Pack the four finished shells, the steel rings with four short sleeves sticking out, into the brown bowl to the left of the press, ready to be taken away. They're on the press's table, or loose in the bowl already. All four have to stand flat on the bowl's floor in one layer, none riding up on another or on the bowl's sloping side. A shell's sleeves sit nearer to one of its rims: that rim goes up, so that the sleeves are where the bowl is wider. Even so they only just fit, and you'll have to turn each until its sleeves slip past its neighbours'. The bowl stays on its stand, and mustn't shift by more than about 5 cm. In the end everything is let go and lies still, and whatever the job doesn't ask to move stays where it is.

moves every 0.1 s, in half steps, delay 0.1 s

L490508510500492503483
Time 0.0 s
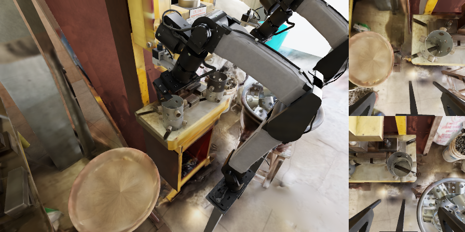C544 R584583449465586537572500569092 L499585368468589534572499570093

L481514520502482504483
L473542548503470505475
L468560570506462505483
L469582588506456502476
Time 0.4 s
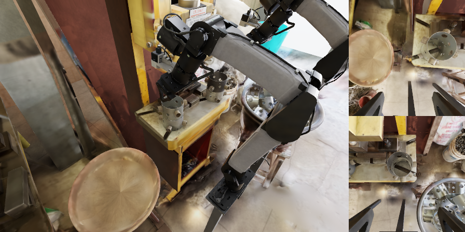C544 R584583449465586537572500569092 L498590371467589530567500574064

L465590596506450499484
L468590595503450500492
L471588588500454500500
L477572575497462503500
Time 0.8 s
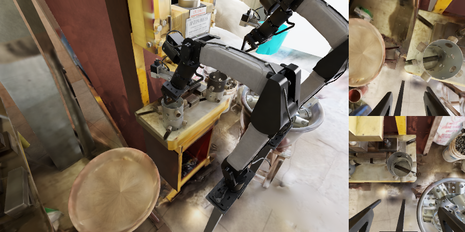C544 R584583449465586537572500569092 L497607385466592521554500584045

L482558563496470505500
L487540547496478505500
L490524534498486506500
L491504521501490506500
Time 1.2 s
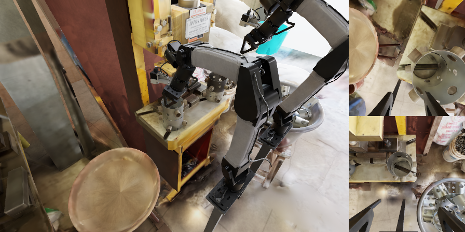C544 R584583449465586537572500569092 L496618395466593513543504590045

L491494514502494507500
L491490511502496507500
L491490511502498507500
L494490511501498506500
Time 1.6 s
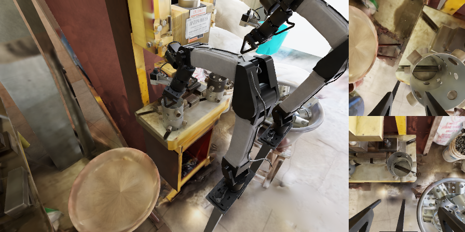C544 R584583449465586537572500569092 L495619395465593512541504591045

L494492511
L494492511
L495494506
L497496503
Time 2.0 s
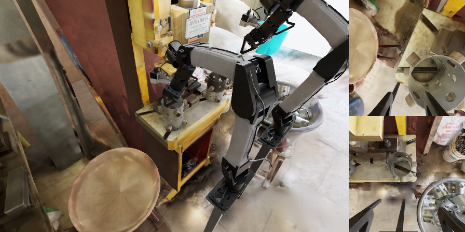C544 R584583449465586537572500569092 L495618396463592512540505591045

hold
hold
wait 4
L496510507504502501500
L491518514507502501500
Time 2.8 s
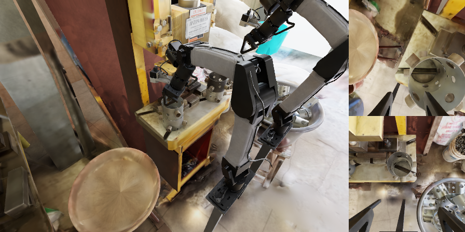C544 R584583449465586537572500569092 L494618397462592512540505592045

L489540514507502501500
L490564510
L494578501
L494574498498502493500
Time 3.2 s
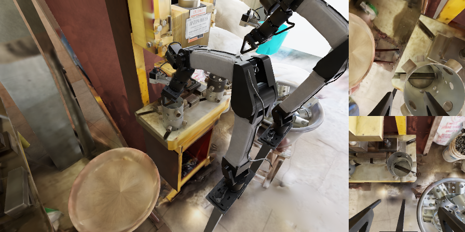C544 R584583449465586537572500569092 L493622399460590515540503592045

L497556495
L499540494
L501530493
L502524491499504494500
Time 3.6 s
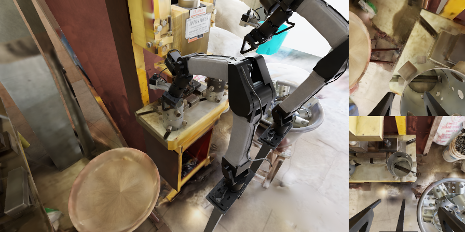C544 R584583449465586537572500569092 L492628400460591515540503592045

L503522490498504493500
L504522485495502493500
L504524485495502493500
L504524485496502492500
L506522487498502493500
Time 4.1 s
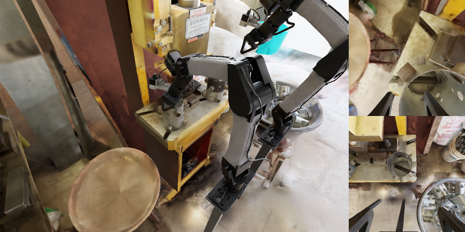C544 R584583449465586537572500569092 L492628400460591515540503591045

L505514491
L504506498
hold
L499496502
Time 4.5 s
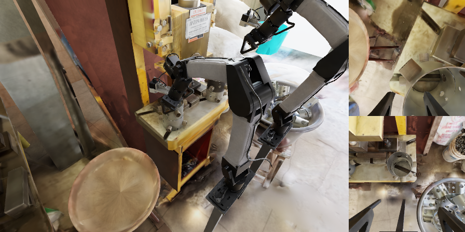C544 R584583449465586537572500569092 L493631399463592514541502591045

hold
hold
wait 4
L500498500499500502460
L500498500499500502460
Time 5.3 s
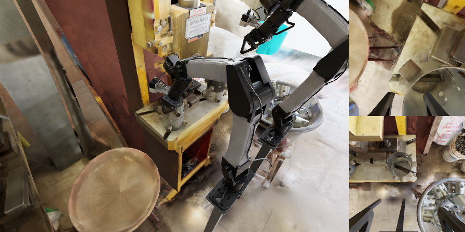C544 R584583449465586537572500569092 L492631399463592515541502591034

L500498500499500502478
L500498497499500502495
L500498497499500502495
L500498497499500502495
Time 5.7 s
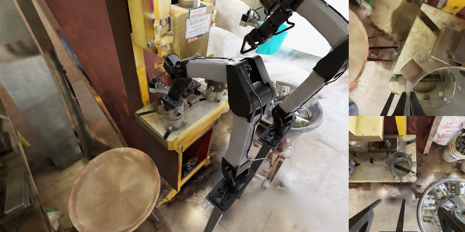C544 R584583449465586537572500569092 L492631399463592515541502591007

R499508514502514501483 L503488497497500500495
R497514526503526500483 L505478494497500497495
R484542544502546501474 L500458484501500496495
R474562559503562500482 L495436475507498495495
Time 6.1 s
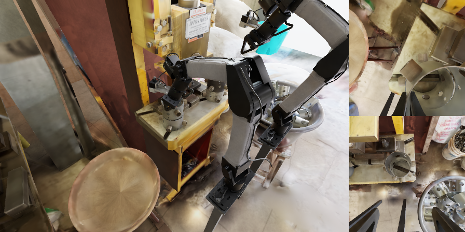C544 R584585450467587538577500564072 L493631399464592515541502591006

R464588569500570500477 L471428445515492494495
R462600575500574500485 L450418420524484496495
R463600570501570498492 L428428399527476499496
R467596561501564498500 L417450390523472501496
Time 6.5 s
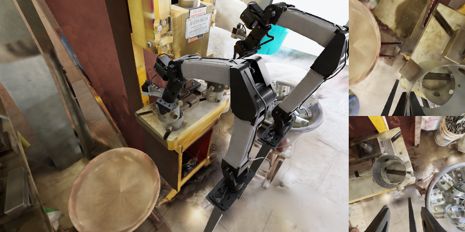C544 R578601456482590540591499541045 L486626387467593513533499594006

R474578551501552498500 L416490394517470498496
R480568540503542497500 L415522401513470497496
R487546528503530497500 L412544412510472500496
R493532518503520497500 L400560423507472504496
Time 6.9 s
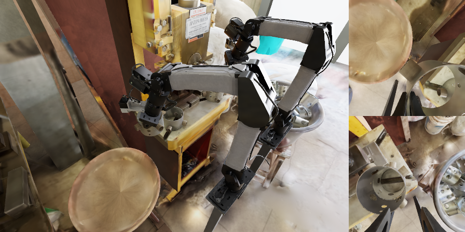C544 R574615463494592540598498520045 L472626365466594507511496599006

R498516512503512497500 L397576430506472505496
R499510507504508495500 L396582432505472507496
R502510504504506495500 L401584434505474509496
R502510504502504494500 L406586438505474509496
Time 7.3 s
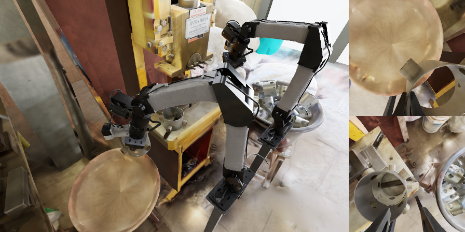C544 R573617464495591541599499514045 L460641349469595499493498600006

R503510503502504494500 L423580452505480509496
R503508503501504496500 L438572462504484508496
R502508501 L454548477504490508496
R502506501 L463530488504492508496
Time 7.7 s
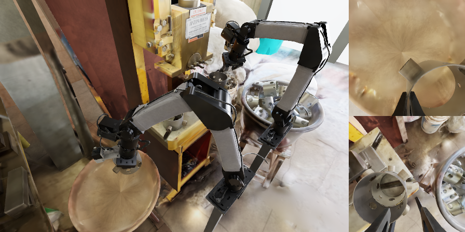C544 R573617464497591541599498513045 L452656339472596495482500598006

R502504501 L471512497505496509496
L475502502505496509496
L479500503504496508496
L482500503504498508496
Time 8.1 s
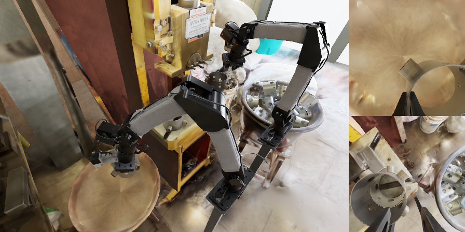C544 R573618464498591541599497512045 L451658338471596495481499598006

L483500502505498507496
L483500502505498507496
L485498503503498505496
L489500504
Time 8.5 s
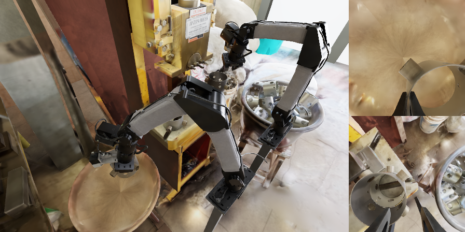C544 R573618464498591541599497512045 L449658338470595495480499598006

L493500505
L495498503
L497496503
L497496503
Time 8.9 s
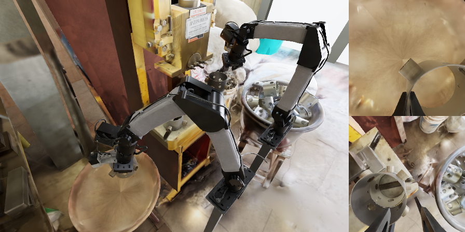C544 R573618464498591541599497512045 L449659338469595495480498598006

L499496502
L499496502
L497496503
L499496502
L499496502
L499496502
L499496502
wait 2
R496508502 L496500499504504501496
R492514506502498501500 L494502498507508504496
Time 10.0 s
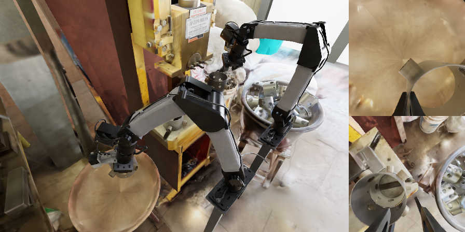C544 R573618464498591541599497512045 L449659338469595495480498598006

R491530511 L494516495509510505496
R490540515502498504500 L495530493506510505496
R490546515 L501546498505510504496
R489546517 L510560503500508500496
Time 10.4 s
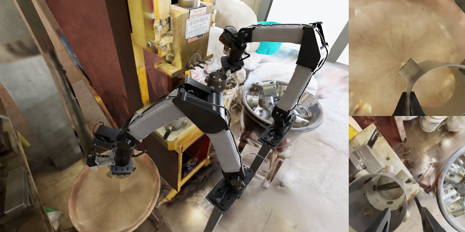C544 R573624465499591541599496512045 L447659337466594500481493598006

R492538516 L511568506501508498496
R493530518502498504500 L511568506498506499496
R496518515 L509564508500506500496
R495510512 L508560506
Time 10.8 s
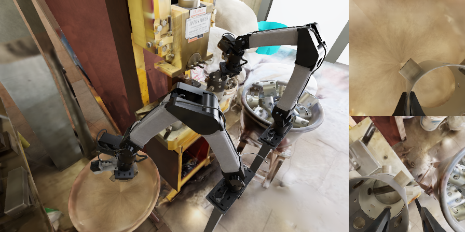C544 R573631466499591541599496513045 L448668337467594500481493598006

R496504507 L508554506
R498500506 L508548506
R498498506 L508538506
R497500503 L508532506
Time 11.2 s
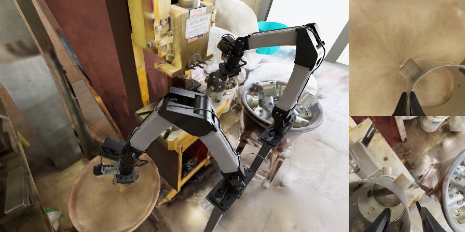C544 R573632467498591542599496513045 L448675337466594501482493598006

L511526506
L513522506
L516520506498504496496
L516520506498504496496
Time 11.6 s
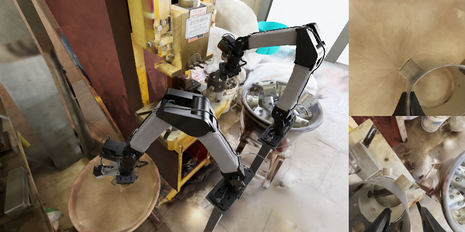C544 R572632467497591541599497513045 L447676337465594501482492598006

L516520506498504496496
L516518506498504496496
L512512505
L503504505
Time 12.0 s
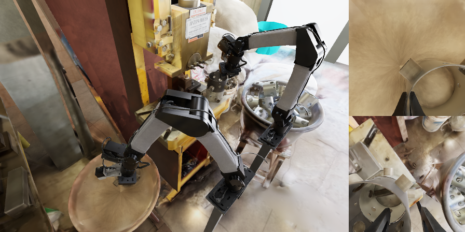C544 R572632467497591541599497514045 L449678337467594501482493598006

hold
hold
hold
hold
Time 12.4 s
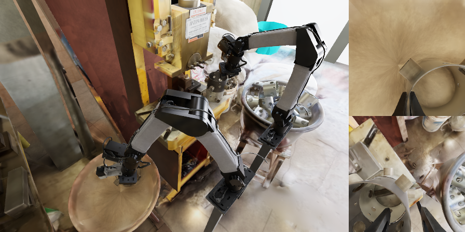C544 R572632467497591541599497514045 L449678338467594501483493598006

hold
R502500501498500499460 L501498498500500500524
R502500501500500500460 L501498498500500500524
R502498501500500500478 L501498498500500500517
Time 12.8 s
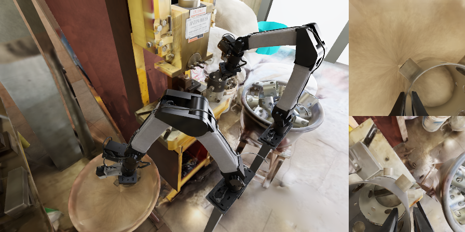C544 R572632467497591541599497514015 L448678338466594501483493598019

R500498497500500500494 L505500497
R500498497500500500494 L507502498
R498498499500502500494 L507502498
R501490496497500500495 L511490496499500494500
R502480491496500499495 L515480494499500492500
R503462471489500507495 L521456497502500488500
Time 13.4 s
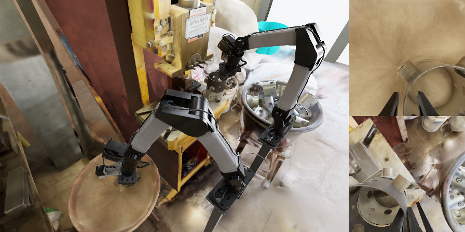C544 R572632467497591541599497514007 L448678338466594501484493598028

R503444453486498514495 L521430497505502488500
R505424413478500533495 L531396513519502487500
R510406378474502551495 L538372529531500484500
R509392351471504567495 L563352547546498479500
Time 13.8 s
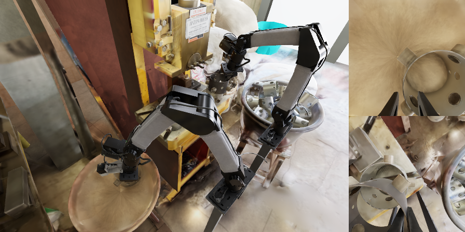C544 R573629459492595532599503515007 L452671340472596506485490598028

R507404332463504573495 L583344556557496472500
R492424327453502573495 L600340564564492470506
R478436332447500573495 L608340571567490470506
R457442345446498575495 L614342576568490471505
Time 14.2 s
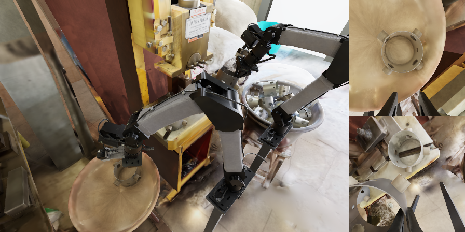C544 R576615438462590520593536511007 L461649349477593530485467593032

R444442358446496578495 L614344576571490471500
R425440374448488579495 L618346577571490471500
R408436385451482581495 L622350578571490471500
R391432402454474581495 L631358580571492468500
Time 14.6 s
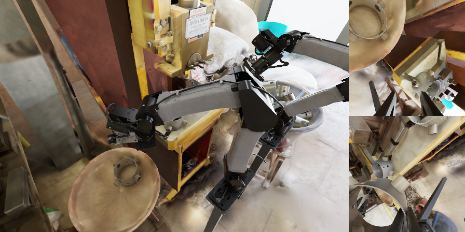C544 R572612418437578499578563497007 L474626359482580557480440578035

R387428414457470581495 L642368579572494463500
R391426428460468573495 L648376581572500461500
R399424434464466569495 L647376580572502461500
R408426445466464560495 L639376573567508462500
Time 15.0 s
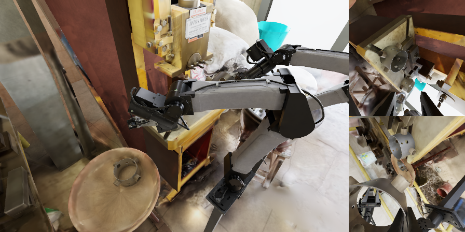C544 R558612406421556477560578485007 L493606370487559580472421554035

R417432450468462554495 L633376568566512467500
R431438458473466545495 L614392553558516470500
R444442461478468539495 L601410542550518471500
R461444468486474533495 L569436526536516478500
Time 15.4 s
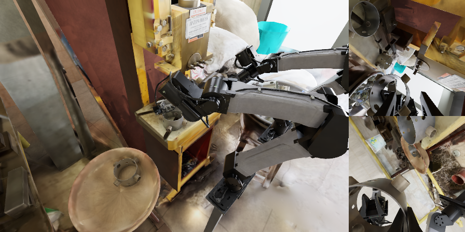C544 R547612401418540459552582475007 L514590380498535594464412532035

R475448471491478529495 L547458515524514484500
R486450476497480526495 L525472508515508491500
R492454475499482523495 L515480504509506495500
R495456478501484521495 L513484503507504498500
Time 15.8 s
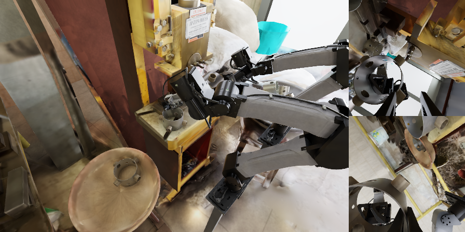C544 R543611400418534454550582472007 L520585383504524597459412524035

R495454478502486523495 L513488500506504499500
R495454478502486523495 L513488500506504499500
R497456479502486523495 L513490500506504499500
R497460482502486520495 L510490500504504501500
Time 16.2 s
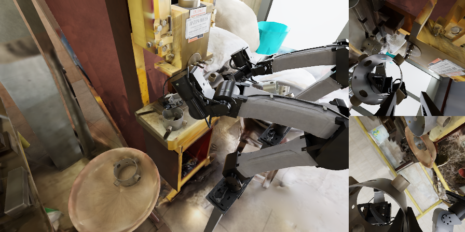C544 R543610399418532452549583473007 L520584383505523597458412523035

R500468487503490515495 L507494501
R502478491502494510495
R501484496503498505495
R500490500
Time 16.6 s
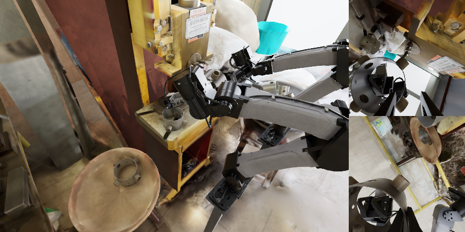C544 R543607397419527448544586475007 L521583383506522597458412522035

R499496502
R497498503
R497498503
R497498503
R499498504
R499498504
R497498503
R497498503
R499500504
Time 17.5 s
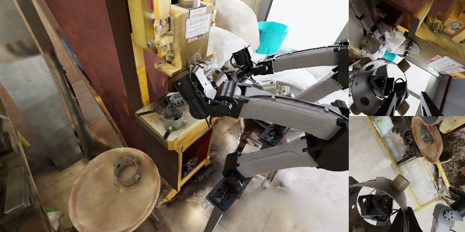C544 R543606397419526448543587476007 L521583383506522597458412522035

R499502504
R500506503
R500506503
R500506503
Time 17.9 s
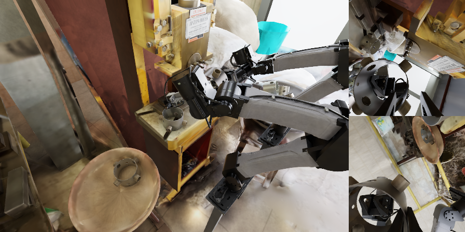C544 R543605397419526448543587476007 L521583383506522597458412522035

R500504500
hold
hold
hold
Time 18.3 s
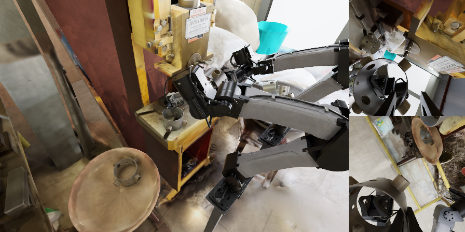C544 R543606397418527449544587476007 L521583383506522597458412522035

hold
L495496509503500503500
L492492519505498507500
L496494536506498508500
L497498547508496506500
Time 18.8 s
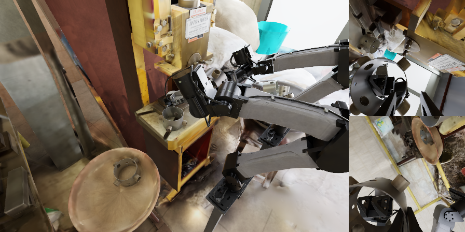C544 R543606397418527449544587476007 L522583385508520598460411522035

L499502551506494502500
L496504551504490501500
L496500543503490500500
L495500537502490501500
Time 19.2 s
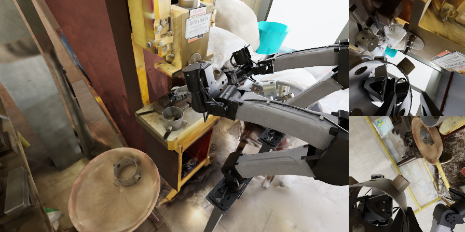C544 R543606397418527449544587476007 L527585393513519597462410522035

L488500527502490501500
L488502518500492500500
L483504512500490497500
L482506509500492497500
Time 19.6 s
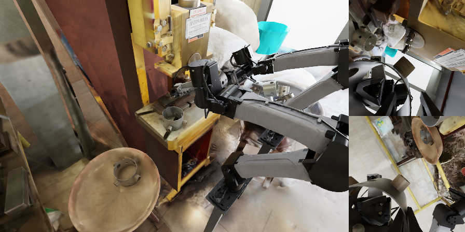C544 R543606397418527449544587476007 L529584396513518597463410522035

L482506509500492497500
L482506506498492499500
L482506506498492499500
L484506507498492499500
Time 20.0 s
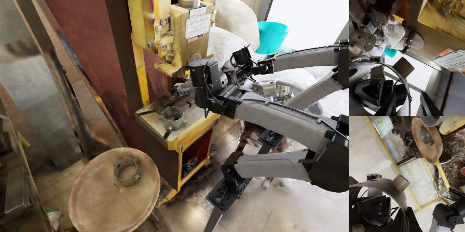C544 R543606397418527449544587476007 L528584396512518598463410521035

L485506506
L489504504
L494502501
hold
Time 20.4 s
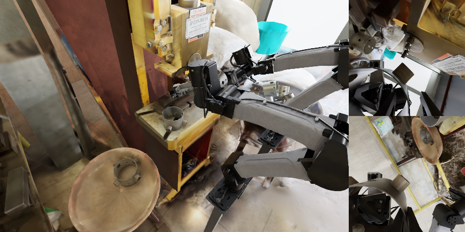C544 R543606397418527449544587476007 L527585397509519598462410521035

hold
hold
L500500500500500500465
L500500500500500500465
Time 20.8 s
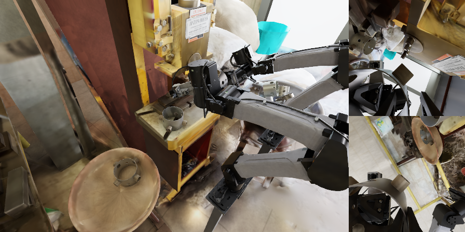C544 R543606397418527449544587476007 L527585397509519598461410521025

L500500500500500500486
R502504501 L500496500502500501493
R502504501 L500496500502500501493
L497496500502500501493
R502504501498500499529 L497496500
R502504501498500499529 L497496500
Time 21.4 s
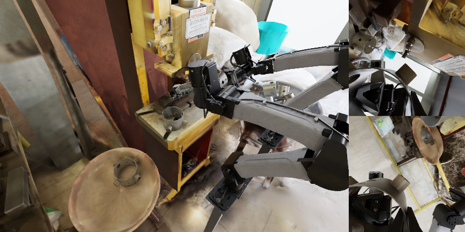C544 R542605397418526449543587476010 L527585397510519598461410521008

R502504501498500499520 L500496500
R502504501 L503492500
R502504501 L504490498
R500504500 L504490498
R516508500497496497500 L506492499
R532510503497494495500 L507494498502504504493
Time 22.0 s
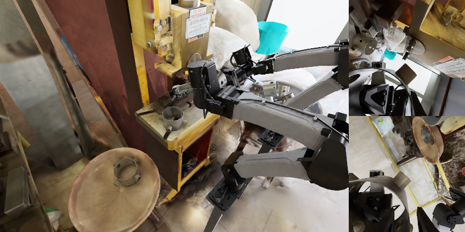C544 R543605397419526448543587477034 L526586397509520598460411522008

R550510515495496493500 L488516490494502508493
R561504527495498491500 L471536481485502511493
R557498534508500491500 L433566465470496514493
R551498532520500488500 L408584455460492514493
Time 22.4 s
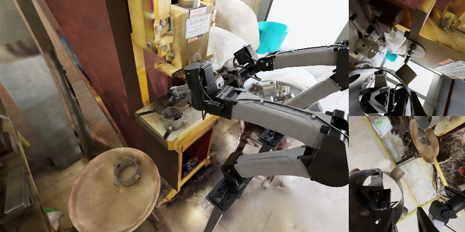C544 R549606401419528449544587477034 L522589396506523597463410524008

R550516536539496481505 L387582445453490519493
R554530545554496472505 L382578442452492523493
R557542573572492469505 L378576438448494525493
R563548593585486466500 L376578434447492524493
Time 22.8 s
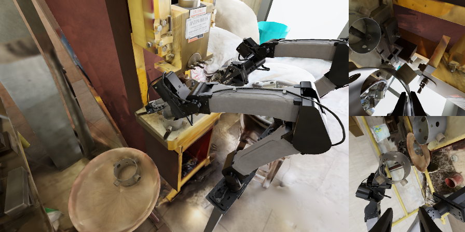C544 R554604410419540457546589497039 L500603388493544589467415540008

R565558619590480463500 L375576428442492523494
R567562633592474461500 L375576425441492521494
R565572644590468457500 L373574421439492517494
R563576650587466455500 L373576418439492517494
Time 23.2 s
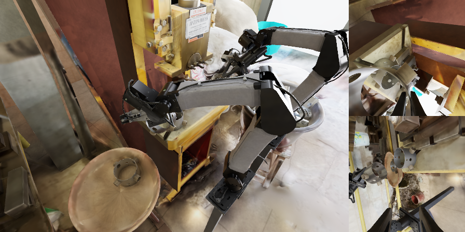C544 R560609431427564478554575539040 L477615379480565574473424559008

R554582654585466451500 L373578415438490516494
R549582660586466449500 L375580415435490516494
R535582659583468449500 L373580415435490516494
R526578659580472450500 L370578413433490518494
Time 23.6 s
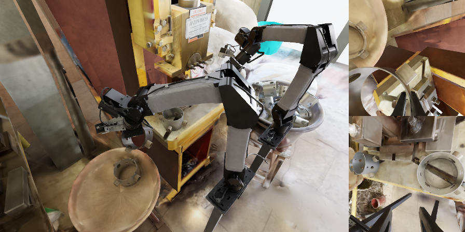C544 R566621452443582496556542572040 L455627368469580551475441577008

R516572635567478454500 L364578413434490520494
R508564613554482459500 L360578412433492525494
R502544579538488469500 L364578419436492525494
R496532551525492476500 L369578423438492524494
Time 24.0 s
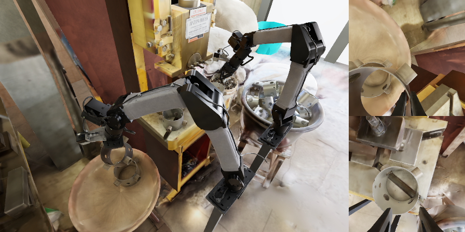C544 R568633469459590515551509586040 L435642359460588526476463590008

R499516533516496484500 L389570434444494521494
R501508524512500489500 L403560441452494517494
R503504521508502491500 L430540453463496513494
R503504518506502492500 L448524465471498510494
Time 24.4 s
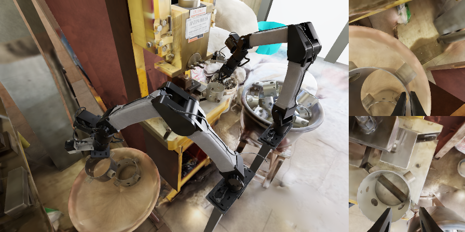C544 R567636472463591519548501588040 L419656353453588506476480595008

R503504515504502493500 L469506472479498506494
R504506514504504493500 L476498475483498504494
R502506510502504494500 L485496477485498503494
R502506504 L488498477486498501494
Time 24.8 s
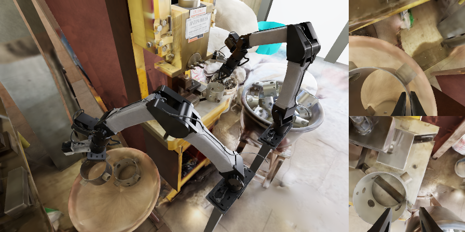C544 R567636474465591521548498588040 L416658352450587502477484596008

R500504503 L491502477486498501494
L491502480487498500494
L492502481490498500494
L497502485493498499494
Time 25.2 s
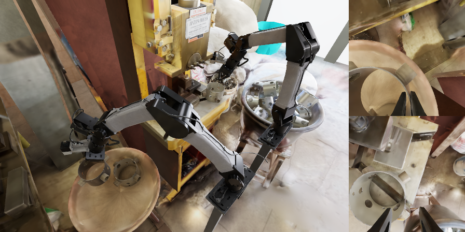C544 R568637474466592522548497588040 L414657351449586500477487596008

L505504488494498498494
L506506492
L508506496
L508506499
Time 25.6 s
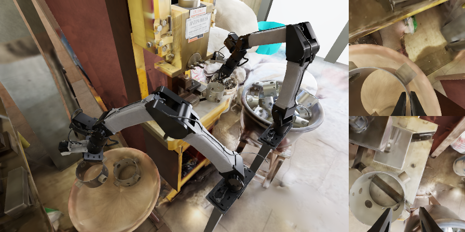C544 R568636474466592522549497587040 L413657349448585497476489597008

L508506499
L507506501
L507506501
L507506501
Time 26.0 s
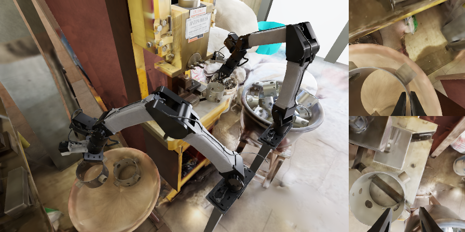C544 R568636474466592522549497587040 L413657349448585496476490597008

L504504501
L504504501
L504504501
L504504501
L504504501
L504504501
L504504501
L503504500
hold
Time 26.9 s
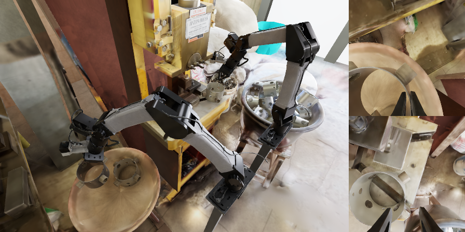C544 R568636474466592522549497587040 L414658349449586496476490597008

hold
hold
R496506502502498501500 L503506497500498497494
R492512504503498503500 L505512494498496493494
R486528504 L502526494498496493494
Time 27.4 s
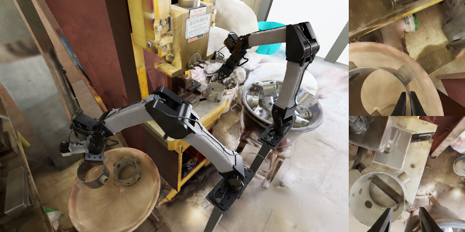C544 R567636475466591523549497587040 L414658349449586496476490597008

R483546502502496504500 L497536495497494495494
R488564495 L497550497498494496494
R495574491496498499500 L498556499
R497566487494498498500 L497554500
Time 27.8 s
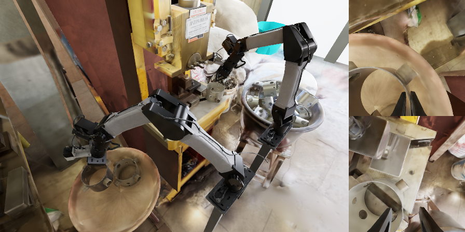C544 R565641477464590525548495588040 L416665348454589495475493597008

R497556487494498498500 L495552503499498504494
R500544487 L493554505
R504538485494500498500 L491554505498498506494
R507532482494500498500 L491546505499496507494
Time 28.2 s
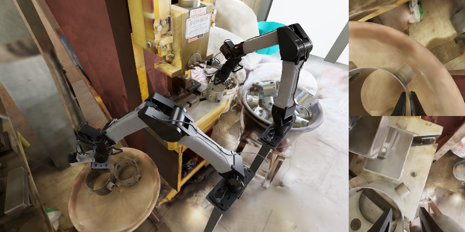C544 R563646477464590524547495588040 L418674348456590494474494596008

R508528481494500498500 L492538504499496507494
R509526479493500496500 L493528505499496507494
R509524479493500496500 L492522506499498507494
R509524479493500496500 L485508509501498508494
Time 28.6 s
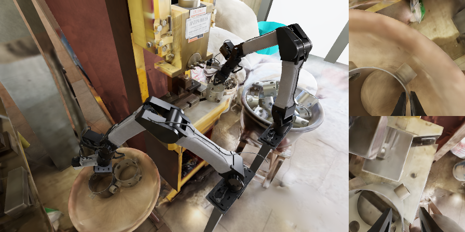C544 R563647478464590525547495588040 L418679347456589494474494596008

R509524479493500496500 L478496511500498510494
R510520482494500498500 L478492511501498508494
R505512488 L478494511501498508494
R501504496 L478492511501498508494
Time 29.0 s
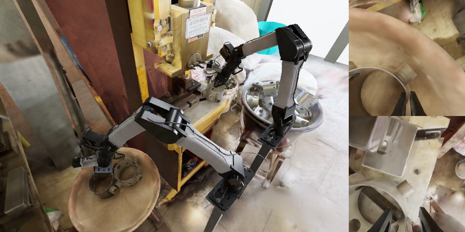C544 R564649475465591522547497588040 L418680347455589494474493596008

L478492511501498508494
L478492511501498508494
L478492511501498508494
L481492510501500508494
L484492510499500507494
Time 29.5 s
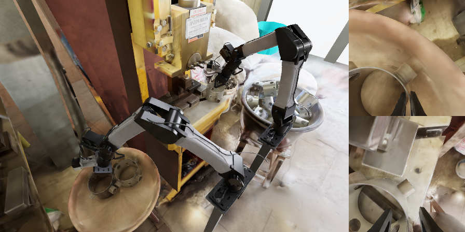C544 R564650475465591522547497588040 L417680347454589493473493596008

L490492510
L492492506
L493492502
L496494499
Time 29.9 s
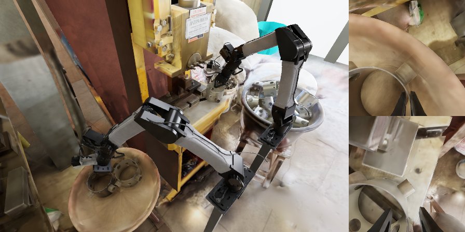C544 R564650475465591522547497588040 L416680349452588493473493596008

L497496497
L500496497
L500498497
hold
R500500500500500500460 L500498497501500498522
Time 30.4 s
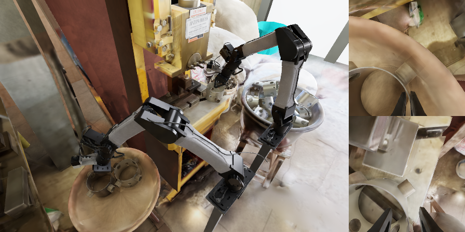C544 R564650475465591522547497588040 L416680349452587493473493596008

R500500500500500500460 L500498497503500500522
R500500500500500500483 L501500498501500498516
R503500500498500499494 L510506498
R503500500498500499494 L513508497
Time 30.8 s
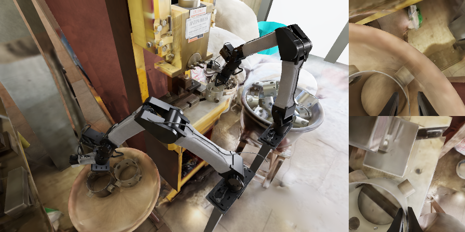C544 R564650475465591522547497588008 L414678349450586493473492596028

R503500500500500500494 L513508497
R501490496497500500494 L515498497501500493500
R502480491494500501494 L518488497501502493500
R501458477487504510494 L520466498502502491500
R498436465479510522494 L520442501503502490500
R498414433464520540494 L535414511516506487500
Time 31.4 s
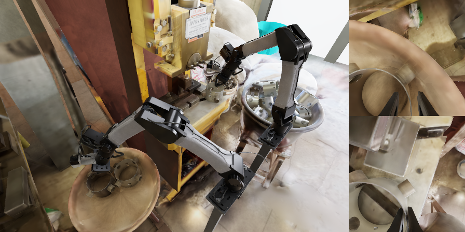C544 R564650474464591520548500588008 L415679349452587493473493596028

R497394409454530555494 L545388524529508487500
R495390384446538565494 L576366537544508484500
R491402357435540566494 L611368545555508478500
R472420342425534563494 L647388549561508467506
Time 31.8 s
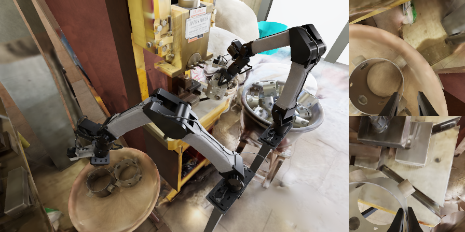C544 R565640461447585509556527578008 L420662352454589504476483596028

R456430339420532559494 L660404554563508464506
R434432347419524555494 L670418558565508463505
R415428349417518553494 L675422559567508462500
R397420368418510552494 L679426560569508464500
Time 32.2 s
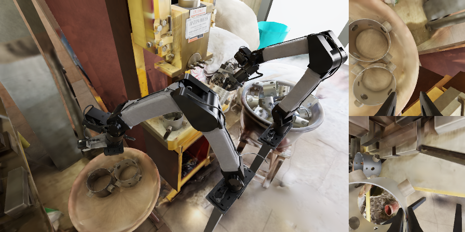C544 R561635435431571489558564550008 L440646358464588530476460588034

R391414381420504550494 L678426561569508464500
R391412402423498546494 L681432564568508465500
R396410419427494541494 L681434564569510466500
R406414441434490536494 L684440566571510465500
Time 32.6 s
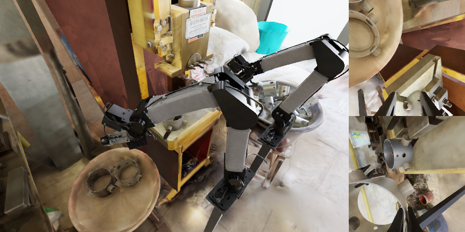C544 R547631415421552467549585518008 L464635365475579556471439574035

R417424452440488531494 L678440567571512468500
R437434466453488526494 L673438570571514471500
R450440472464486525494 L669436575573518475500
R466446482478488523494 L662436571570520475500
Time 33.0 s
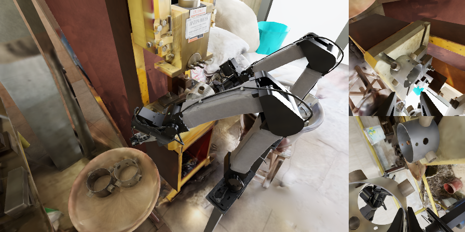C544 R536628408419535453544589491008 L491628372486563577462425554035

R475454487488488521494 L657440565567524475500
R485458490495490519494 L633450553558524477500
R489460491500490518494 L615460540548522480500
R492462494503492518494 L581472528533518486500
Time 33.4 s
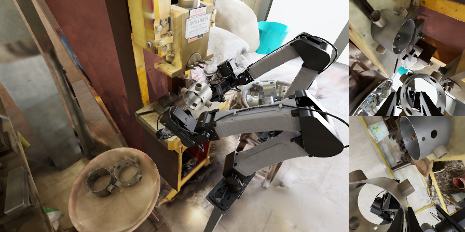C544 R533626406419529449543589483008 L513623380497540592458416535035

R492464494503492518494 L560482518522516489500
R494464495505492519494 L538488511516514493500
R494464495506490518494 L529494506512512495500
R494470495506492515494 L526496503509512495500
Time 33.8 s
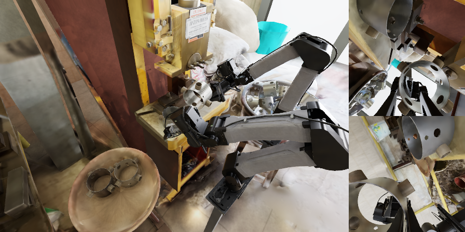C544 R532625406419527449541589482008 L519620383501532595456415529035

R494476498505494512494 L526496503508512496500
R494480501507496511494 L526498503507512498500
R495484503505498507494 L524498502507510498500
R496488505505500504494 L522498502507510498500
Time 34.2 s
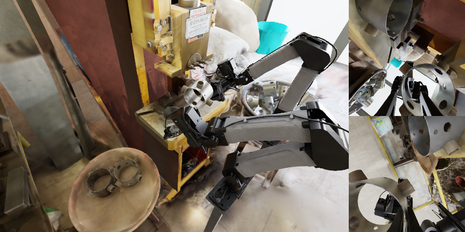C544 R532623405419524446538591484008 L520620383503531595456415529035

R495490506 L514498501506506499500
R495490506 L509498502
R496492505 L504498501
R497496503
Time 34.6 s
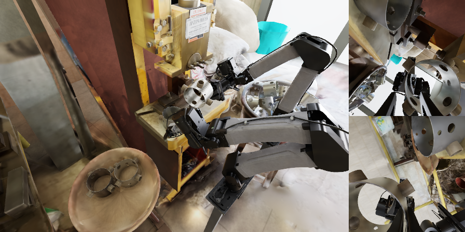C544 R532622405419523446536592486008 L522620383506528596456415528035

hold
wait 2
L491500514500496500500
L486496527502492504500
L490502546502490501500
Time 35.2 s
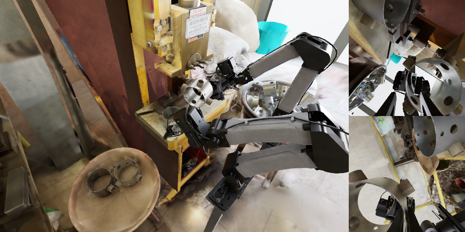C544 R532622405419523446536592486008 L523619385507527596457414527035

L491508558500486500500
L496514559498488499500
L495514553497488497500
L489512538497488497500
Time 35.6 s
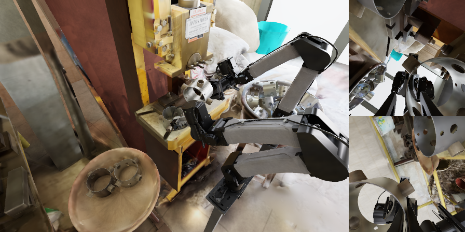C544 R532621405419523446536592486008 L528621393511527596457415529035

L490508525497490500500
L484506513499488502500
L482508506499490502500
L482510503496490502500
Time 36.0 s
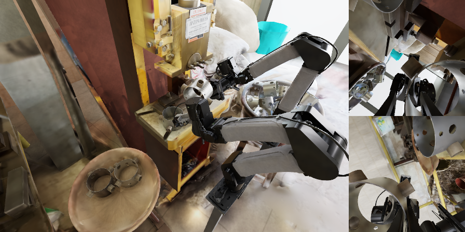C544 R532622405419524446536592486008 L529621397512527596456415529035

L482510503496490502500
L482510503496490502500
L483510502496492502500
L486508501497494500500
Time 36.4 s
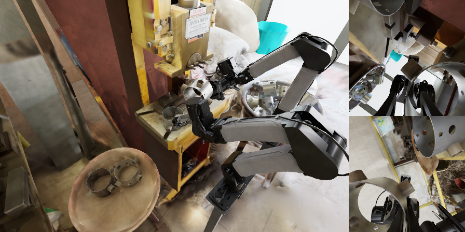C544 R532622405419524446536592486008 L528622397510527596455415529035

L492504501
L494500501
L496498499
L497498500
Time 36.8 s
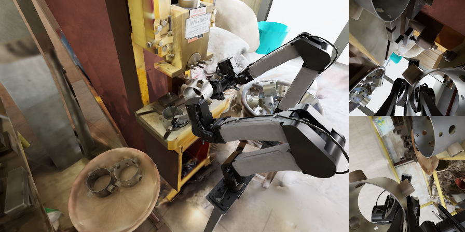C544 R532622405419524446536592486008 L527622397508528596455416529035

hold
L500498500500500500466
L498498499500500500466
L500498500500500500486
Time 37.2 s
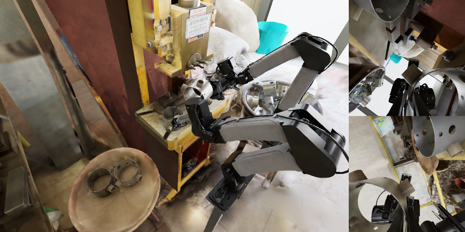C544 R532622405419524446537592485008 L527622397507528596455415528012

L500500500500500500493
L503500500500500500493
L500500500500500500493
R500498500502500504528
R500498500502500504528
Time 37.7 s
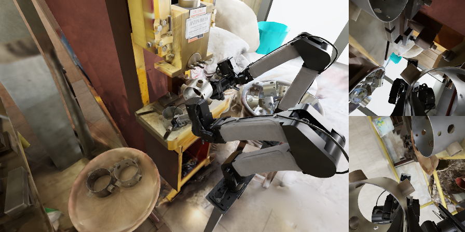C544 R532622405419524447537592485011 L527622397507528596455415528008

R501500498502500501520
R504510498 L502494501
R504514498 L502494501
R504514498497500495500 L502492501
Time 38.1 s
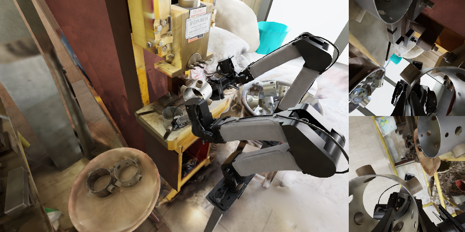C544 R531620406418523447534593487034 L527623397507529595454416529008

R504514498497500495500 L503496500502502501493
R504514498497500495500 L506498499502504501493
R504514498497500495500 L514508486496510499493
R505514497495498493500 L523516472490514500493
R517516501494498492500 L533522454486520499493
R526512509495496493500 L540526442480524499493
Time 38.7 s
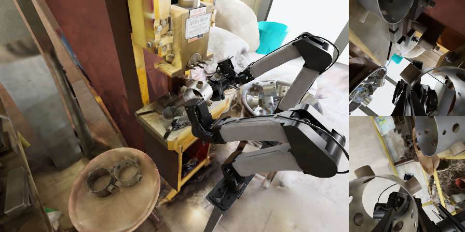C544 R532621405419523446536592486034 L527624396508530595455416531008

R540506527498500496500 L541526435480526499493
R549498548500504497500 L542524434480528499493
R544490541513510490500 L542518434483526502493
R540488515522512482500 L537498440489528507494
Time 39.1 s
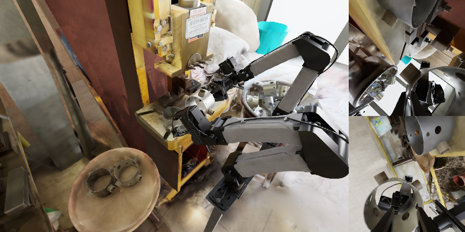C544 R537623409420526446539591485034 L529630386513542590458420543008

R529488477537516474500 L533486444494530511494
R518494463548522467500 L533484444497532510494
R502500450551522464505 L531490440495532509494
R494512456547528461505 L532492436495532509494
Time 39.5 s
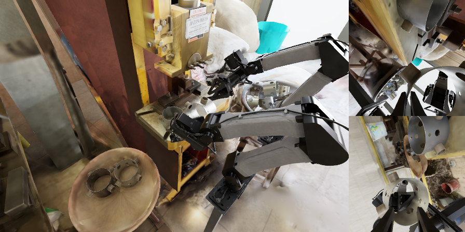C544 R540618404420540456543590502035 L528632376515552584468422554008

R483520470544532459505 L519494427491530514494
R471514481546534463500 L508500418486530520494
R458510488551534464500 L486510400481526523494
R450512495553536464500 L470516389477522525494
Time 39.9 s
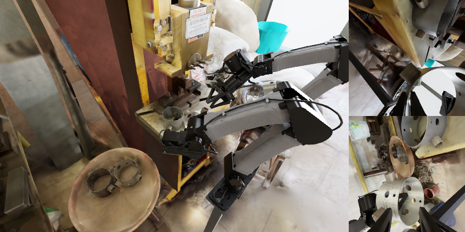C544 R537618391426560469556580522040 L523636364514562577483425563008

R435526501558536458500 L446520383474514525494
R428536505565536455500 L431520386474506525494
R412540518571532455500 L413518395476498526494
R408544530574530455500 L394520399477492531494
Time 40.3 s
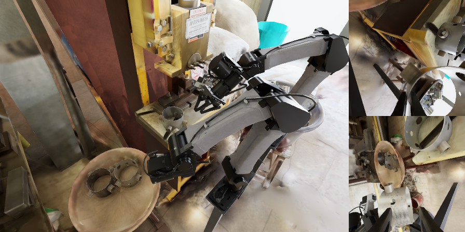C544 R523619382437577489569561539040 L509642343501576565495435576008

R406548554575530456500 L377518407476486532494
R411550569574528457500 L365518409476482532494
R424554592573526459500 L358518414475476531494
R435556607570522462500 L353518415476470529494
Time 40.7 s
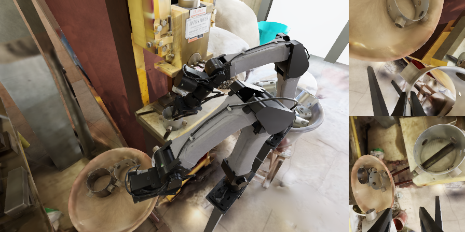C544 R501626383452586518581535547040 L489647327481584551501449586008

R454554612562520466500 L349518416473466527494
R468550611554518469500 L344516415471462525494
R488536602543516476500 L341516416467462524494
R501526587534516481500 L340516417462462523494
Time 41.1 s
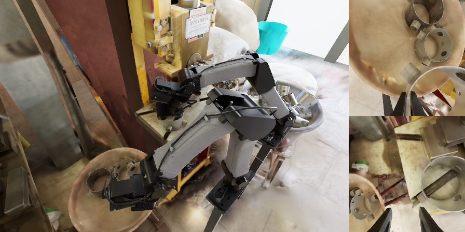C544 R488634392462584539586516549040 L467653314463587532493463593008

R515516564526512485500 L347518428459466521494
R516508547520510488500 L352518435458470517494
R519510539517508488500 L368514443460476514494
R518510538516510490500 L383508450461480512494
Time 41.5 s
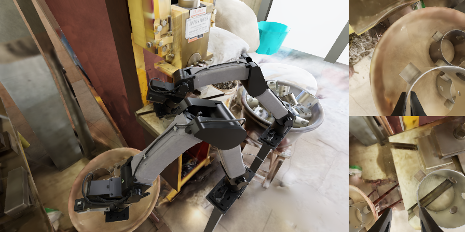C544 R486636397465583544587511548040 L446659303454588508483482597008

R518510538516510490500 L412500466471486510494
R518510538516510490500 L434496479481492508494
R515510536515510491500 L456490490489494507494
R511508527512508495500 L469488493493496505494
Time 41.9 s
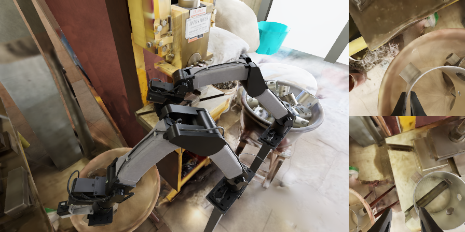C544 R488636399468583547588507547040 L435662298452587494479495598008

R506502515507504498500 L477488497496496505494
R502498504 L477488499498496506494
L477488502
L477488502
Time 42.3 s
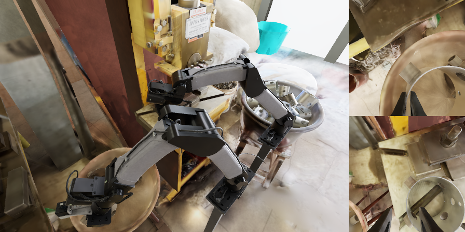C544 R489637402471581551589503545040 L434662298451587492478496597008

L480490502
L487492500
L494498498
hold
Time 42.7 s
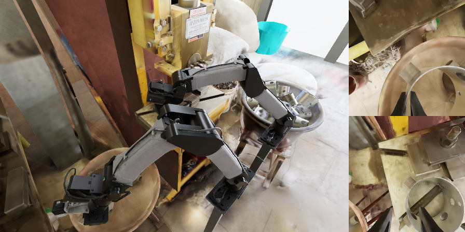C544 R489637402471581551589503545040 L432660298450586491477496597008

hold
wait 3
R498506499 L500504503501504498494
R494514501497500500500 L505512507504508498494
R492528504494500501500 L512530510505508497494
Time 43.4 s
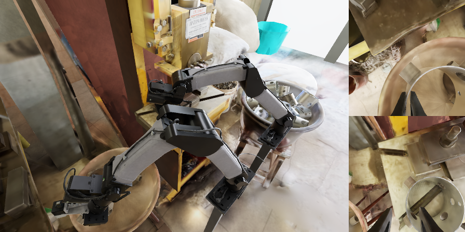C544 R489637402471581551589503545040 L431661298450586491476496597008

R488542508493500502500 L520548514507510495494
R485556511494500501500 L523562513505510494494
R481558513 L527574514505508494494
R478552511 L530580514505508491494
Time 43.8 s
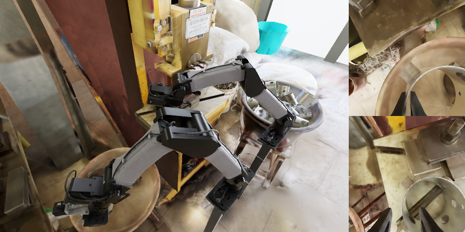C544 R489641403473582551590503544040 L430664298449586492477496597008

R482554506 L528578516505508494494
R485548503 L524572515504508495494
R486540501 L523568516504506495494
R486530501 L520560517504506495494
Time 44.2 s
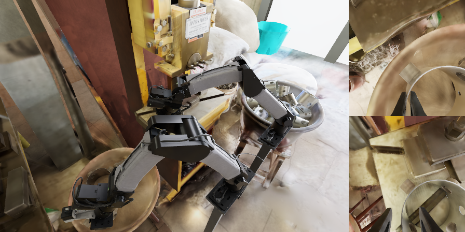C544 R488646405472581551590504543040 L432674299451587492477496597008

R489524501 L522554518504506495494
R489522501 L522544518504506495494
R492524501497496497500 L520538517504506495494
R491522498497496497500 L514526514504506498494
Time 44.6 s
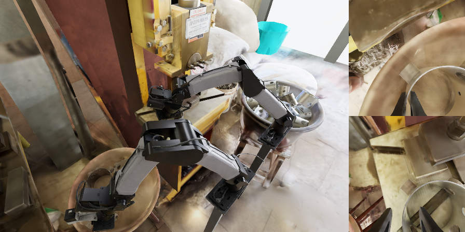C544 R488646405472581551590505543040 L432680299450586492478496597008

R493520499 L508516512504506498494
R494510498 L510512513504506498494
R493500499 L513512513503506497494
R494494501 L513512513503506497494
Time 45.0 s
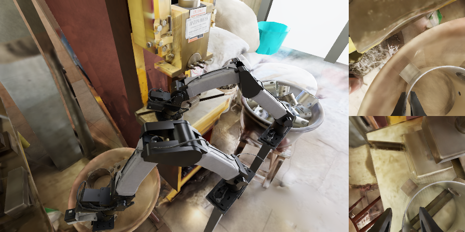C544 R487650405473582549590503544040 L431680299449586492478496597008

R497494500 L514514511504506495494
R497494500 L514514511504506495494
R497494500 L514514511504506495494
R497494500 L514514511504506495494
R497494500 L514512511504506495494
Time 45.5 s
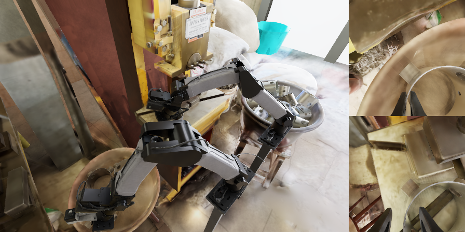C544 R487650405472582549589504545040 L431680299449586493479495598008

R497494500 L514512509503504497494
R497494500 L513512506
R498496499 L510508503
hold
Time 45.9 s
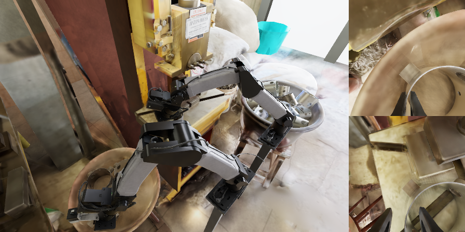C544 R487649405472582549589504545040 L432682300450586495480494598008

hold
hold
R502500501500500500460 L498498499500500500522
R502500501500500500460 L498498499500500500522
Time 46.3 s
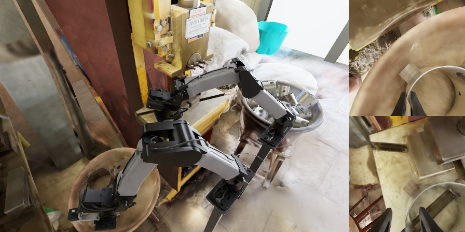C544 R487649405471582549589504545029 L433682301450586496481494598010

R502500501501500498483 L501498498498500499516
R503502500501500498493 L505502497
R503502500501500498493 L507502498
R503500500501500498493 L507502498
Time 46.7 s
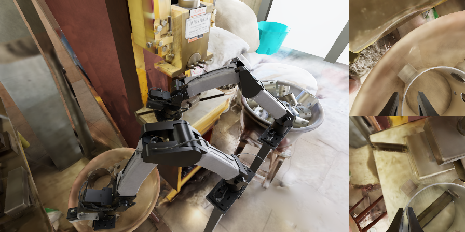C544 R487649405471582549589505544008 L432681301448586496481493598028

R503490500 L510494498499498494500
R504478501 L513484497499498492500
R506458489499506507493 L515464497500500490500
R506438477497510516493 L515440497503500490500
R522414443492514535493 L517420504510504488500
R536392413485518553493 L518406510519506487500
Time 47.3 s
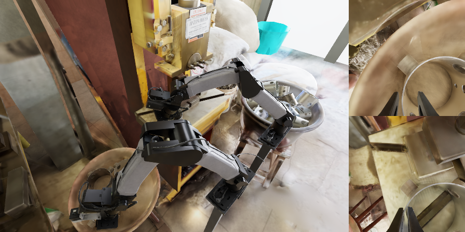C544 R487649405472582549591506542008 L435681302454589498481493598028

R558366389472516568493 L539406522535510480500
R550344386462516583493 L566416534547512469500
R544338415446512590493 L596420541557514462506
R541346438433508590493 L614418553563514459506
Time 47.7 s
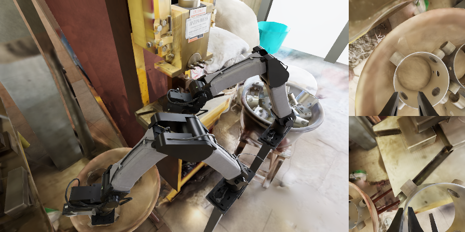C544 R501639389459581542590527536008 L437669305461591513485480597029

R535370461426500584493 L633416568567516457505
R527388470421494580493 L642412579568516458500
R514404483418490577493 L652418586567516460500
R508410484416484576493 L658422589566514461500
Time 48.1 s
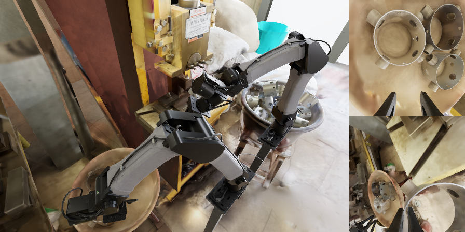C544 R513629385437576518578560518008 L453661312479589540486457589035

R499416479419480576493 L668436595566514461500
R493416474422478576493 L676448598566512458500
R487420469432476573493 L673454601566512458500
R484422466439476571493 L665452602564510460500
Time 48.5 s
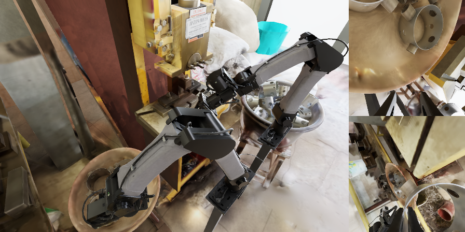C544 R520632389424565494565576493008 L474656324498577563484437576035

R482424465448478566493 L658450604564508460500
R483428468455480564493 L654450606564508460500
R483442470464482553493 L645452607564508460500
R489456473469484544493 L637452611563508459500
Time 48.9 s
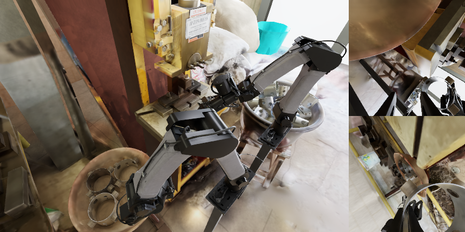C544 R521636387416550478554581476008 L497655338514557581477423559035

R489454475478486536493 L618458602558506458500
R489448478485488534493 L604464591551504454500
R488436483490488534493 L577466564540502458500
R489434485492490532493 L557464544529500462500
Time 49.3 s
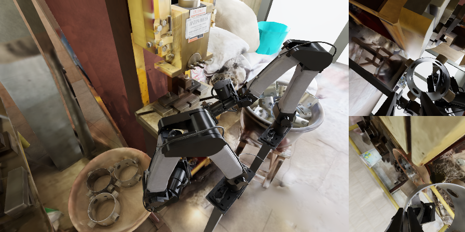C544 R521640386415545473552580469008 L514655352528535589471414542035

R490438487493490531493 L534462525520496470500
R491442485493492528493 L524460518514494470500
R493444486494492526493 L521460512511494471500
R494444485494492526493 L522460511510494469500
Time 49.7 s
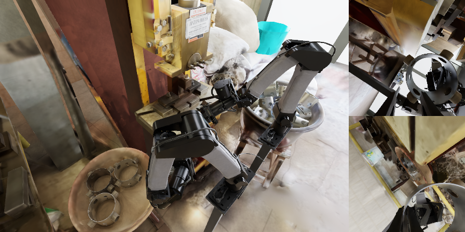C544 R521639386414543472550580468008 L516655355530529591470412538035

R493446489497492526493 L522460511510494469500
R491446492498494524493 L524460509510494469500
R490450497501496521493 L522464508509496471500
R490458500502498517493 L518470507506498474500
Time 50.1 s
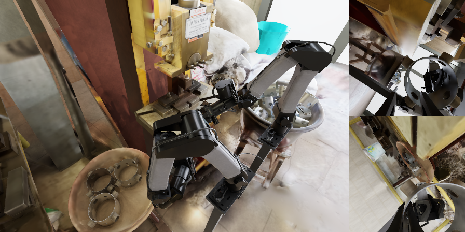C544 R521637384413538468548581468008 L517654356530526592466413536035

R493468502503500513493 L513476503504498480500
R495482503502502507493 L510480503503500484500
R497494503 L509486502502500488500
L504492501501500493500
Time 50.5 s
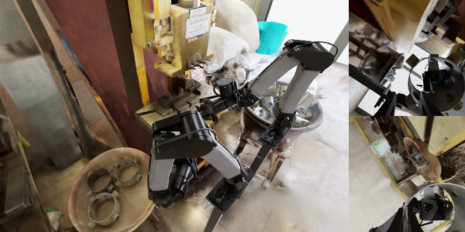C544 R520632384411532467543585468008 L519651357530522593459415533035

L503496500
hold
hold
hold
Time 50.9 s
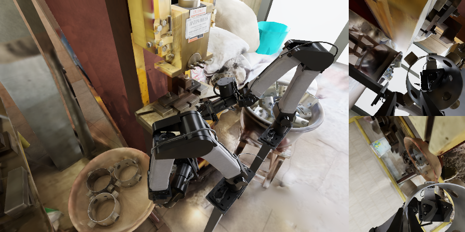C544 R520632384411532467543585468008 L519650357531520593457416533035

hold
L500506513503498503500
L500508526506496505500
L504514545508496506500
L508520556506496508500
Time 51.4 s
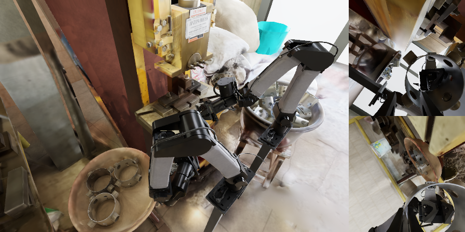C544 R520632384411532468542585468008 L521649359532518593455416531035

L511522556504496508500
L510520550501496508500
L500514534501496511500
L494508523502496517500
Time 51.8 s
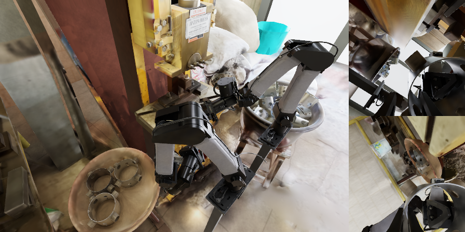C544 R520632384411532468542585468008 L527651368535515592452418531035

L483506512502496520500
L482504506502496520500
L479504503500496518500
L479504503500496518500
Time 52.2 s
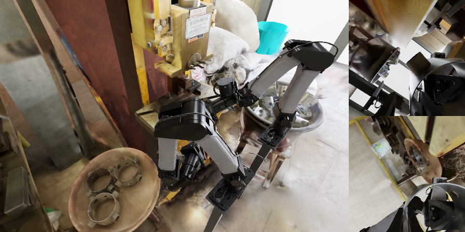C544 R520632384411532468542585468008 L528651369535515592451418532035

L480504502502498520500
L482504503503498518500
L485504503503498515500
L486502501503498513500
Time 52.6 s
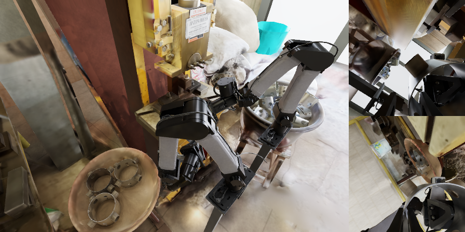C544 R520632384411533468542585468008 L527652369534516593454417531035

L489502501501500508500
L494500501
L494500501
L496500499
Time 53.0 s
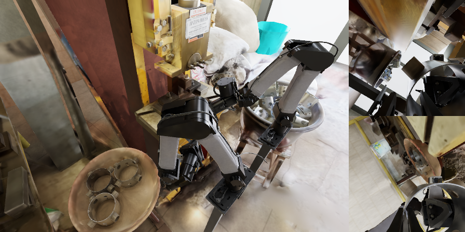C544 R520632384411533468543585468008 L526652370533517593457415530035

hold
hold
hold
hold
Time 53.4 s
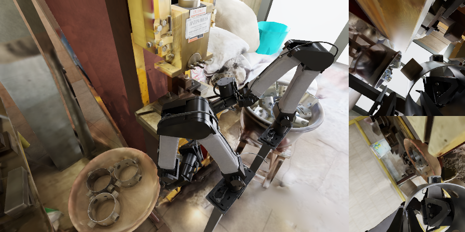C544 R520632384411533468543585468008 L525652370532517593458414530035

L503500500498500499465
L503500500498500499465
L503500500498500499487
hold
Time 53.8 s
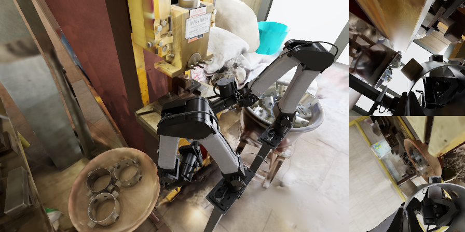C544 R520632385411533469543584467008 L525652370532517593458414530006

hold
hold
R500500497502498501527
R500500497502498501527
R498500499502498501520
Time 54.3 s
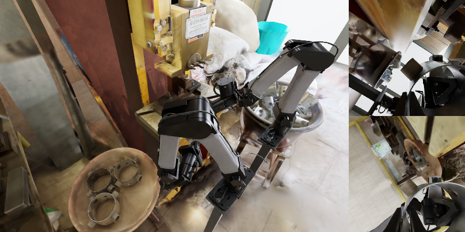C544 R520632385411532469542585467024 L525652370532518593458414531006

R500506500 L503496500
R501508498 L502496501
R500506497 L502496501
R512506502500496497500 L503498500
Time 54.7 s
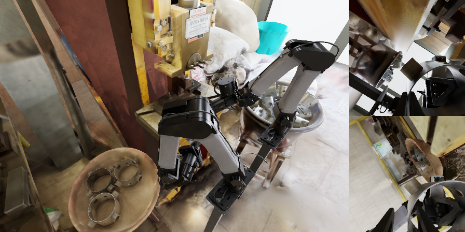C544 R520631385411532469541585468034 L525652369533518593458415532005

R522506505498494496500 L504498498500500497496
R542506519499496494500 L496502483487502500496
R560506531499498492500 L484504469475502502496
R569518536510500485500 L456500437456500513496
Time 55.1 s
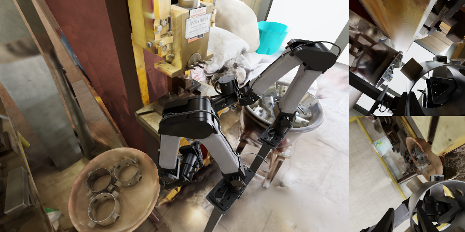C544 R522629386411530467541586469034 L526652369534520592459415534005

R570534532516500477500 L428500412442494520496
R567544529530500470500 L399496393434492526496
R571560527537498461500 L385488384433488525496
R574558530544498456505 L386484380434486520496
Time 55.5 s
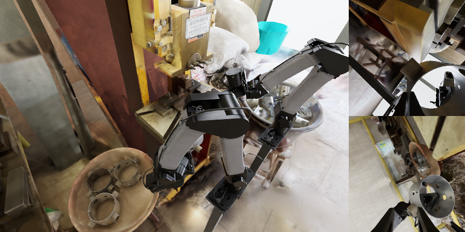C544 R529625392410533471540589479034 L512652356523550583474421555005

R573546540548500457505 L388482379436484517496
R571526549552498460500 L385484376437484520496
R573518556553498458500 L377484372436484525496
R579514558553496455500 L367488369432482532496
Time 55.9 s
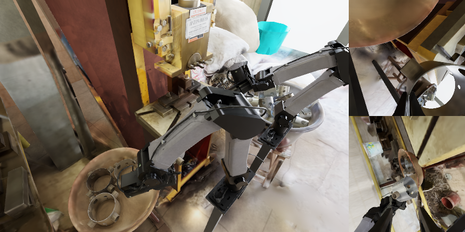C544 R537624396415548478549587502039 L493650338508577563481439577005

R588512557551496451500 L355494365431480539496
R595504561550492448505 L348504367428480547496
R601498563550490446505 L341510366427480554496
R610490568551488441500 L352520380431480552496
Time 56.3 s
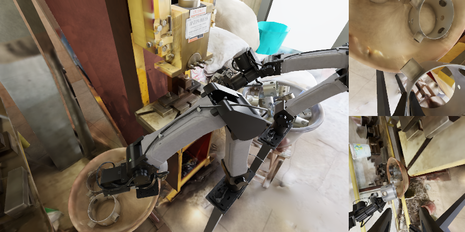C544 R545618406421561491558578525042 L477649322491593535484464592005

R617482568551484438500 L361524395434480552496
R626472573548482436500 L387532420446484543496
R630466579546480432500 L416538448456488534496
R630464581543480429500 L439532467470492524496
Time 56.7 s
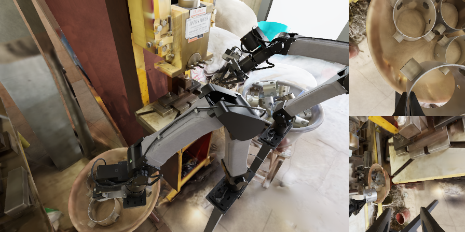C544 R556605420432573508567557548043 L466654310475596508482487598005

R631460580540478429500 L447522477481492520496
R627456579536480434500 L445508475485492521496
R621454577534482437500 L444500477488494521496
R607464562527484445500 L447498479489494520496
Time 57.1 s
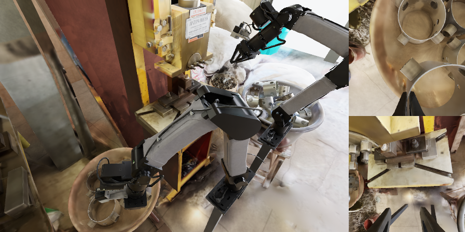C544 R569590438447580527572527564043 L465658310473596501482494598005

R594472552521488453500 L450498482490494518496
R575494528509494461500 L451500480492496516496
R557506516500498469500 L453500482492496516496
R541520500492500475500 L454496483492496516496
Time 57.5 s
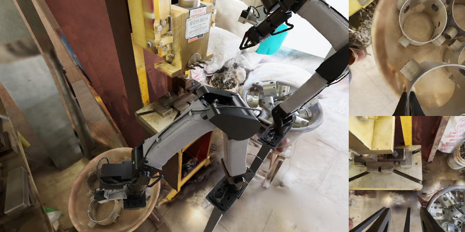C544 R579580449456581540572505570043 L464658309472596500481495598005

R534526494488504480500 L457488486494496516496
R529528490488504483500 L462484489494498516496
R527526489488506483500 L469486493497500513496
R526526490487506484500 L478488495498500509496
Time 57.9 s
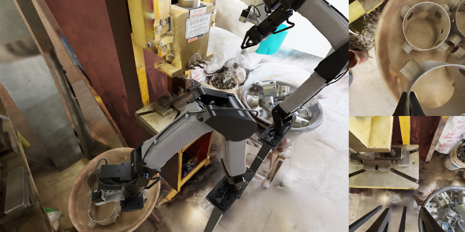C544 R580580450458581540570502571043 L461659308469595497480496598005

R526526490487506484500 L486492499
R523524491487506487500 L490494500
R518516494492504491500 L493494499
R512508495495504493500 L497496500
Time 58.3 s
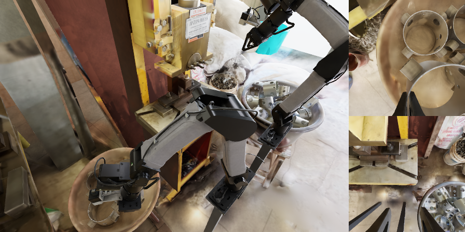C544 R583582449462585538572501570043 L459658307466594496480497598005

R505504497
hold
hold
hold
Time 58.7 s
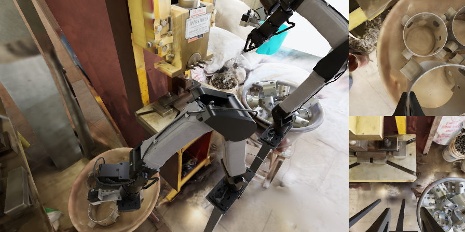C544 R584583448465586537572500569043 L459658307466594496480497598005

R496500499
R496500499
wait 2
L503502505503502500496
L504506508
L507514514504504501496
L509524520506506502496
L510538519507506501496
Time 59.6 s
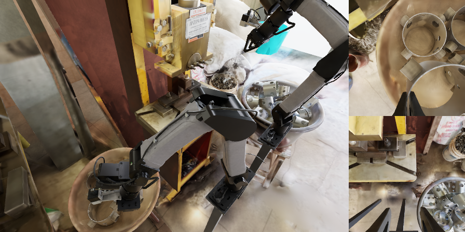C544 R584583448465586537573500568043 L458658307465594496481497598005

L516552518507504501496
L514562517507504498496
L513566516506504499496
L511566515506502499496
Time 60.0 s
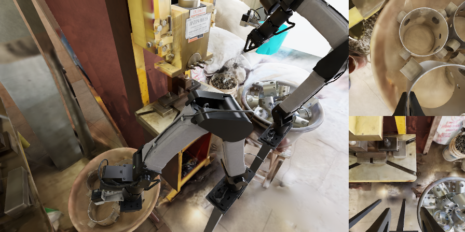C544 R584583448465586537573500568043 L459663309465593497482496598005

L511564515
L510560513
L510558513
L508550512
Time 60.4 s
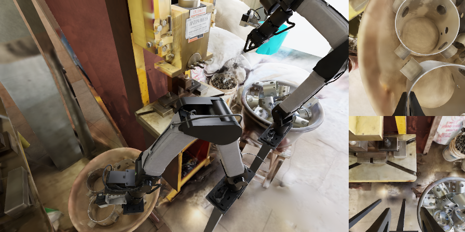C544 R584583448465586537573500568043 L459672310465594498482496598005

L507542511
L507534511
L507530511
L512526510505502497496
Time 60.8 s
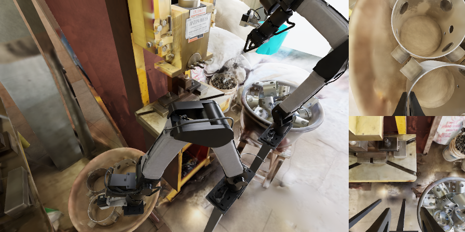C544 R584583448465586537573500569043 L458676310464593498482495598005

L515522510505502497496
L515518510505502497496
L514514509
L515514510505502497496
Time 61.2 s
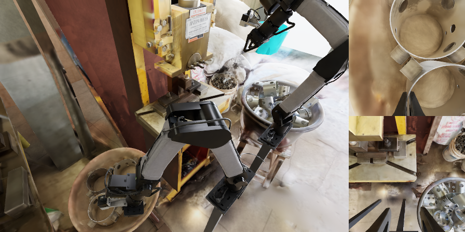C544 R584583448465586537573500569043 L458678310464593498482495598005

L515514510505502497496
L515514510505502497496
L516514508
L515512507
L510510503
L504504501
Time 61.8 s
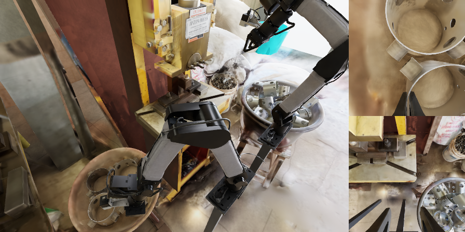C544 R584583449465586537573500568043 L460679311465594500483494598005

hold
hold
hold
L501500498498500499524
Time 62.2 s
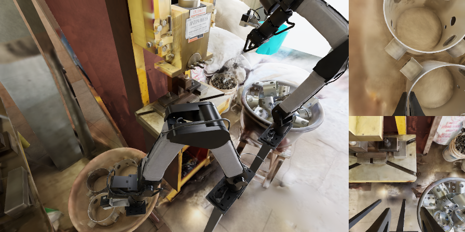C544 R584583449465586537573500569043 L460680311465594501483493598005

L500498497500500500524
L501500498498500499517
L505500497
L505502497
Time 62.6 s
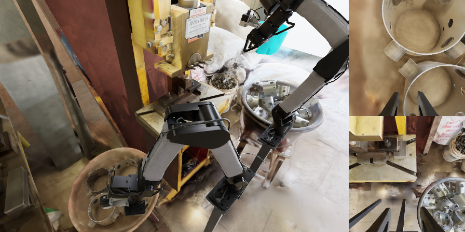C544 R584583449465586537573500569043 L459679312464593501483492598028

L505502497
L511490496498498496500
L515480497499498492500
L515456497501500493500
L513428497502500494500
L507392498511500506516
L506372499520500514516
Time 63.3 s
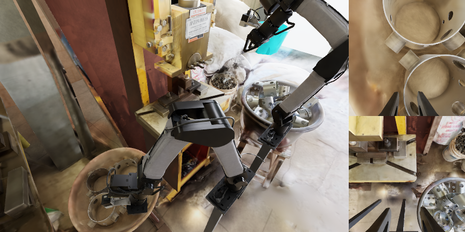C544 R584583449465586537573500568043 L462675312468595502483492598031

L523372498524498518509
L537382497526498516500
L540416502520500511500
L543450504515502504500
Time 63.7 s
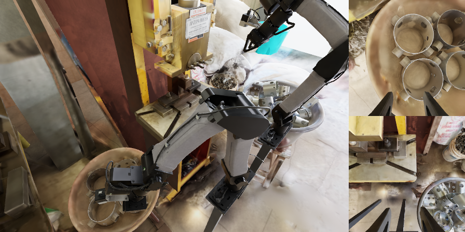C544 R584583449465586537573500568043 L461655310455589509481481596044

L538484508510504498500
L532498508507504495500
L522498508504504495500
L519494505
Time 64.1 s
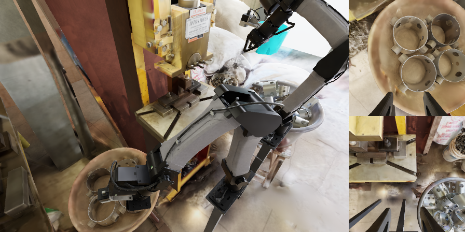C544 R584583449465586537573500568043 L464652310454588512482477595044

L515492504
L515492504
L513494503
L510496500
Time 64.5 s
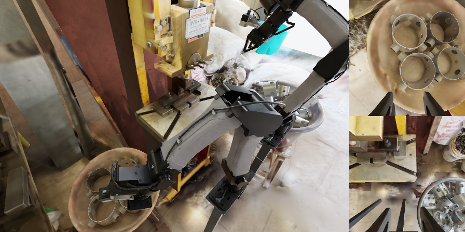C544 R584583449465586537573500569043 L466651311454588513482476596044

L506500499
hold
hold
hold
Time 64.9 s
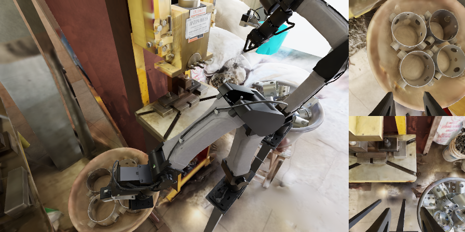C544 R584583449465586537573500569043 L467651311455588514483476596044

hold
hold
hold
hold
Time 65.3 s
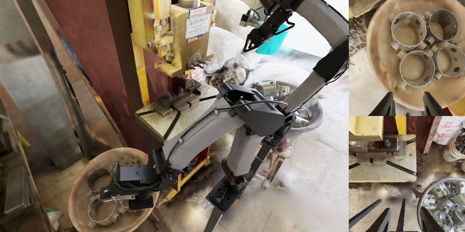C544 R584583449465586537573500568043 L467651311455588514483476596044

hold
hold
hold
hold
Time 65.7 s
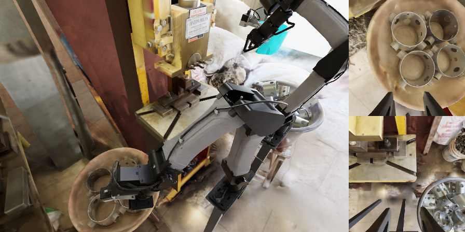C544 R584583449465586537573500568043 L467651311455588514483476596044

hold
hold
hold
hold
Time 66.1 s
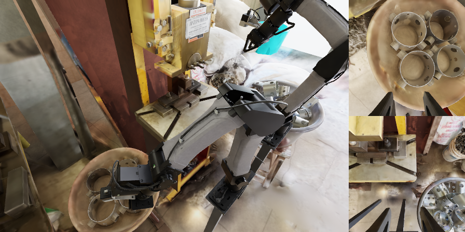C544 R584583449465586537573500568043 L467651311455588514483476596044

done
